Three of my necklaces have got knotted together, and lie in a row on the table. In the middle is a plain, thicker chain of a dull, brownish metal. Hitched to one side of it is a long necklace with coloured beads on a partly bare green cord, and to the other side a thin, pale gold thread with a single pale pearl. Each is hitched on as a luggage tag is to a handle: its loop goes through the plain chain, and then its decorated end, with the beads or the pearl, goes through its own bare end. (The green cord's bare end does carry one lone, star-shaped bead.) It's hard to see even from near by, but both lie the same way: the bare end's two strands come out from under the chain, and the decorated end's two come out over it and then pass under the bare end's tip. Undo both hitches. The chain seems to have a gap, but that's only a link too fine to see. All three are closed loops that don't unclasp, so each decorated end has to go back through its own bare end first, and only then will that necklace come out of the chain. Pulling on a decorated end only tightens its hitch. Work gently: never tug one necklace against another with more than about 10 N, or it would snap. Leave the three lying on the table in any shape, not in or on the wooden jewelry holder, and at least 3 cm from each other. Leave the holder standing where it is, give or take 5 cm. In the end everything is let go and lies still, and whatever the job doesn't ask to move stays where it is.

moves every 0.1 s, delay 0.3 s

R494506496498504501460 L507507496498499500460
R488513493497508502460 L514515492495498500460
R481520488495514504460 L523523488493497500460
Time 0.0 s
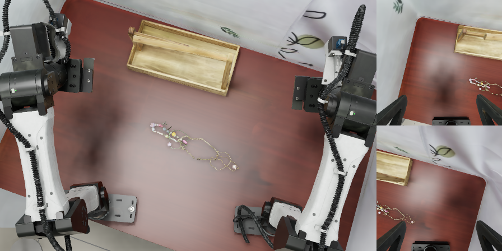C577 R568731328505590543600499492094 L432728340504588547599501489094

R479521484495519504460 L527524485493496500468
R484513486498519503467 L521517486496494501477
R486513486498522502486 L519517486496493501493
R485516486497523503500 L520519486496492501500
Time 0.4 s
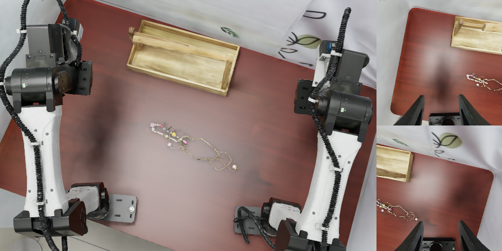C577 R562739326503594535599502486027 L440737337505592538599500487031

R487515487497521502500 L518518487496492501500
R487517486497522503500 L519519486496492501500
R486518484497524503500 L520520486496491500500
R487516485498521502500 L518518487496492500500
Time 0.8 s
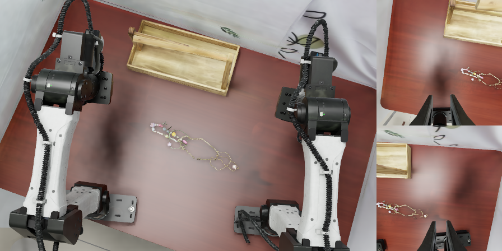C577 R555745321505596528595503470014 L448745332504595530599499488024

R485517485497522502500 L519520487496492500500
R485518485497523502500 L520521488495492501500
R487516486497521502500 L519521488495493501500
R486518485497522502500 L520523488494492501500
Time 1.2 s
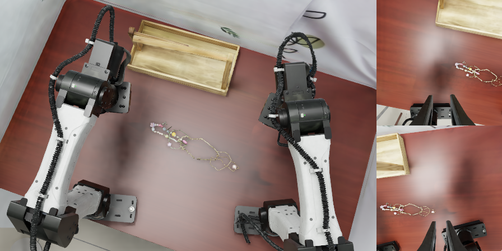C577 R549752317506598521589504455014 L455752328503597523600499493024

R485520485496524503500 L521527488493492501500
R486519485496521502500 L519526489493493502500
R485521484496522502500 L520528489493493502500
R482523484495523503500 L522529488493493501500
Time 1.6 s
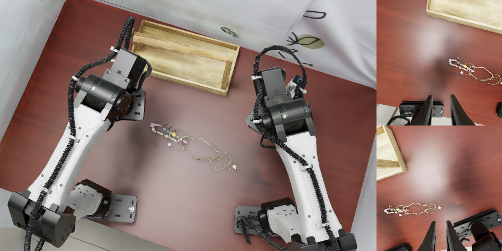C577 R542759313506599514580503441014 L463759324503598517600498496024

R484522485495520503500 L519527489493494501500
R482525484494521504500 L520529488493494501500
R479529483493522504500 L521531488493494500500
R478529482492520505500 L520529487493495499500
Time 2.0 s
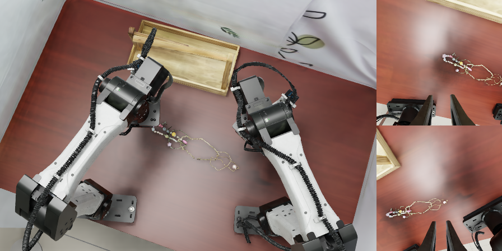C577 R536766308506599509569503427014 L469768321500599510600500499024

R478532483493519505500 L518531487493495499500
R478533483494518505500 L517531489494495499500
R477538482493517504500 L517533488494496499500
R479540483494514504500 L515535489495497499500
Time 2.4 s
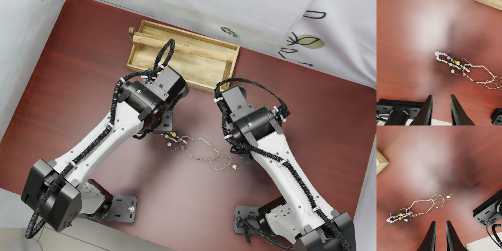C577 R530774304503600504556501417014 L475777318499600506600501502024

R482538486495512503500 L512533491497497499500
R486533489497509503500 L510529493498498499500
R487527491498507502500 L509524494
R491519493498506502500 L507517495
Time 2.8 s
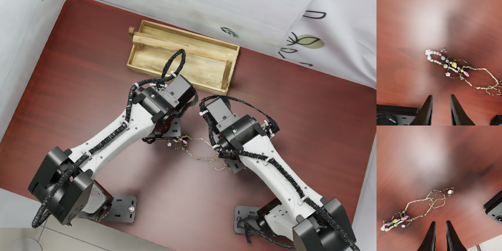C577 R525787299501600499546498411014 L479788316499600502600501504024

R493516493498504501500 L505515494
R496515492497503501500 L503513494497499500500
R498515490496502500500 L502513493496499501500
R499514490496502499500 L501512492496499502500
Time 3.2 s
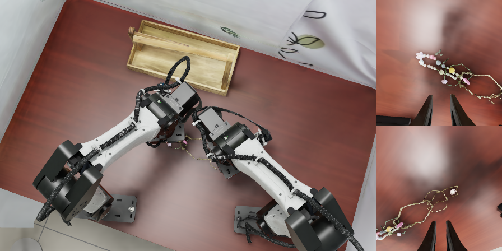C577 R521794299499600500542500409014 L481793316501600503600499505024

R499512490496501499500 L500512491497499502500
R499511490496501499500 L500511490497499501500
R500511489496501499500 L499511491496499502500
R501510489496501499500 L499510492496499501500
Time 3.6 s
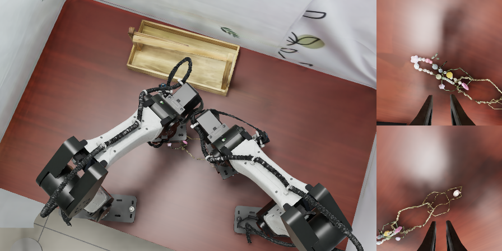C577 R520797298498600500542501409014 L482796316501600503600499505024

R501508489496501499500 L499508492496499502500
R502506490496501498500 L498506492497500502500
R502504490496501498500 L498504492497500502500
R504504490495501498500 L497504491496500502500
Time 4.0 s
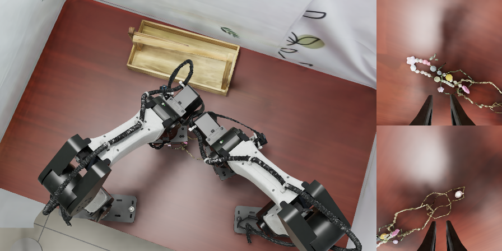C577 R519800298497600500542501409014 L483798316501600503600499505024

R505503490495501498500 L497504491496500502500
R505503490495501498500 L496504491496500502500
R505503490496501498500 L496503491496500502500
R505502492496501498500 L497502493497499502500
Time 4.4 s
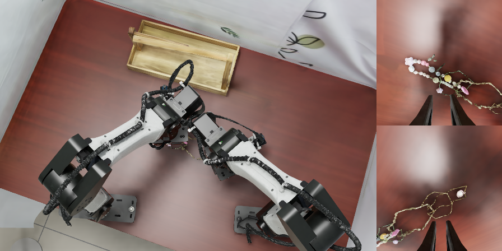C577 R519800298497600501542502409014 L483799316501600504600498505024

R504501493497501498500 L497501495497499502500
R503500495 L497500496
R502500497 L497500497
R501500498 L498499499
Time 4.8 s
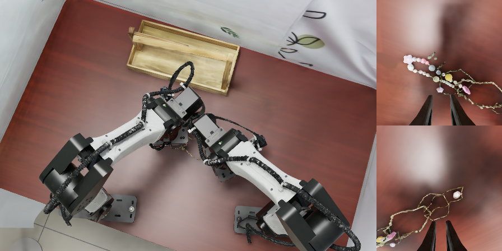C577 R519801297498600498541499409014 L483800315501600502600499506024

hold
hold
L501498501
L501498502
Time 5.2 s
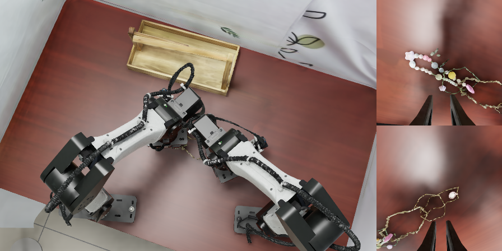C577 R520801296499600497540498408014 L482800313499600500600501506024

L501498502
L502498502
L502499502
L502499502
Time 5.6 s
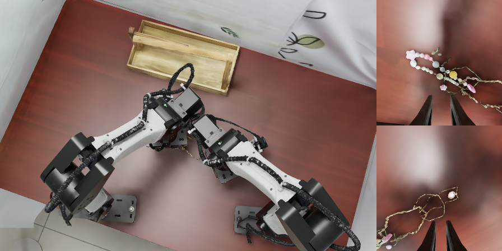C577 R520801296499600497540498409014 L482800314499600500600501506024

L502499502
L502499502
L502499502
L502499502
L501499502
L501499502
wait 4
R499503498500504500500 L501504498
R498506495500508500500 L501508496
R499506495500507500500 L501508496
R499508497501507501500 L501511495
R497509501501506501500 L499514494
R496509501502505502500 L498516493
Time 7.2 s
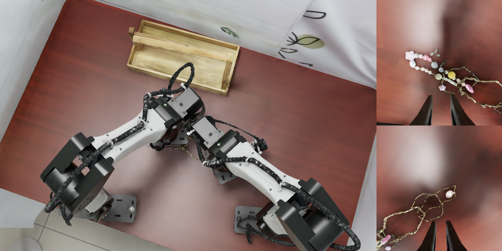C577 R520802294500600496537496407014 L483800314500600500600500506024

R496509503502504502500 L497517493
R496509503502503502500 L497517494
R496510504502502502500 L497517494
R496508504 L497514495
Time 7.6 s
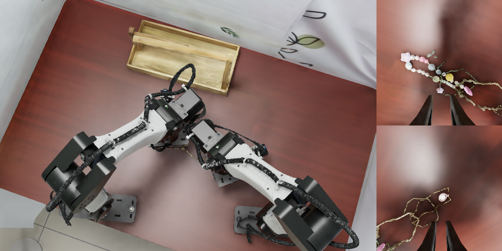C577 R520804293501600495532495405014 L483802314500600501600500506024

R497505504502500502500 L498511495
R496502504502500502500 L498509495
R497502503 L497508494
R498502503 L497508494
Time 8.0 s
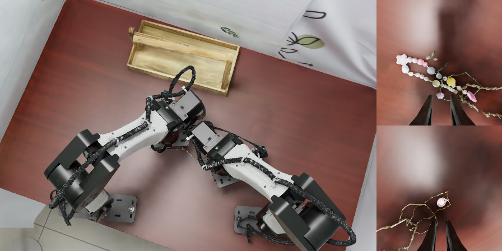C577 R520806293501600496531496405014 L483804314500600501600500506024

R498501503 L496508494
R498501502 L497507494
R499501502 L498504497
L500502499
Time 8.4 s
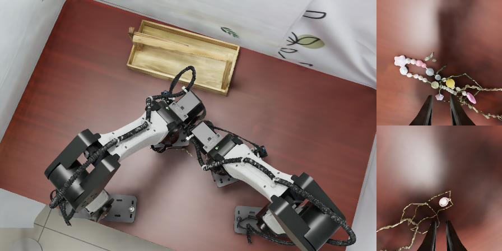C577 R520806293500600496531497405014 L483805313500600500600500506024

hold
hold
hold
hold
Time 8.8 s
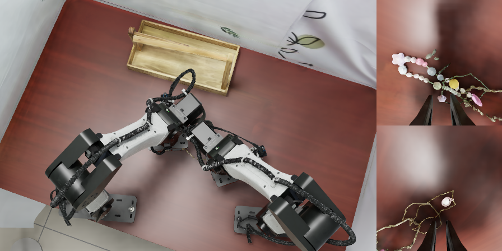C577 R519807294499600497531498405014 L483806312500600500600500506024

R500501500 L499501499
L499502499
R500502500 L499502499
L500502499
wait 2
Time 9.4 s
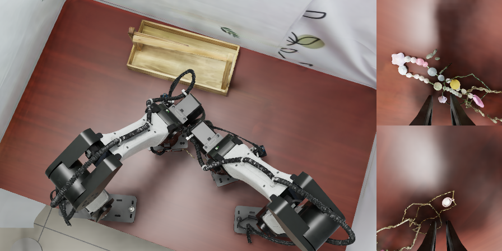C577 R519807294499600497531497405014 L482806312499600500600501506024

hold
hold
R500502499 L501501500
R500502499 L500502500
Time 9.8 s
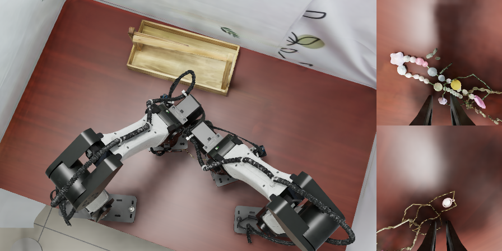C577 R519807294499600497531498405014 L482807312499600500600501506024

R501502499 L500501500
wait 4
R500501500500500500495 L500501500501500500495
R500501500500500500495 L500501500501500500495
R501501499500500500495 L500501500500500500494
R502501498499500499495 L499501500500500500494
R502501497499500499495 L499501500500500500494
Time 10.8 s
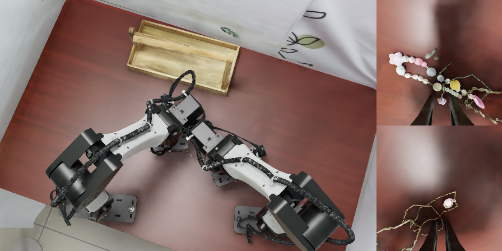C577 R519807294499600498531498405008 L483807312500600500600500506020

R502501497 L499501500500500500494
R502501497 L499501500500500500495
R502501497 L499501500500500500495
R503501497499500499507 L499501500500500500495
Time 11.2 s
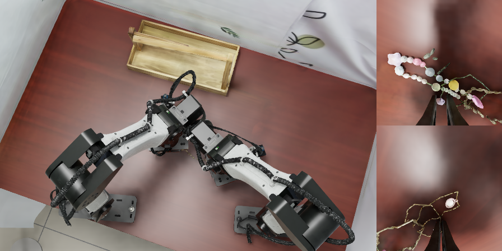C577 R519807294498600498531499405003 L483807312500600500600500506013

R502501497 L499501500500500500495
R503501497 L499501499500500500495
R503501497 L499501499500500500507
R502501497
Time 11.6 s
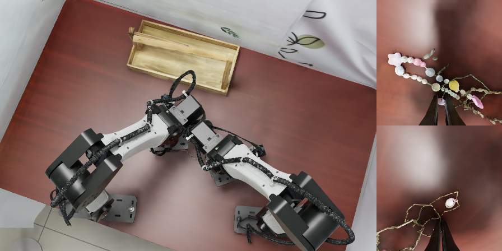C577 R519807294498600498531499405003 L483807312500600501600500506010

R503501497
R502501497
R502501497 L499501499
R503501497
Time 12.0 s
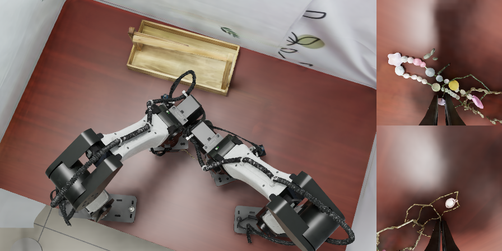C577 R519807294498600498531499405003 L483807312500600501600500506010

R503501497 L499501499
R503501497
R502501497
R503496498 L498498500
R504492498 L498495500
R507485500499496499500 L498491501
R509478501499492499500 L497486502
R511477505500485500500 L495482503500502500500
R510477510501479502500 L494477504500503500500
R509481512502475502500 L492475507500507500500
R509483512502473502500 L492474512501509498500
R509484513503471502500 L491477515501511498500
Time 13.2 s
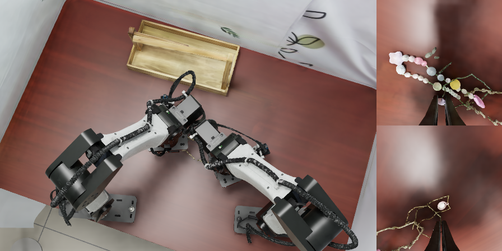C577 R523805294501600495539495408003 L482806311498600499600502505010

R508485514503472503500 L490479514501512498500
R504486513503478503500 L493481511502511498500
R503486512503480502500 L494482511502510498500
R503486511504481502500 L495482511502510498500
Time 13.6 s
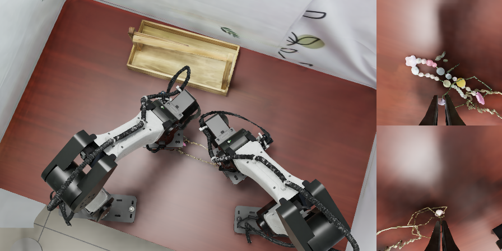C577 R527803295501600493560494420003 L478804314498600498600502498010

R503486513504482502500 L494483512502510498500
R502486513504485502500 L495483511502508498500
R503487513504486502500 L496482511502508498500
R503487513504485502500 L496482511503508498500
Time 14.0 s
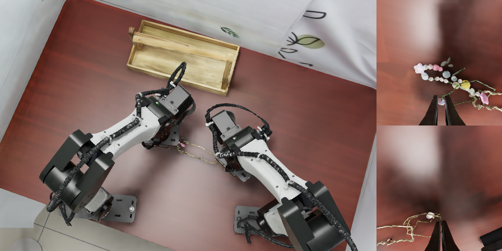C577 R529803296502600492573494432003 L476803315498600498599502490010

R502487513505488502500 L497482511503507498500
R499487512505491502500 L499482509503505498500
R498487511505495502500 L500483508503503498500
R498487511504497502500 L500483508503502498500
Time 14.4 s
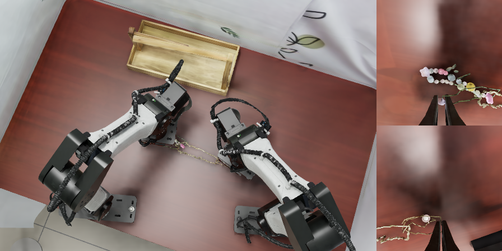C577 R531803297502600492580494441003 L475803316498600498599502484010

R498487511504498502500 L501483508503501498500
R497487510505499502500 L501483508503501498500
R497489509504499502500 L501486507502501498500
R498493506 L500492504
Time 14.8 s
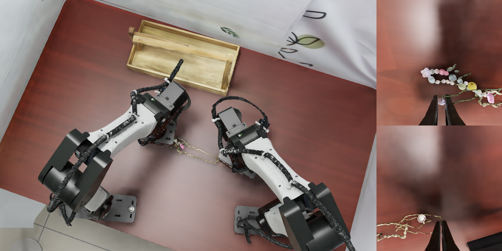C577 R531803297502600492583494444003 L475803316498600498598502481010

R500497503 L498497500
hold
hold
hold
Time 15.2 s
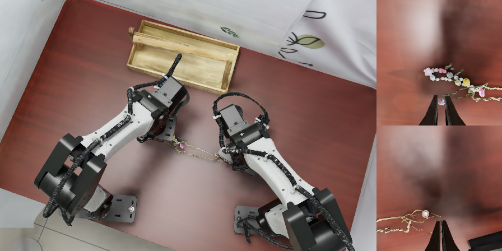C577 R530800300500600496583498445003 L475799318500600500598500481010

hold
hold
hold
hold
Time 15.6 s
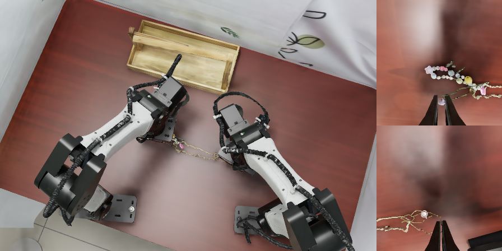C577 R530800300500600495583497445003 L474799318499600499598501480010

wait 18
R502500501501499500500 L500500502
R504500501501498500500 L500500503
R505500502501496500500 L499500503
R506500501501495500500 L499501503
R507500501501494500500 L498501503
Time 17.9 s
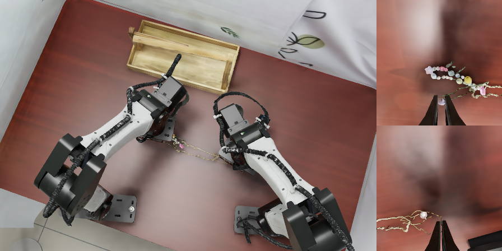C577 R531800300500600495583497444003 L474799318500600500598500481010

R507500501501494500500 L498501503500502500500
R508501500501494500500 L498501503
R508501499501493500500 L498502502499503501500
R508501499501493500500 L498502502499503501500
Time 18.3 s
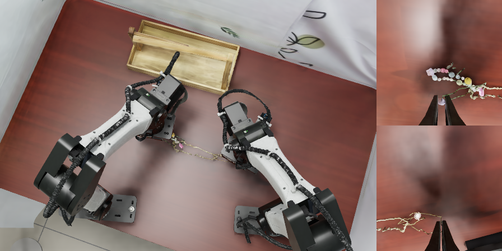C577 R533800301500600495585497447003 L474798320500600501598500482010

R508501498501493500500 L497502502499503501500
R508501498501493500500 L496503501499503501500
R508501498501493500500 L496504501499503501500
R508501497501493500500 L497504502498503501500
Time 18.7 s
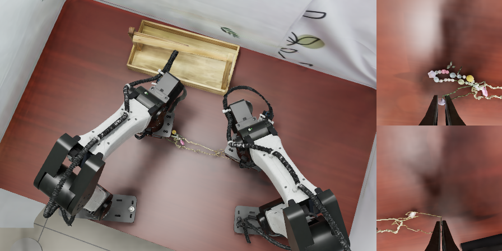C577 R535800302500600495587497450003 L474798321501600501598499481010

R509501497500493500500 L497503502498503501500
R509501496500493500500 L497503502498502502500
R509502496500493500500 L496505500498502502500
R509502495500494499500 L496506498497502502500
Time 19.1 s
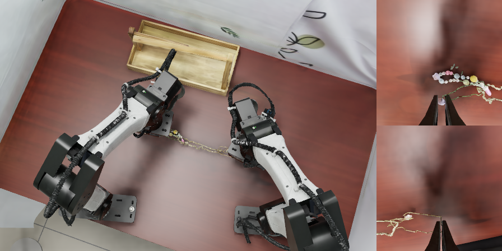C577 R537800302500600495589498454003 L473797322501600502598499480010

R509502495500495499500 L496507497497502503500
R508502494500496499500 L496507497497502503500
R509502494500497500500 L497507496497502503500
R510502493500497499500 L497507496497502502500
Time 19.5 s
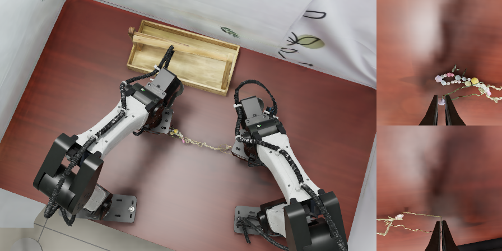C577 R539800303500600495590498457003 L473797323502600503598499479010

R509502493 L497506496497501502500
R509503492500497499500 L498505497498501502500
R510503492499497499500 L498503497
R509503491499497499500 L498502498
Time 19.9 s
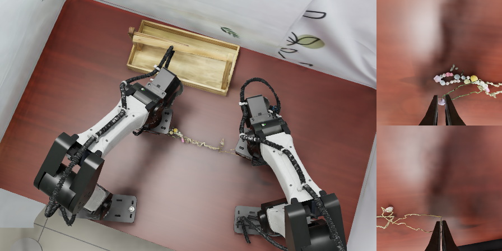C577 R541799304500600496591498458002 L473798323501600502598499478010

R509503492499497499500 L499501498
R510503491499497499500 L499501498
R509503491 L499501498
R509503491499497499500 L499501498
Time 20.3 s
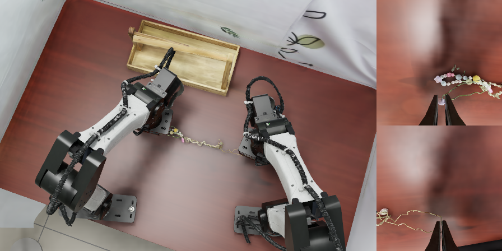C577 R543799304500600496591499459002 L473798323501600501597500478010

R509503491499497499500 L499501498
R508503491499497499500 L499501498
R509503490499497499500 L499501498
R509503490499497499500 L499501498
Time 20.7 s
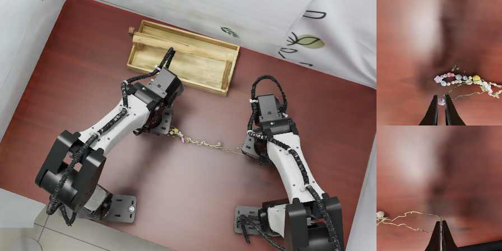C577 R545799305500600496591499459003 L473798323501600501597500478010

R508504490499497499500 L499501498
R508504491499497499500 L499501498
R509504491499497499500 L499501498
R508503491499497499500 L498501498
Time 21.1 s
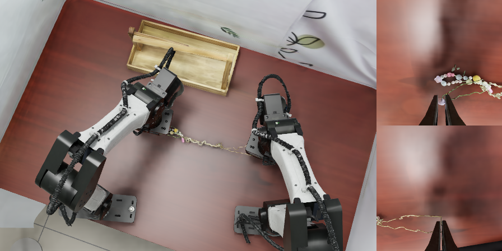C577 R547799305500600497591499459003 L473798323501600501597500478010

R508503491499497499500 L498501499
R509503491499497499500 L498501499
R508503491 L499501498
R508503491499497499500 L499501498
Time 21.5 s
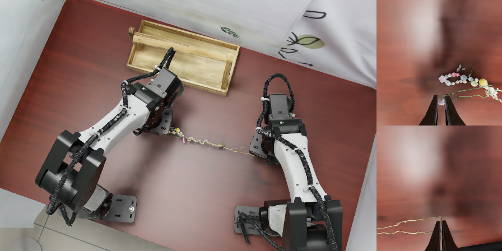C577 R549799305500600497592499460003 L473798323501600501597500478010

R509504491499497499500 L497501499
R509503492499497499500 L497500500
R511504491499497498500 L497500501
R500500500500500500500 L500500500500500500500
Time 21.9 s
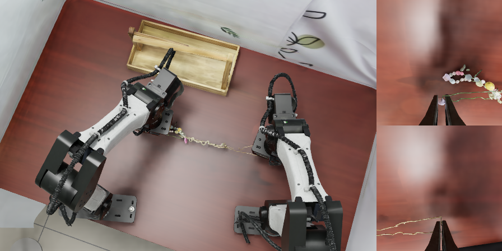C577 R551799305499600497592500461003 L473798322502600500597498478010

R500500500
hold
hold
hold
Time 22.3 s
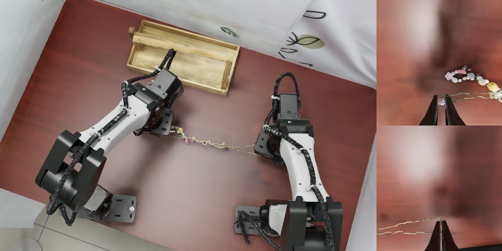C577 R551799305497600497592502461003 L474798322502600499597498477010

hold
hold
hold
hold
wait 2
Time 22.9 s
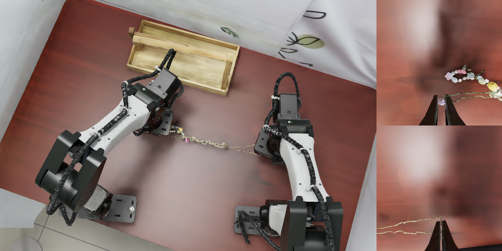C577 R551799305497600497592502460003 L474798322502600499597498477010

hold
hold
hold
hold
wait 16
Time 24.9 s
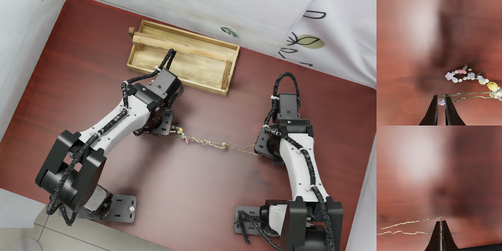C577 R552799305498600497592501460003 L473798322502600499597498478010

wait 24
L499500501
L497500502
L495500503
L494500503
L493500504
L492500504
L491500504
L500500500500500500500
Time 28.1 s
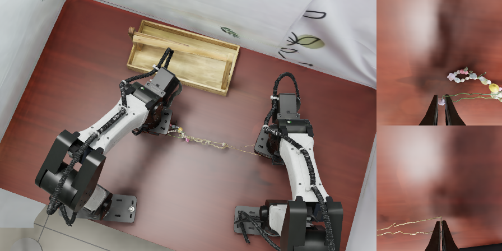C577 R551799305498600497592501461003 L473798322503600499598497478010

L500500500
L501500500
hold
hold
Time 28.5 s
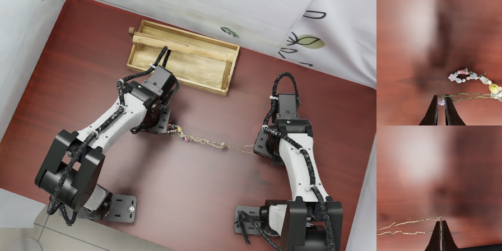C577 R551799305497600497592502461003 L472798323504600498598496478010

hold
hold
hold
hold
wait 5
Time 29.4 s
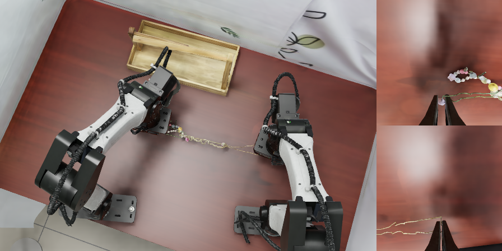C577 R551799305498600497592501461003 L473798322504600498598496478010

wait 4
R496501501 L500500503
R492502503 L501501504
R486504504 L502502507
R482506507500499501500 L503502511501501499500
R479508509501498501500 L506503512501503498500
R478508511502498501500 L508503513502505497500
R480506513504499502500 L509501511502504496500
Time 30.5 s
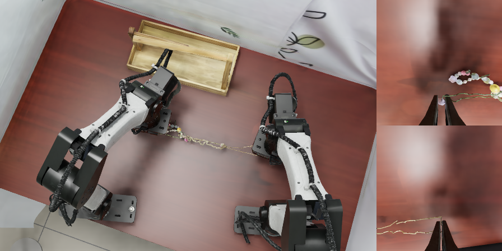C577 R550800305500600495592498462003 L471800323500600497598499478010

R481505513504499503500 L511501511502505495500
R481505513504499504500 L513500511503506494500
R480506511503498504500 L514501511502506494500
R480505512503498504500 L514501511502506493500
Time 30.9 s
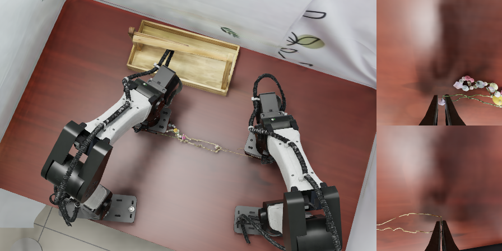C577 R546802305503600493593494465003 L470802324496600497597504476010

R480505512503498505500 L515502510502506493500
R480504512503498505500 L515501510502506493500
R480504512504498505500 L515501510502506493500
R482502512504499505500 L515500509502505492500
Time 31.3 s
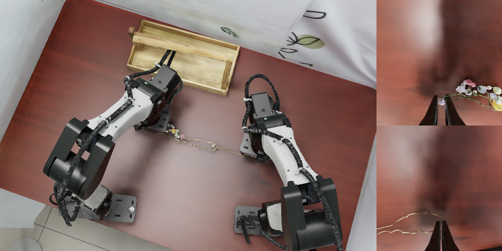C577 R544804305506600492594492468003 L470803325494600498596506472010

R484501511504500506500 L515499508502504492500
R486501510503500506500 L516498507502503492500
R486500509503500506500 L515498506502503492500
R486500509503500506500 L515498506501503492500
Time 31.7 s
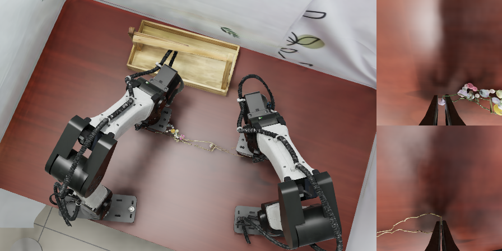C577 R543805306507599493595491469002 L470804326493600499595506470010

R486500509503500506500 L515498506501503492500
R487500508503500506500 L514498504501502492500
R489501504502500506500 L512498503500501493500
R492500501500500505500 L510498500499501495500
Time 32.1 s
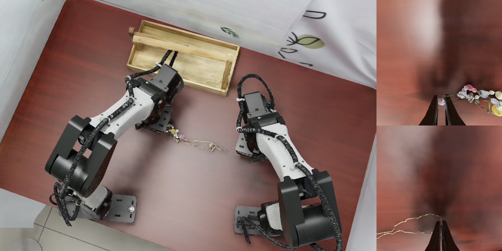C577 R542805307506600494595492469002 L470804327493600500595506468010

R494500499500500503500 L507498499499500496500
R496500498 L504499499
R498500499
hold
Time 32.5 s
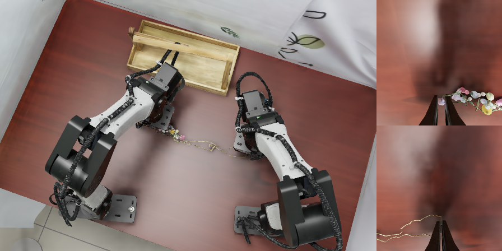C577 R540805309503600496595496469003 L473803328498600501594502467010

hold
hold
hold
hold
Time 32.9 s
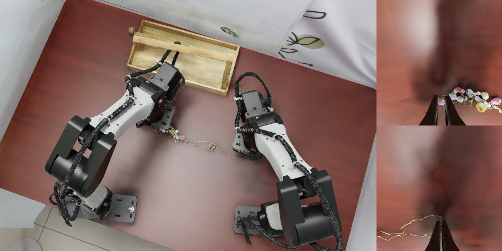C577 R539805309502600496595497469003 L474803328500600500594500467010

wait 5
R504500499
R507500498
R508500498
R510500497
R511500496
R510500495
R511501494
R511501492499497500500
R511502492499497500500
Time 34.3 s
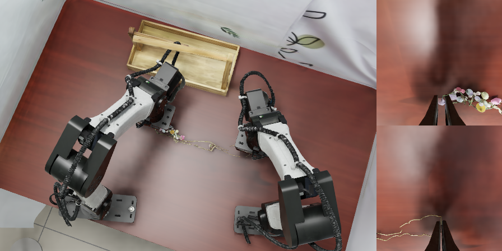C577 R542805309502600497594497467003 L474803328500600500594500467010

R511501492499497500500
R511501492499497500500
R511501492499497500500
R510501491499497500500
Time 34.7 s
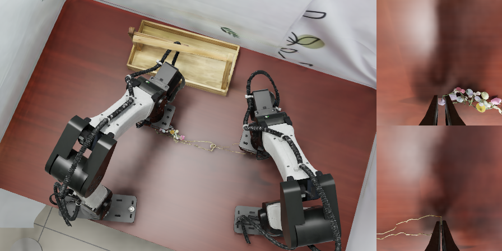C577 R544805309502600497594497467003 L474803328500600500594500467010

R511501491498497500500
R508502492498497500500
R509502491498497500500
R509502490498497500500
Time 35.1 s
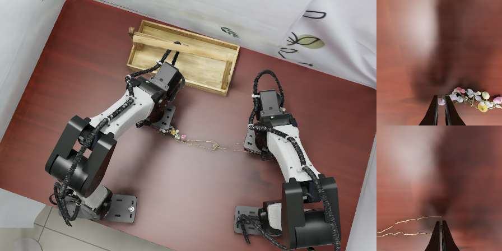C577 R547805309502600497594497467003 L474803328500600500594500467010

R508502490498498500500
R508501490498497500500
R508501491498497500500
R507501491498497500500
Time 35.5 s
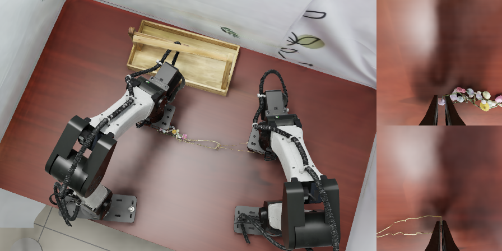C577 R549805309502600497594497467003 L474803328500600500594500467010

R508501490498497500500
R509501489498497500500
R508501489
R508502489498498500500
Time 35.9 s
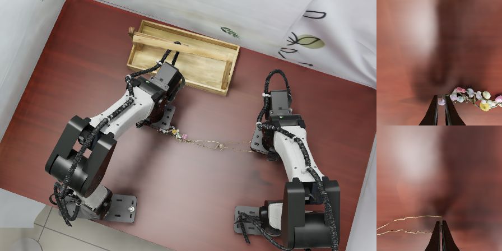C577 R551805309502600497595497468003 L474803328500600500594500467010

R508502489498497500500
R507502489498498500500
R507501490498497500500
R508501490498497500500
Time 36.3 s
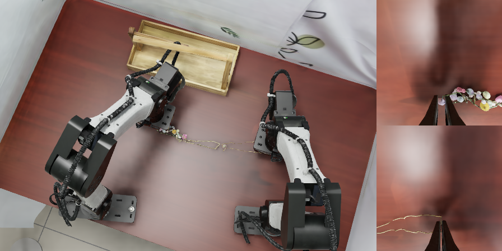C577 R553805308502600497594497467003 L474803328500600500594500467010

R507501490498497500500
R507501489498497500500
R508502489498497500500
R506502489498498500500
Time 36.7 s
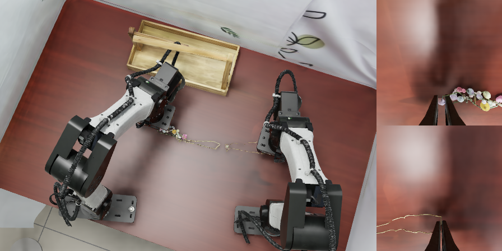C577 R555805308502600497594497467003 L474803327500600500594500467010

R507502489498498500500
R507501490498497500500
R507501490498498500500
R507501490498497500500
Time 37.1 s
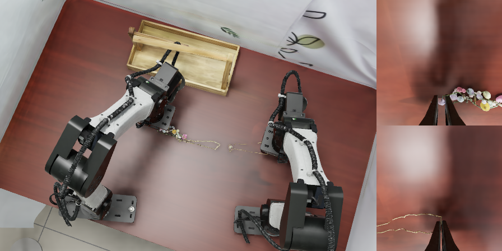C577 R557805308502600497595497467003 L474803327500600500594500467010

R507501490498497500500
R506501490498497500500
R507502490498497500500
R507501490498497500500
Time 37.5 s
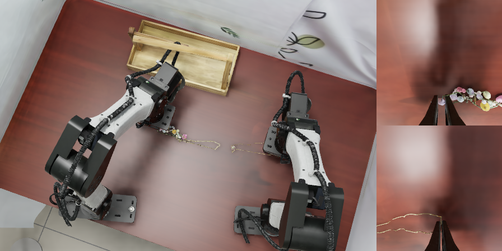C577 R559805307502600497594497467003 L474803327500600500594500467010

R508501489498498500500
R508501489498497500500
R509502489498497500500
R508502489498497500500
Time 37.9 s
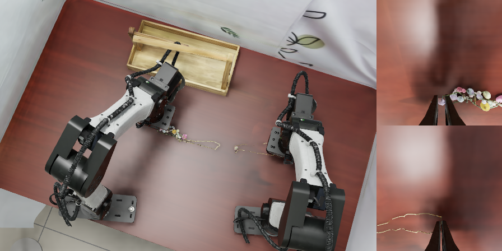C577 R561805307502600497594497467003 L474803327500600500594500467010

R508502490498497500500
R508502490498497500500
R508502490498497500500
R508502490498497500500
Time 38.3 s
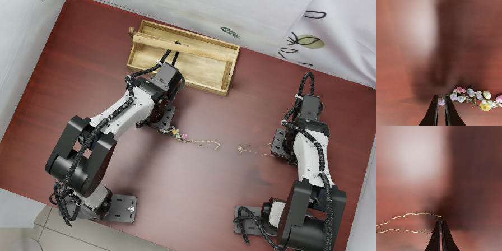C577 R564805306502600497594497467003 L474803327500600500594500467010

R508502491498497500500
R508502491498497500500
R508502491498497500500
R508502492498497500500
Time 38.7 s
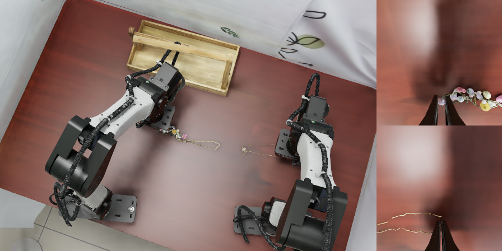C577 R567805305502600497594497467003 L474803327500600500594500467010

R508502492498497501500
R508502492498497501500
R509502493498497501500
R507502494498497501500
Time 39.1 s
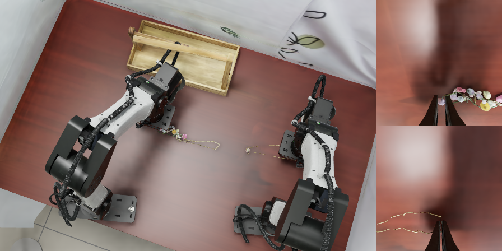C577 R569805305502600497594497467003 L474803327500600500594500467010

R508502495498497501500
R508502495498497501500
R508501496498497501500
R509500497499497500500
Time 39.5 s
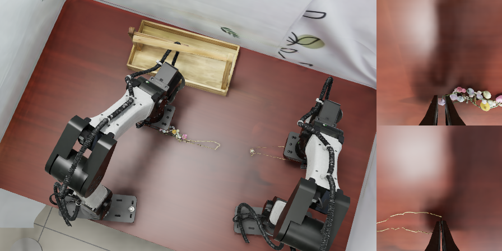C577 R572805303502600497594497467003 L474803327500600500594500467010

R509500498499497500500
R510499499499497500500
R507499500499497500500
R505499501500497500500
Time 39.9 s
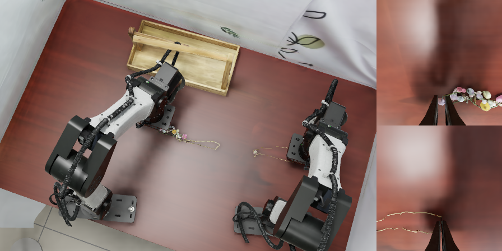C577 R574805302501600496594497467003 L474803327500600500594500467010

R503499500
R503500500
R503500500
R503500500
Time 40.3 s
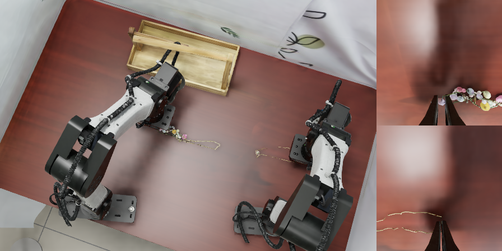C577 R575805302501600496595497468003 L474803327500600500594500467010

R502500500
hold
hold
hold
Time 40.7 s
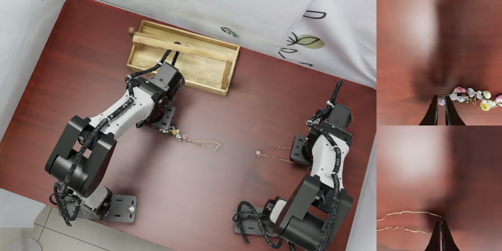C577 R575805302501600496595497469003 L474803327500600500594500467010

hold
hold
hold
R500501500 L496499496
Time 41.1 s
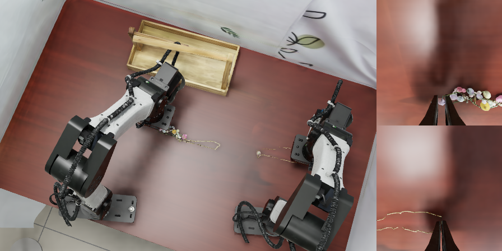C577 R576805302501600496595497470003 L474803327500600500594500467010

L494499493
R500502500 L492499491
L494499495
R501502501 L496502497500503500500
R501502501 L497506499500504500500
R501503501 L497508498500506500500
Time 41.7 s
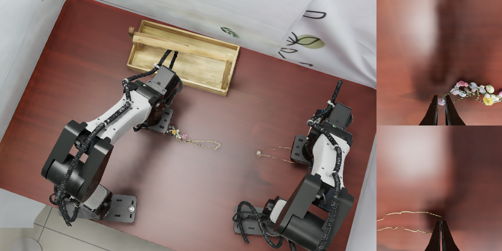C577 R576806302501600495595498470003 L472803325500600500594500467010

R500503501 L498509500501507500500
R500503501 L500507503502506499500
R500502500 L502505506503504498500
R499502500 L503503507503503498500
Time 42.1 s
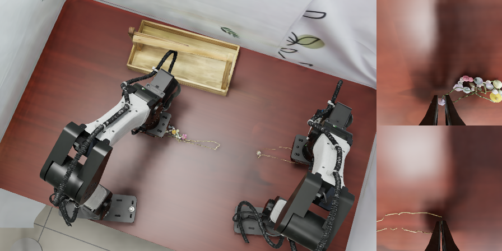C577 R576806302501600495595498469003 L470805322498600498593501464010

R499502499 L503502506502502499500
R499502499 L502502506502502499500
R499502499 L502502506502502499500
R499502498 L502502506
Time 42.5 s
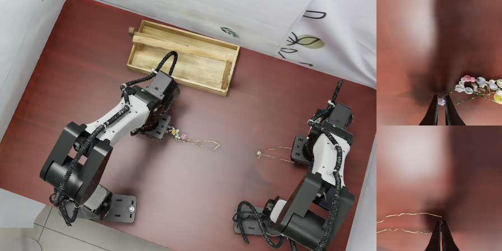C577 R576806302501600496595497469003 L470805322499600498593501462010

R499502498 L502502505
R498502497 L501502503
R498502497 L500502501
R498502497 L499502500
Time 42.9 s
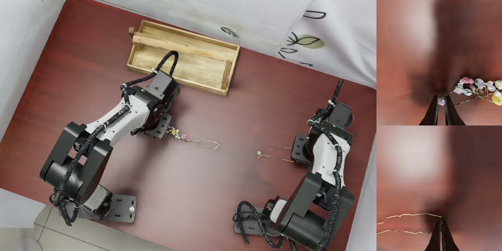C577 R576806303502600496595497469003 L471805323500600500592500461010

R499501498 L499502500
L498502499
L499502499
L499502499
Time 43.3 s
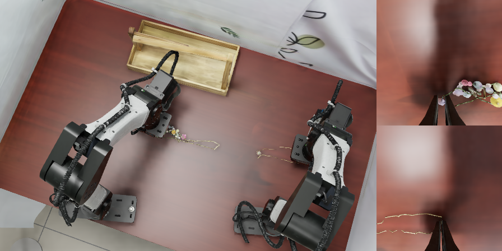C577 R576806302501600496595497469003 L471805324500600501592500461010

hold
hold
hold
hold
hold
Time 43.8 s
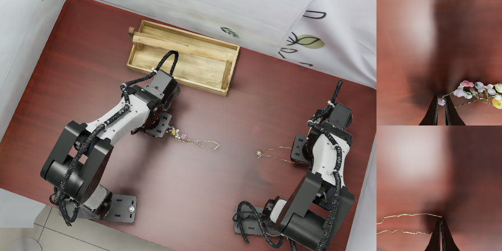C577 R576806302501600496595497469003 L471806324500600500592500461010

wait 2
R499500499499500500524 L501495499501500499500
R499500499499500500524 L503490499502500498500
R499488502499500500515 L505482499503500497500
R499476504 L508474499505500495500
R499465506 L510467499506500494500
R500456511 L512464499507500493500
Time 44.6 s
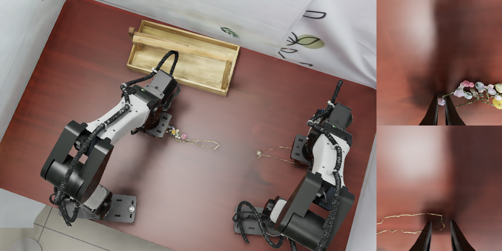C577 R576806302501600496595497469026 L471806324500600500592500461010

R499453510 L516465501508501492500
R497453506 L519466505509501491500
R496456503 L521473510509502491500
R495460501 L522479513509503491500
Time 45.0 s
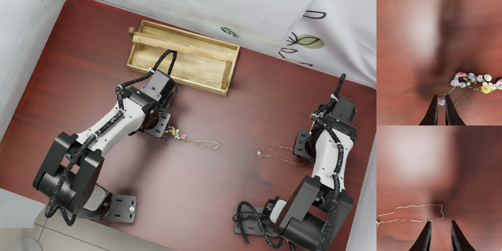C577 R576797305501600496595497470026 L472799323504600506592499460010

R496465501 L522483514509503491500
R496473499 L521484513508503491500
R497476500 L520485513508503491500
R497477500 L520486512507503492500
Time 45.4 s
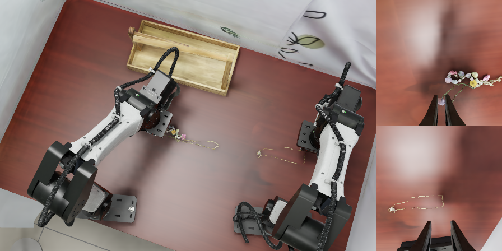C577 R576788307501600495595498470026 L474796325507599510591498459010

R498476502 L519486512507504492500
R499477503 L519487511507504492500
R499478503 L519487511506504492500
R499479503 L519488510506503492500
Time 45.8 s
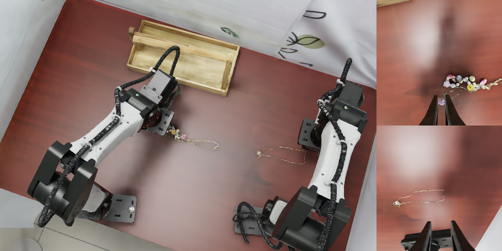C577 R576784307500600493595498470026 L475796326509599513591497458010

R498479503 L518488510506503493500
R498482502 L517488509505503493500
R498485502 L516489508505503493500
R499487502 L516489507504503494500
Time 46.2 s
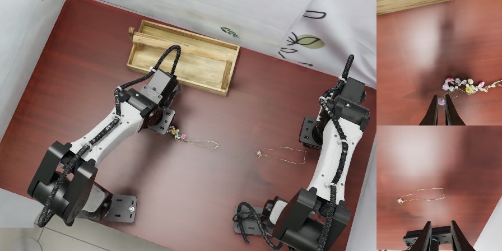C577 R576781308500600493595498470026 L476795328511598515590497457010

R499487502 L515489507504503494500
R500487503503501499500 L515489506504503494500
R500488503503500499500 L515489506504503494500
R500490502503500499500 L514489506504502495500
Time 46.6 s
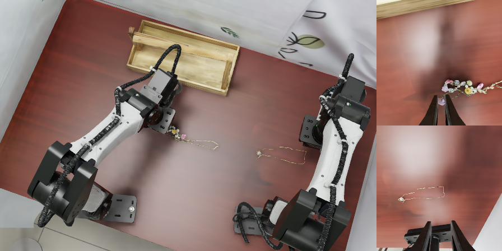C577 R575780307500600493595498470026 L477795328511598516590496457010

R499493501 L510490505504502496500
R499496500 L506493504503501497500
L502495502
L501496501
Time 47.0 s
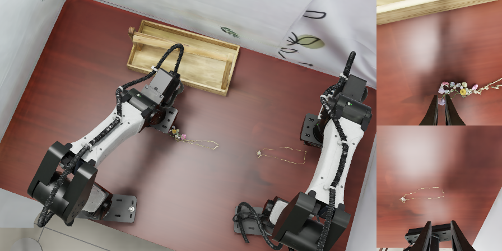C577 R575777308501600495595497469026 L480794329515597517589494455010

L500497501
hold
hold
hold
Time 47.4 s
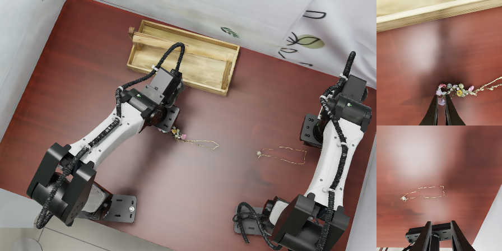C577 R575777308501600495595497469026 L481793329517597518589493454010

hold
hold
hold
hold
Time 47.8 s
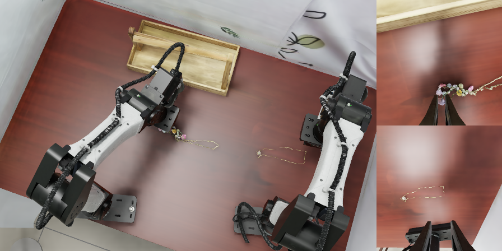C577 R575777308501600495595497469026 L481793329517597518589493454010

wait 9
L499504502500502501500
L499508504500504502500
L499515507501506503500
L499521509501508504500
L495528508499507505500
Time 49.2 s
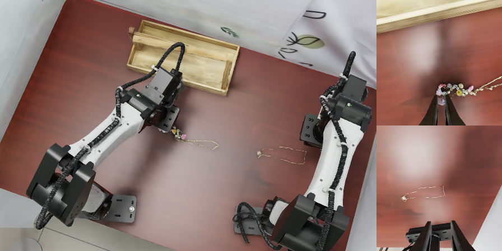C577 R575777308501600495595498469026 L481792330517597519588494452010

L490531505497505506500
L488526502497503505500
L486524497496500505500
L485524492495499505500
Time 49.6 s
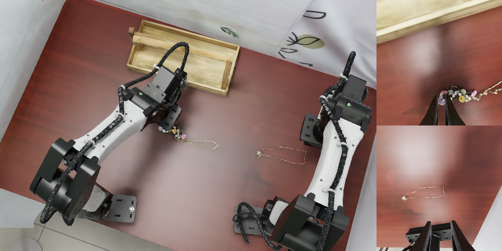C577 R575777308501600495595498469026 L482796332517597520584496446010

L483526489493497506500
L482527487492497506500
L483525488493497506500
L483524488493496506500
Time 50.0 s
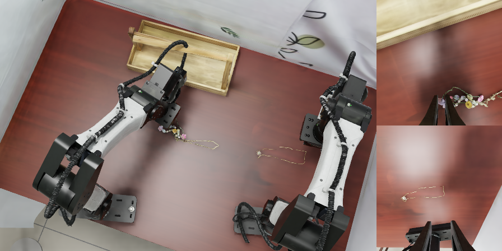C577 R575777308501600495595498469026 L481797334517597520584497445010

L483524487493496506500
L482524487492495505500
L483524487493496505500
L485522488493496505500
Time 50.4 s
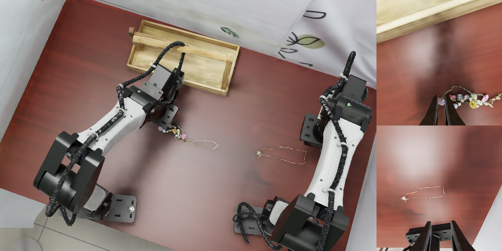C577 R575777308501600495595498469026 L479799333516597519584497446010

L488520488494497505500
L488519489494497505500
L489519489494497504500
L489519489494497504500
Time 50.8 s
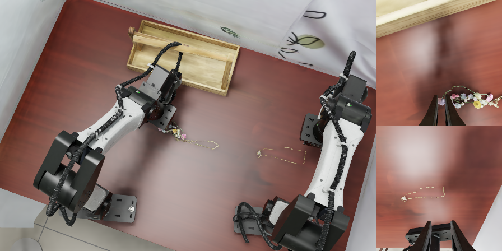C577 R575777308501600495595498469026 L478800333515597518585497447010

L490517490494498504500
L493510494497498503500
L496503498
L497501499
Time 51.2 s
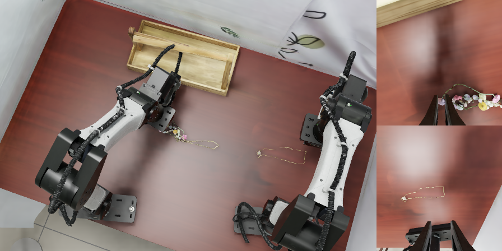C577 R575777308501600495595498469026 L476804330512598514585497448010

L497500499
L498500498
L498500498
L498500499
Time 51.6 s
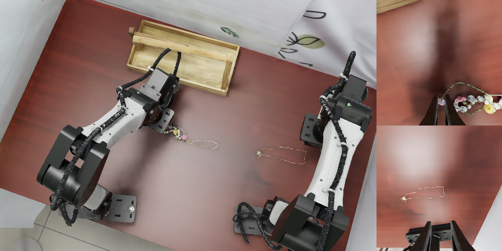C577 R575777308501600495595498469026 L476805330511598513586497449010

L498500499
L498500499
L499500499
L495497496
L491493494499500501500
L488493490495500504500
L488494488492500507500
L492495488490501507500
L495494492492502506500
L499497496494502504500
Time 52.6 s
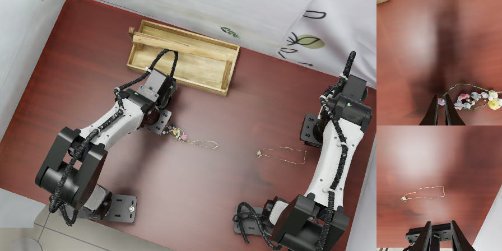C577 R575777308501600495595498469026 L473805328508599511587498451010

L501500498495502503500
L502503499495502503500
L504503500495502503500
L503502499496502502500
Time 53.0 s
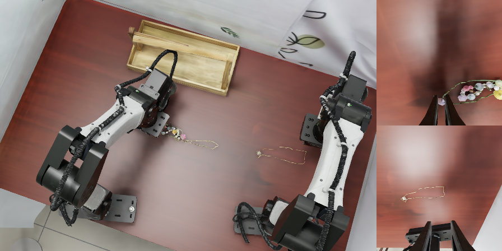C577 R575777308501600495595498469026 L470805325502600504587500451010

L503500499497501501500
L502500499
L503500499
L503500499
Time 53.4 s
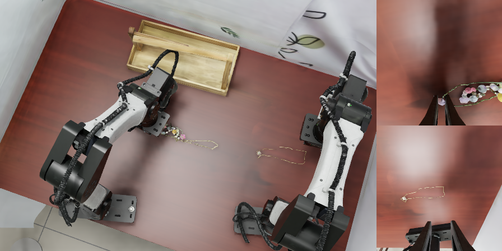C577 R575777308501600495595498469026 L470806326501600502587500451010

L502500499
L502500499
L502500499
L502500499
L502500499
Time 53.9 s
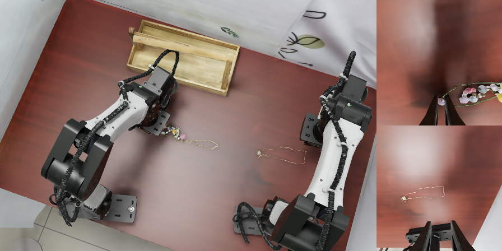C577 R575777308501600495595498469026 L470806326500600501587500451010

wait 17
L501498498
L502497496
L503498495
L504499493
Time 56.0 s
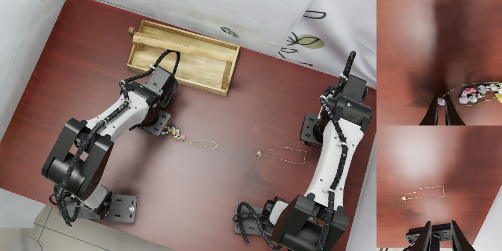C577 R575777308501600495595498469026 L470806326499600500587501451010

L502499495
L500499496
L498499498
L498499498
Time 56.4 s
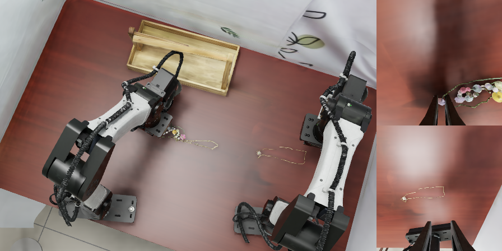C577 R575777308501600495595498469026 L472806324499600500586501449010

L498499498
L498499498
L498499498
L498499498
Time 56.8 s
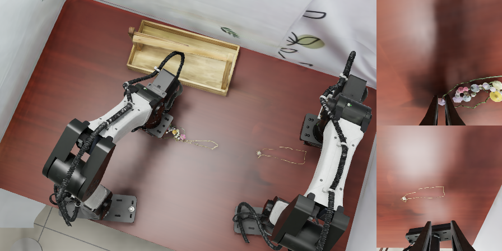C577 R575777308501600495595498469026 L472806324499600500586501449010

L498498499
L499498500
L499498501
L499498501
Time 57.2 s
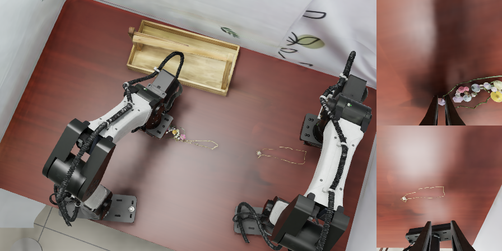C577 R575777308501600495595498469026 L472806324499600499587501450010

L500498501
L500498501
hold
hold
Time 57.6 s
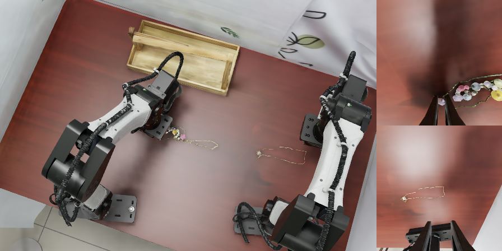C577 R575777308501600495595498469026 L471806323499600500587500450010

hold
hold
L500500501500501500514
L499500501500501500507
L499498502
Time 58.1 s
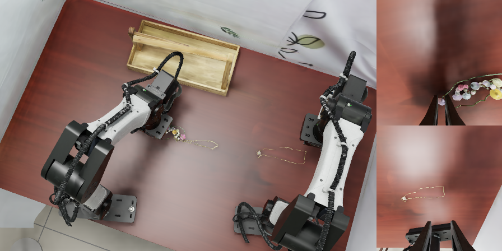C577 R575777308501600495595498469026 L472806323500600500587500450010

L498497502
L499489502
L499482503
L502476503501507500500
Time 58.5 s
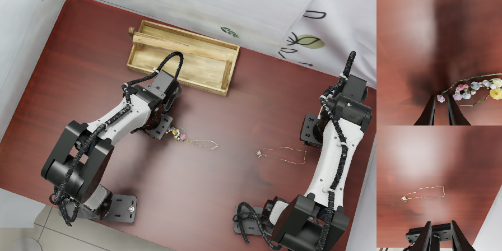C577 R575777308501600495595498469026 L471806323499600500587500450018

L506472505502513499500
L509477504502520499500
L509484502501524499500
L510490500501527500500
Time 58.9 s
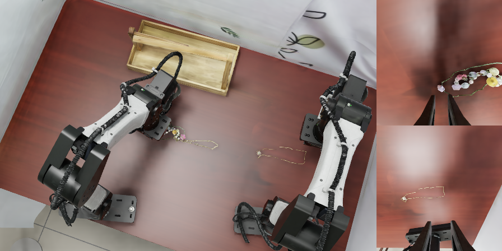C577 R575777308501600495595498469026 L471801322499600499585500447018

L512492500501528500500
L514493502502528499500
L514493504502528499500
L513494504502529499500
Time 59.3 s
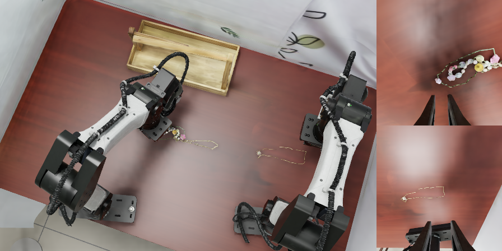C577 R575777308501600495595498469026 L472798321499600498572500430018

L513494505502529499500
L513496504502529499500
L512496504502529499500
L512497504502529499500
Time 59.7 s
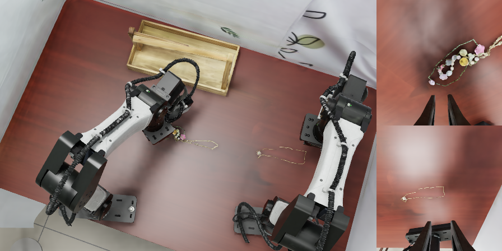C577 R575777308501600495595498469026 L475798319499600499552499414018

L511498505502529499500
L510499506502529499500
L509500507502529499500
L508501507502526499500
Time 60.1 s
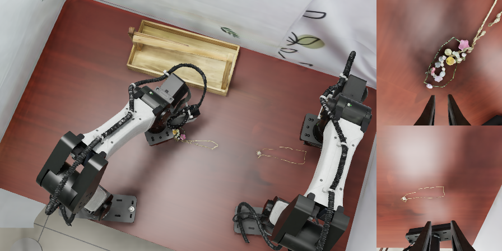C577 R575777308501600496595498469026 L476798318499600498528499404018

L508502508502524499500
L508502508502517499500
L508502508502512499500
L508502507502507499500
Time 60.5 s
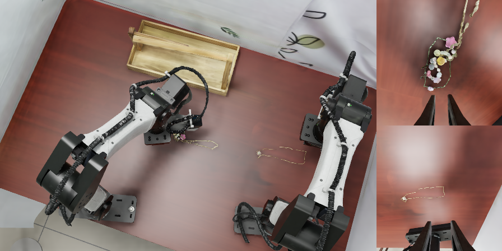C577 R575777308501600496595498469026 L476798318499600498505498400018

L508502508502505499500
L508501508502504499500
L508502507502503499500
L508501507
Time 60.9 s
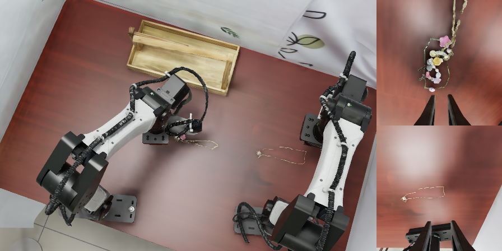C577 R575777308501600496595498469026 L476798318499600498498498400018

L506501507
L504500506
L502499503
hold
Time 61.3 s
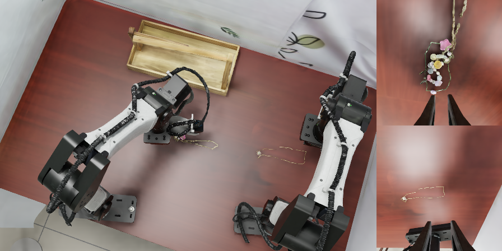C577 R575777308501600496595498469026 L478798319500600499495499400018

hold
hold
L499503499500501500495
L500506498500502500495
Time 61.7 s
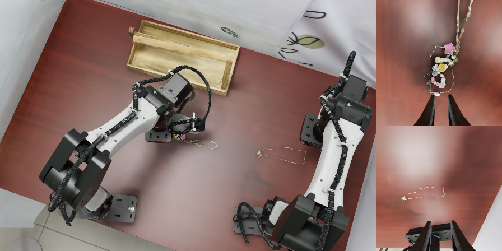C577 R575777308501600496595498469026 L479798319500600500495500400018

L501511497
L501515495499503501500
L498515494499502501500
L495516493498502502500
L494516493
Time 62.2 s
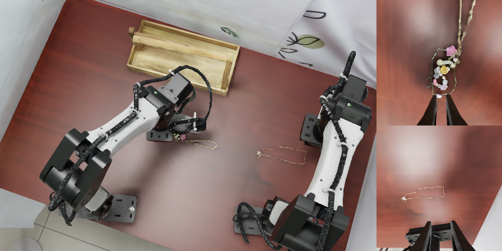C577 R575777308501600496595498469026 L480799320502600502493502400013

L494517493
L494515492
L494515492
L494515493
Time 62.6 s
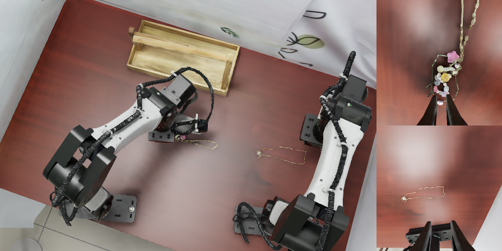C577 R575777308501600496595498469026 L481802320501600501492501400013

L493514493
L493511492
L493508493
L493507493
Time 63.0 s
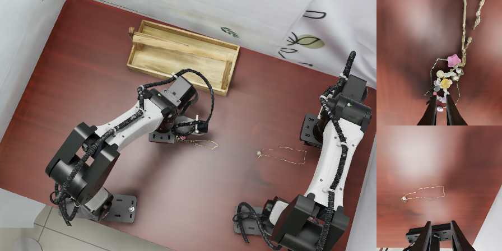C577 R575777308501600496595498469026 L481804320501600501492501400013

L492507492
L492507492
L493506492
L493506492498500502500
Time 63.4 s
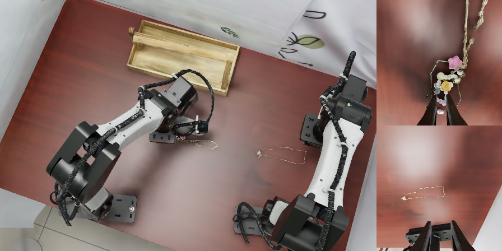C577 R575777308501600496595498469026 L481805320502600502492502400013

L493505492498500502500
L493505492498500502500
L493505492497500502500
L493505492497500502500
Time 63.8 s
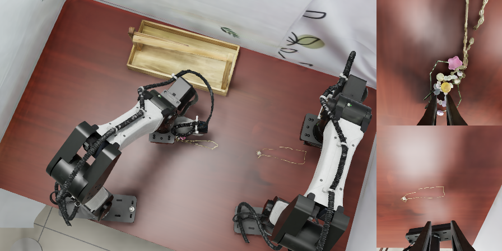C577 R575777308501600496595498469026 L481805320502600502492502400013

L493501492497500502500
L493497492497500502500
L493495492497500502500
L493493492497500502500
L493493492497500502500
L493494492497500502500
L493494492497499502500
L493494492497499502500
L494494493498499502500
L496495496
L500495501
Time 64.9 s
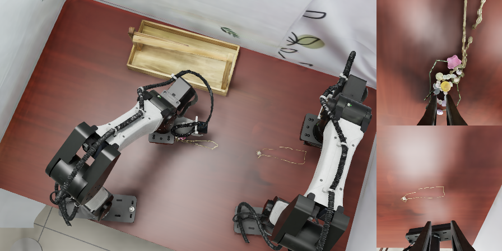C577 R575777308501600496595498469026 L480805319501600501491501400013

L502497503
L503499504
L503500504
L502500503
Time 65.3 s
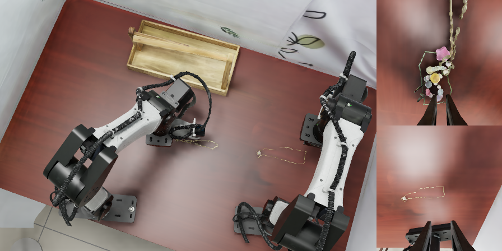C577 R575777308501600496595498469026 L479803317499600499491499400013

L502500503
L502500503
L502500503
L502500503
L502500503
L502500503
L501500502
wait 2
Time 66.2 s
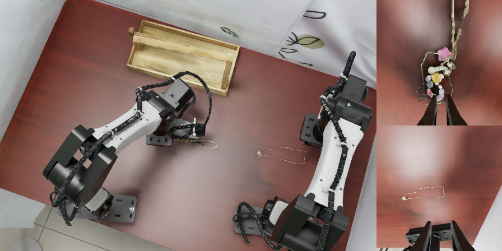C577 R575777308501600496595498469026 L479803318500600500492500400013

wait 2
L500502499
L499504498
L499504498
L499504497
L498503497
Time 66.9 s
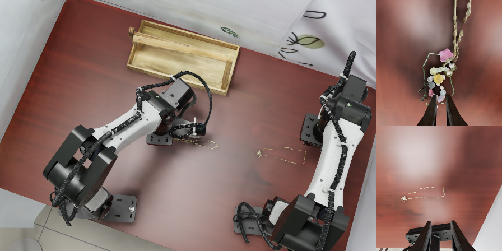C577 R575777308501600496595498469026 L479803318501600500492501400013

L498503497
L498503496
L498503496
L498503497
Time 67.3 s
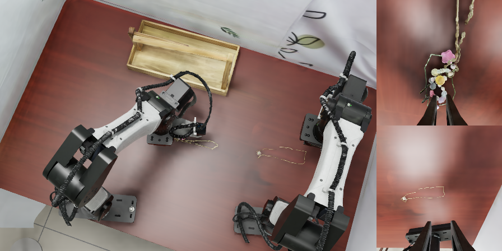C577 R575777308501600496595498469026 L480804319501600501492501400013

L499502498
hold
L500503499
L500505499
L500504499
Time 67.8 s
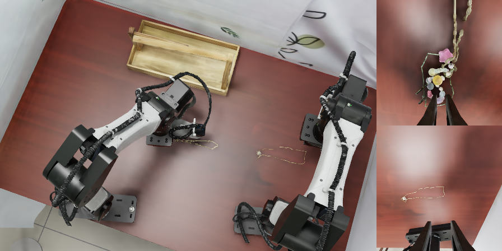C577 R575777308501600496595498469026 L479804318501600500492500400013

L500503500
L501502500
L500502499
L500502499
L500502499
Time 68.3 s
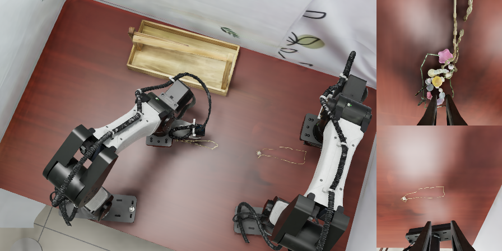C577 R575777308501600496595498469026 L479805318501600501492501400013

L500502499
L500502499
L500502499
L500502499
L499502500
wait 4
L500502500
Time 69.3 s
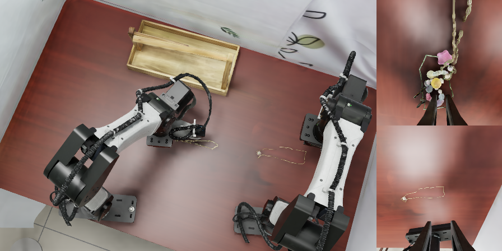C577 R575777308501600496595498469026 L479805318500600500492500400013

L500504500
L500504500
L499503500
hold
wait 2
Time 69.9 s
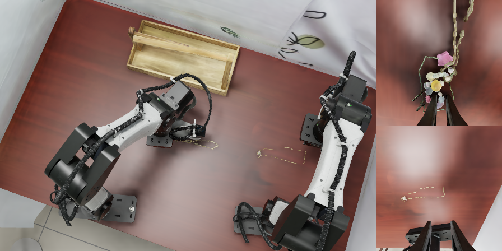C577 R575777308501600496595498469026 L479806318500600500492500400013

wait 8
L499500500
L498501500
L498501500
hold
hold
hold
L500500501500501500495
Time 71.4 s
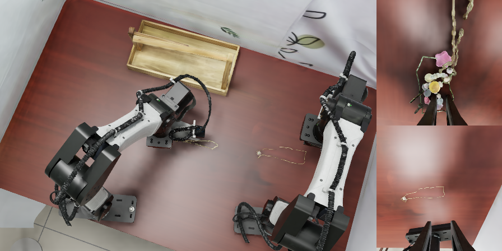C577 R575777308501600496595498469026 L479807317500600500492500400013

L500500501500501500495
L500500501500501500495
L500500501500500500495
L500500500500500500495
L500500501500500500495
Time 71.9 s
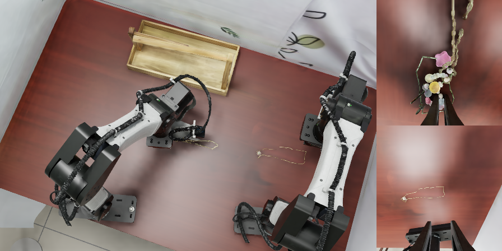C577 R575777308501600496595498469026 L479807317500600500491500400007

L500500500500500500506
hold
hold
hold
hold
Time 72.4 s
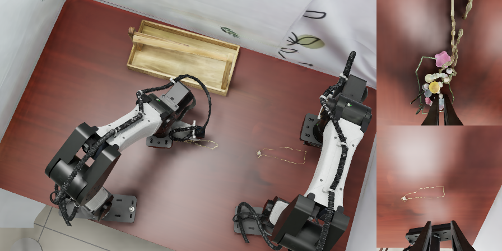C577 R575777308501600496595498469026 L479807317500600500491500400007

L500494500
L501488500
L503478501
L504469501
L509461501
L511458500
L513459496
L515462493
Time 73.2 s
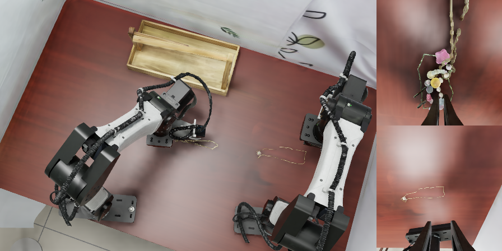C577 R575777308501600496595498469026 L480803318500600499491499400007

L517463491
L518463492
L516462492501498498500
L513462492502498497500
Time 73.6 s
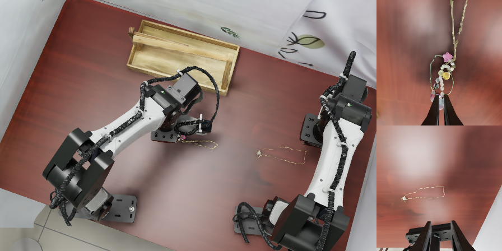C577 R575777308501600496595498469026 L484794319500600500490500401007

L509461492502498496500
L507457493504498494500
L507458494505498493500
L506461493504499493500
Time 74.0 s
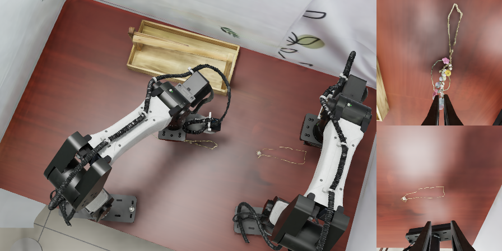C577 R575777308501600496595498469026 L489786318501600501490501401007

L505471493503499495500
L504479494501499496500
L504484494501499497500
L504484495501499496500
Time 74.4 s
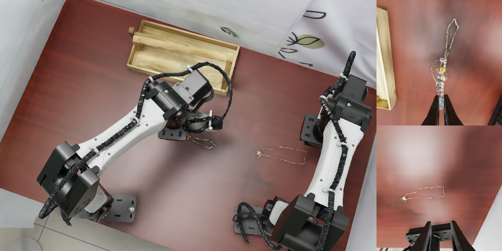C577 R575777308501600496595498469026 L490778318505600505491505401007

L505484495501499496500
L505484496502500496500
L505486496501500496500
L504490497
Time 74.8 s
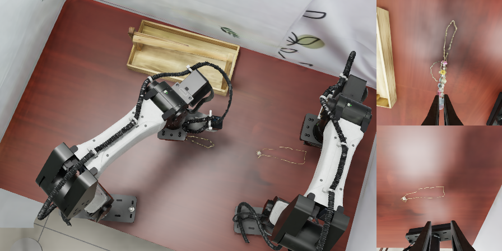C577 R575777308501600496595498469026 L489778318505600505491505400007

L502496498
L502500498
L501501498
hold
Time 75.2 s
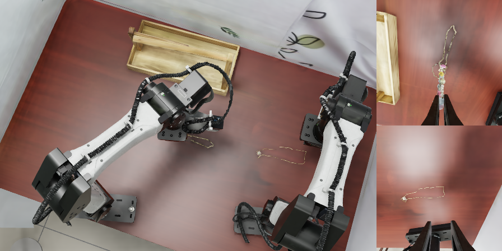C577 R575777308501600496595498469026 L490774317508599507492507401007

hold
hold
hold
hold
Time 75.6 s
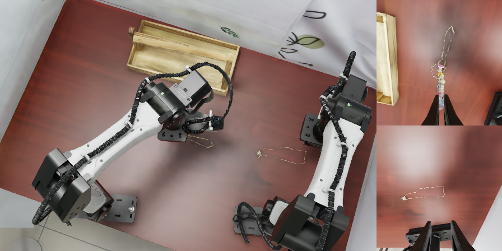C577 R575777308501600496595498469026 L490774317509599506492506401007

hold
L503494500501500499500
L505488500502500498500
L508477500503500496500
L510468500504500494500
L508462499505499493500
L505461498505499493500
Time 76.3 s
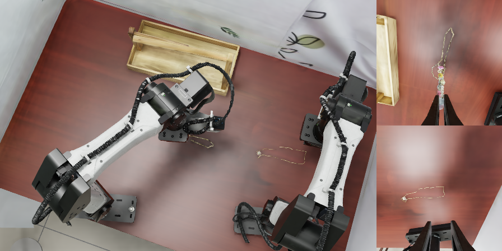C577 R575777308501600496595498469026 L492772316510599506491507401007

L500462498504499494500
L497463499503499495500
L495468499502499496500
L494473499502499496500
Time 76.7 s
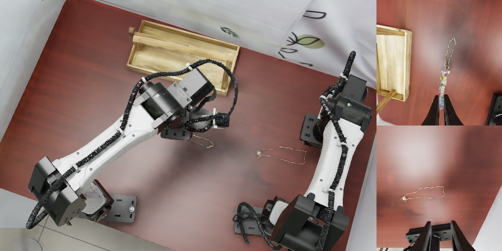C577 R575777308501600496595498469026 L495760317518598512492514401007

L494484499
L496491500
L498496502
L499497503
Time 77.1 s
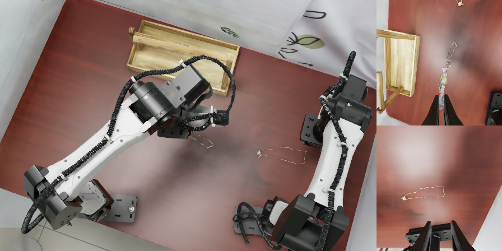C577 R575777308501600496595498469026 L494751316523596515492517402007

L500497504
L500497504
L500497504
L499498504
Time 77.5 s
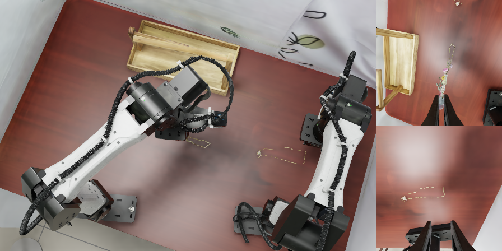C577 R575777308501600496595498469026 L494751315522597514492516402007

L499499503
hold
hold
hold
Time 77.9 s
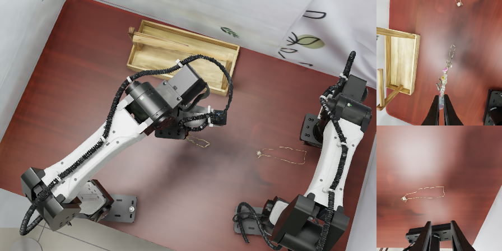C577 R575777308501600496595498469026 L493750316522596514493516402007

hold
L501499501499496499500
L502499501498491498500
L502499501496484497500
L502500501495477496500
L502500501494473496500
L503500502493471495500
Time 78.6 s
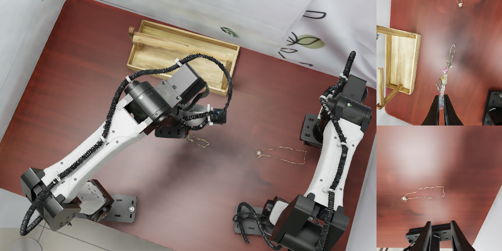C577 R575777308501600496595498469026 L493750316523596515498516401007

L503500502493470495500
L503500502493470495500
L504501502492469495500
L504501502492469495500
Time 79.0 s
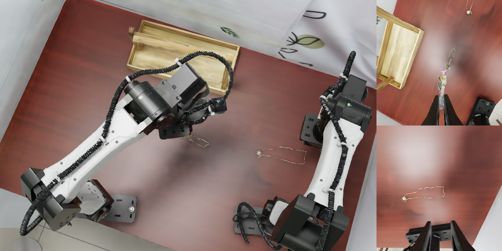C577 R575777308501600496595498469026 L494749316523596515522510403007

L504501503492469495500
L504502502492469496500
L504502503492469496500
L504503503492470496500
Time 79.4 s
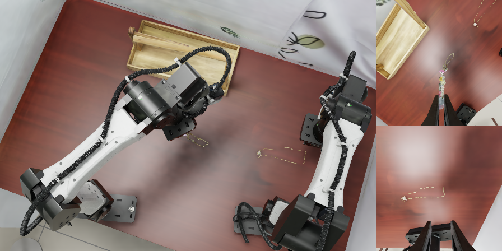C577 R575777308501600496595498469026 L494748317524596516548502413007

L504503502491470496500
L504504502491470496500
L504503503491470496500
L503503503491469497500
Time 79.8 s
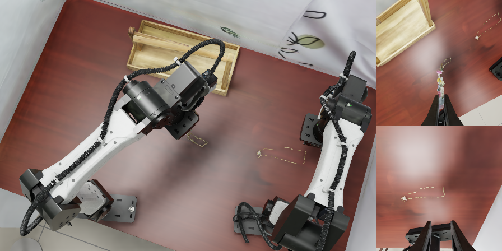C577 R575777308501600496595498469026 L494747317525595517570494429007

L503502503491469497500
L502503503491469497500
L502503502490470497500
L501503502490470497500
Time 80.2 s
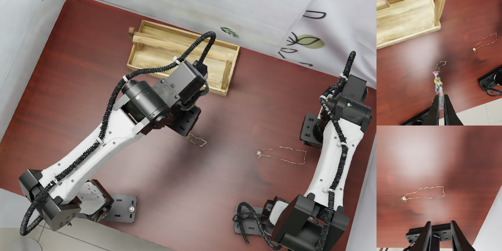C577 R575777308501600496595498469026 L495745318527595518586485451007

L502501503490470496500
L501502503490470496500
L501502503491472497500
L500503503492475498500
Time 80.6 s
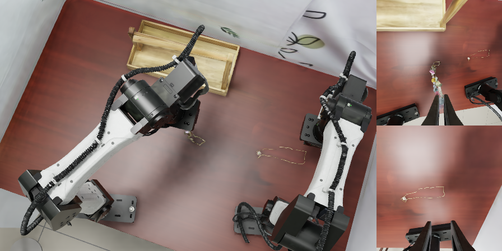C577 R575777308501600496595498469026 L495743318528594519594477477007

L501505503494483500500
L501507503496489502500
L501508503497493503500
L501508503497495503500
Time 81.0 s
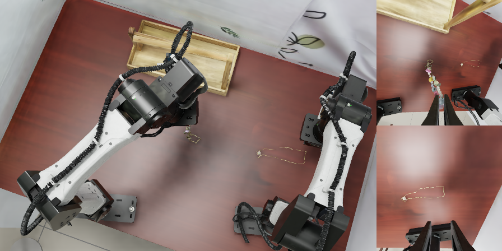C577 R575777308501600496595498469026 L495742318529594519596471499007

L501508503498497503500
L501508503498497503500
L500507503499498503500
L500505502
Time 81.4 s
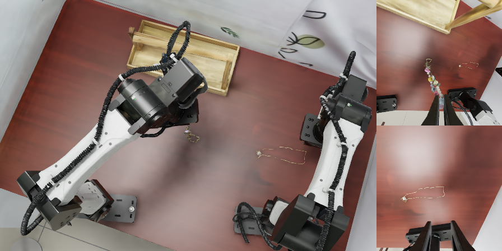C577 R575777308501600496595498469026 L495742318528594519595470504007

L499502501
hold
hold
hold
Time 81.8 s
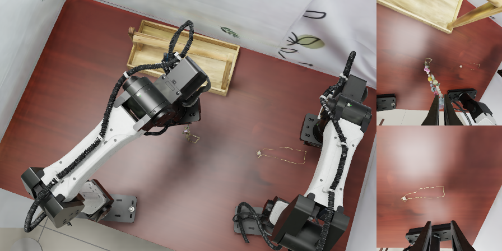C577 R575777308501600496595498469026 L495744319527595517596472506007

hold
hold
hold
hold
hold
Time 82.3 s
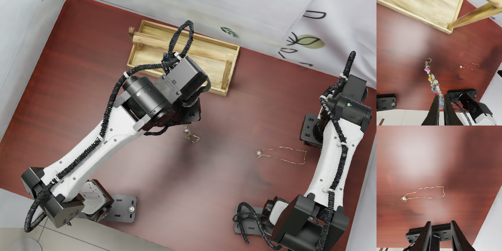C577 R575777308501600496595498469026 L495744319526595518596472506007

hold
L496505500500504502500
L492510500501507503500
L485517499501513506500
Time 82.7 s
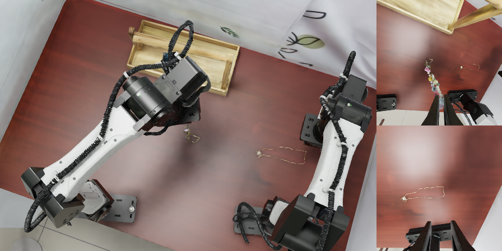C577 R575777308501600496595498469026 L495744319526595518596472506007

L479523500502517507500
L477522501504520506500
L479518501506522505500
L481516502507524504500
L483517503507525504500
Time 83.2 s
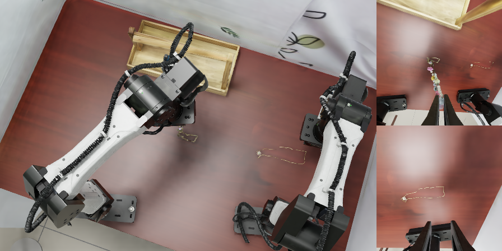C577 R575777308501600496595498469026 L489752319518597513598482495007

L484520504506525504500
L487519504505524504500
L492513504505519502500
L496511503505518501500
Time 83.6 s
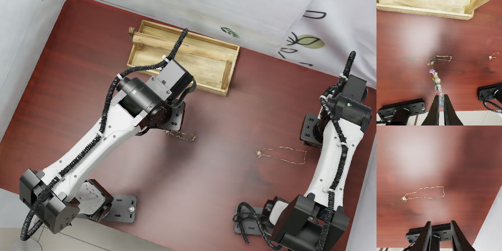C577 R575777308501600496595498469026 L483759318514598511596489475007

L497510503505516500500
L497510502504514500500
L497508503504512500500
L498505502503509499500
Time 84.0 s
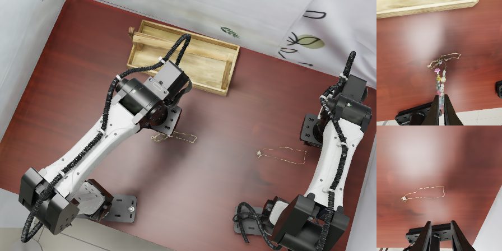C577 R575777308501600496595498469026 L481764319511599509591494458007

L498505502503509499500
L498507502503509499500
L498508501502509500500
L498507501502508500500
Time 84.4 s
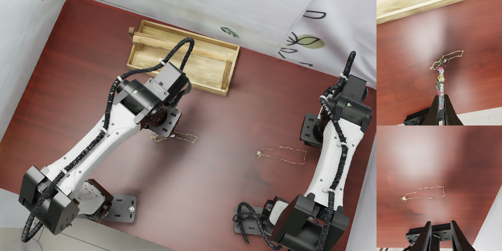C577 R575777308501600496595498469026 L480766319510599509586496450007

L499504501502506499500
L499504501502504499500
L499503501501502498500
L499502501
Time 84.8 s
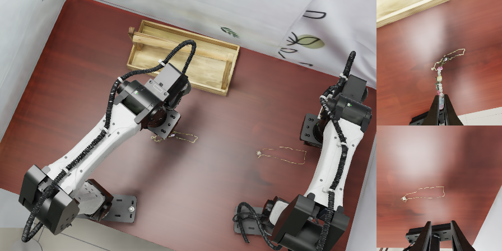C577 R575777308501600496595498469026 L480768319510599509583497444007

hold
hold
hold
L501498500
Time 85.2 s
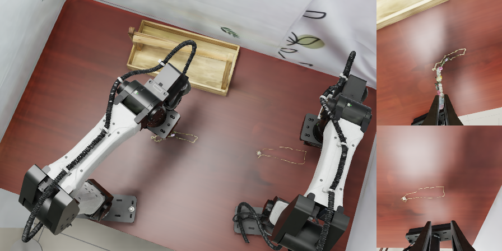C577 R575777308501600496595498469026 L480769319510599509582497443007

L502497499
L502498499
hold
hold
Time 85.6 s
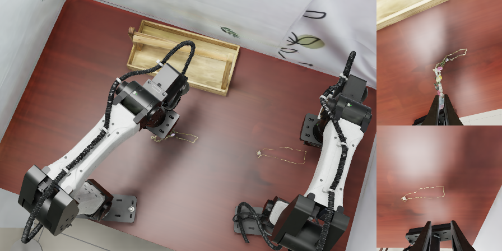C577 R575777308501600496595498469026 L479769319510599510582497443007

hold
hold
hold
hold
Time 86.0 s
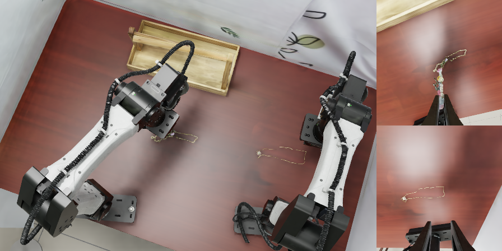C577 R575777308501600496595498469026 L479769319511599510582497443007

hold
L504495499500500499500
L507491499501500499500
L511482499502500497500
L515473500503500496500
L515464500504500494500
L510462499504499495500
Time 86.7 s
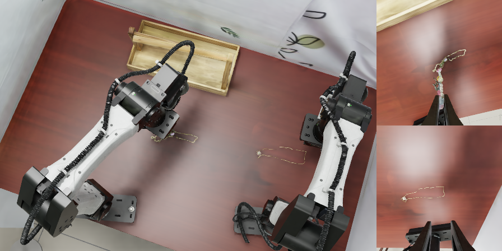C577 R575777308501600496595498469026 L480768319512599510582497442007

L503464497503499496500
L500463495503499496500
L498465495503499496500
L498469495502499496500
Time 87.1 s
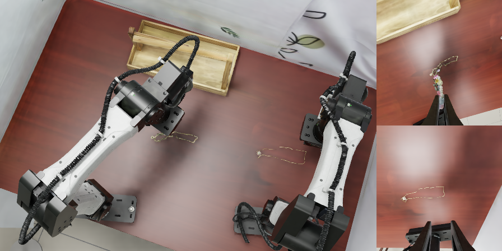C577 R575777308501600496595498469026 L484759321518597516581495442007

L498479495
L498486496
L499491497
L499491498
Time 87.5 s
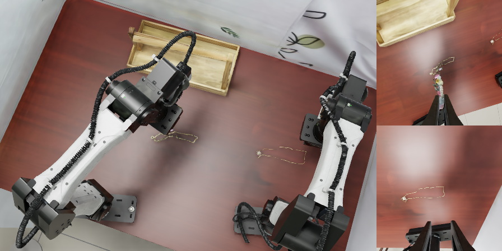C577 R575777308501600496595498469026 L484751320521596518581493441007

L500491499
L500490499
L501492499
L500495499
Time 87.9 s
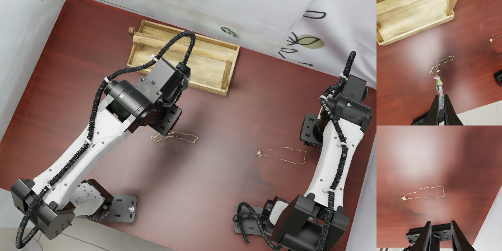C577 R575777308501600496595498469026 L484751319521596517581493441007

hold
hold
hold
hold
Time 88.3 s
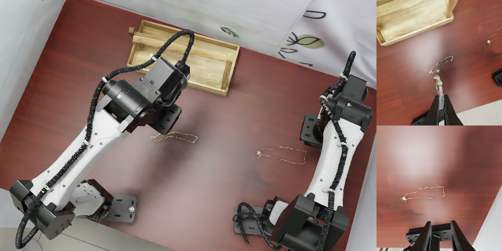C577 R575777308501600496595498469026 L484749319521596518581493442007

hold
hold
hold
hold
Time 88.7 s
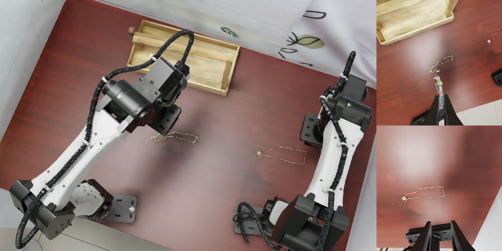C577 R575777308501600496595498469026 L483749319521596518581493442007

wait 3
L489500502501499501500
L478500504502498502500
L465500504502498503500
L455504504502498505500
L458510501500500507500
L458514499498501508500
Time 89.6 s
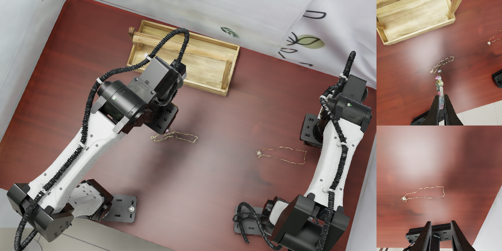C577 R575777308501600496595498469026 L479746321523595522583493445007

L457515500498501508500
L461515500497501507500
L461518500497501507500
L461521500496501507500
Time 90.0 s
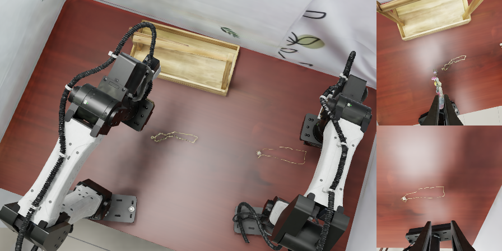C577 R575777308501600496595498469026 L466746323518595526586498450007

L465522500496501506500
L467527501495501505500
L469532502494501505500
L473532503494501504500
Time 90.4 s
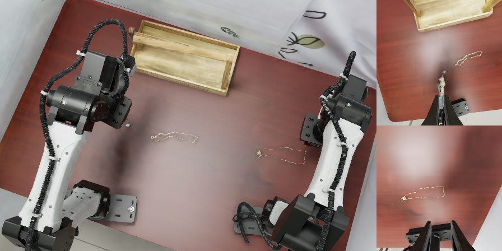C577 R575777308501600496595498469026 L453748324512596527589502455007

L477536506495500503500
L479541508494499503500
L482541507494499503500
L482543509493499503500
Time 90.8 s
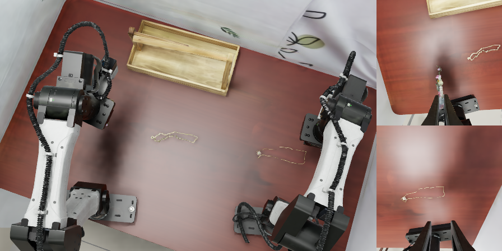C577 R575777308501600496595498469026 L443755324507597522591503459007

L480546510493498503500
L480544509492498503500
L478545508492498503500
L476546508492499504500
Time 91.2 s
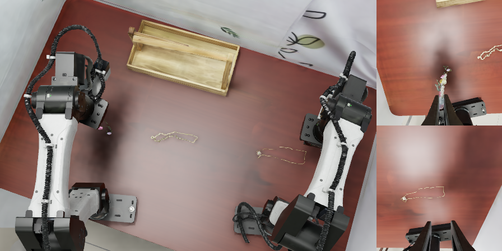C577 R575777308501600496595498469026 L438765325505598517593502462007

L477543505493499504500
L475545504492501504500
L473545505492502504500
L473543504492502504500
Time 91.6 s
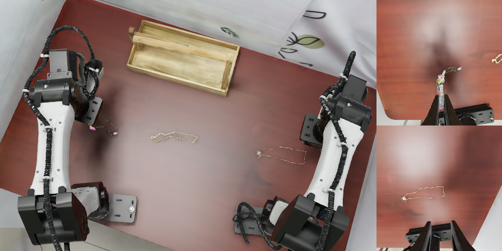C577 R575777308501600496595498469026 L432776328504599511594500467007

L475543501492503503500
L478540499493503503500
L480538498493503503500
L483535496493503503500
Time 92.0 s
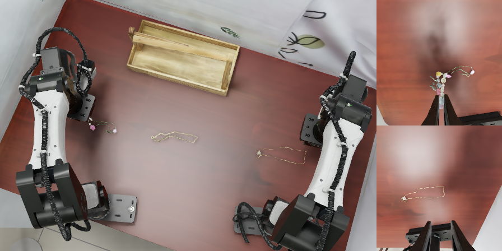C577 R575777308501600496595498469026 L426786331503600507595499468007

L487529494493503503500
L489527491494503502500
L492527490494503502500
L493527488493502502500
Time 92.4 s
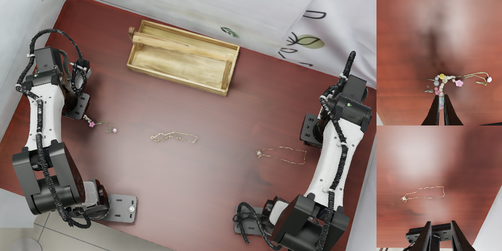C577 R575777308501600496595498469026 L421792334502600506595500468007

L494527488493502501500
L494526488493502501500
L494525487493501501500
L495525486493502501500
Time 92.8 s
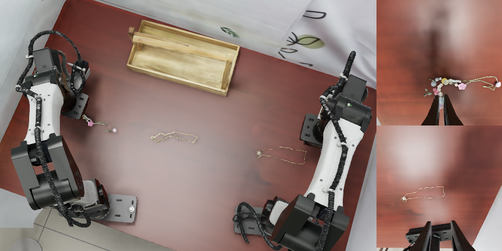C577 R575777308501600496595498469026 L420795334502600506594500467007

L496522486493502501500
L496520486493502501500
L497518486493501501500
L497517485493501501500
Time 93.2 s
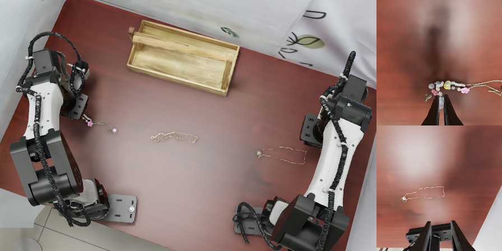C577 R575777308501600496595498469026 L419798335502600506594501467007

L497517484493501501500
L498517484492501501500
L498514486493501501500
L498508492496501501500
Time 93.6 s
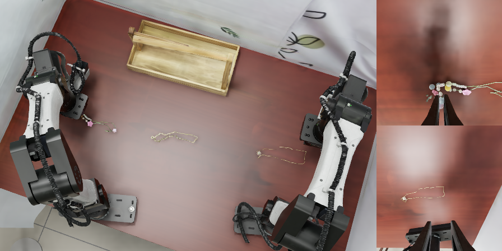C577 R575777308501600496595498469026 L419799335501600506594501466007

L498502496
L499501498
hold
hold
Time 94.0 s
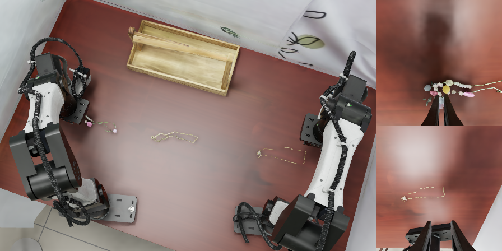C577 R575777308501600496595498469026 L418802331501600501594500466007

hold
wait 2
L501500499500500500527
L501500499500500500527
L501500500500500500517
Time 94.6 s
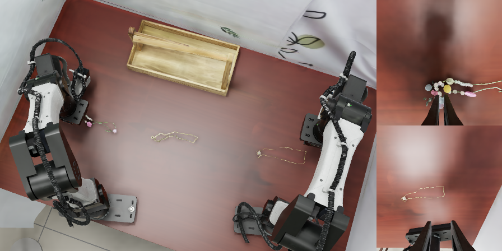C577 R575777308501600496595498469026 L418802331500600500594500465007

hold
hold
hold
hold
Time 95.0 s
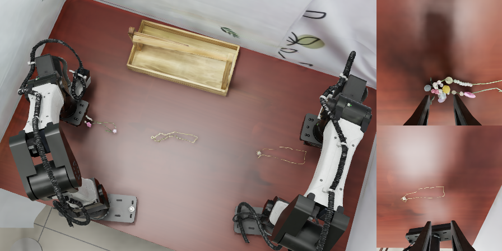C577 R575777308501600496595498469026 L418803331500600500594500465033

hold
L500479501
L500459501
L499441501
L499429502
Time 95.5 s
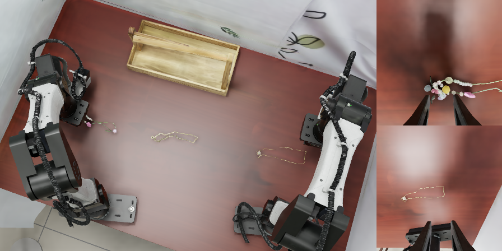C577 R575777308501600496595498469026 L418803331500600500594499465033

L501428496
L504431489497500499500
L505453486495500498500
L505472485495500498500
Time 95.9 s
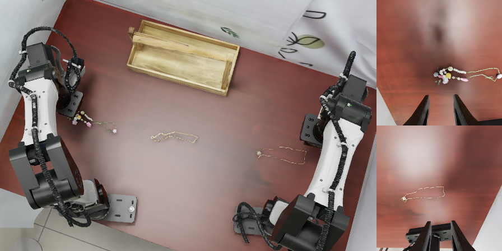C577 R575777308501600496595498469026 L417785335499600504594502465033

L505487485496500498500
L504490489
L502490494
L502490496
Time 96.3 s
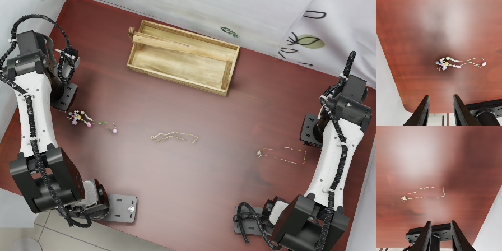C577 R575777308501600496595498469026 L418775333500600500594500465033

L501491498
L500492500
L499495501
L499498501
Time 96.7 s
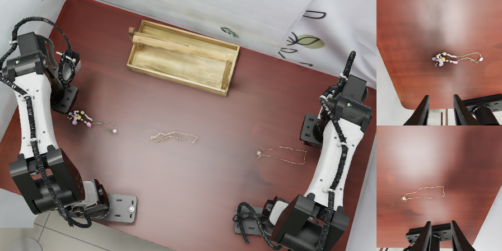C577 R575777308501600496595498469026 L418774331501600499594499465033

hold
hold
hold
hold
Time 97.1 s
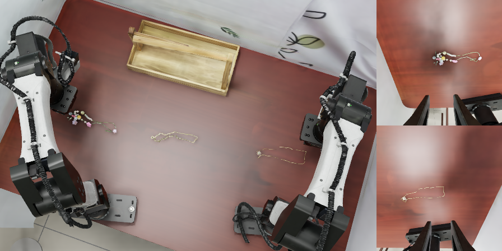C577 R575777308501600496595498469026 L418773331500600500594500465033

hold
hold
hold
hold
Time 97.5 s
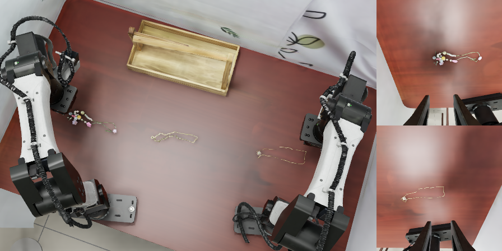C577 R575777308501600496595498469026 L418773331500600500594500465033

hold
hold
hold
hold
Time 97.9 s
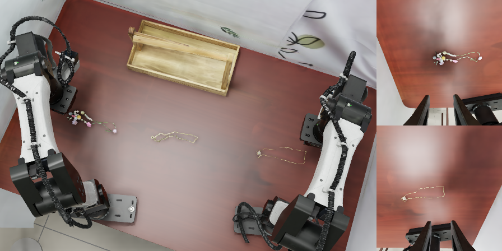C577 R575777308501600496595498469026 L418773331500600500594500465033

done
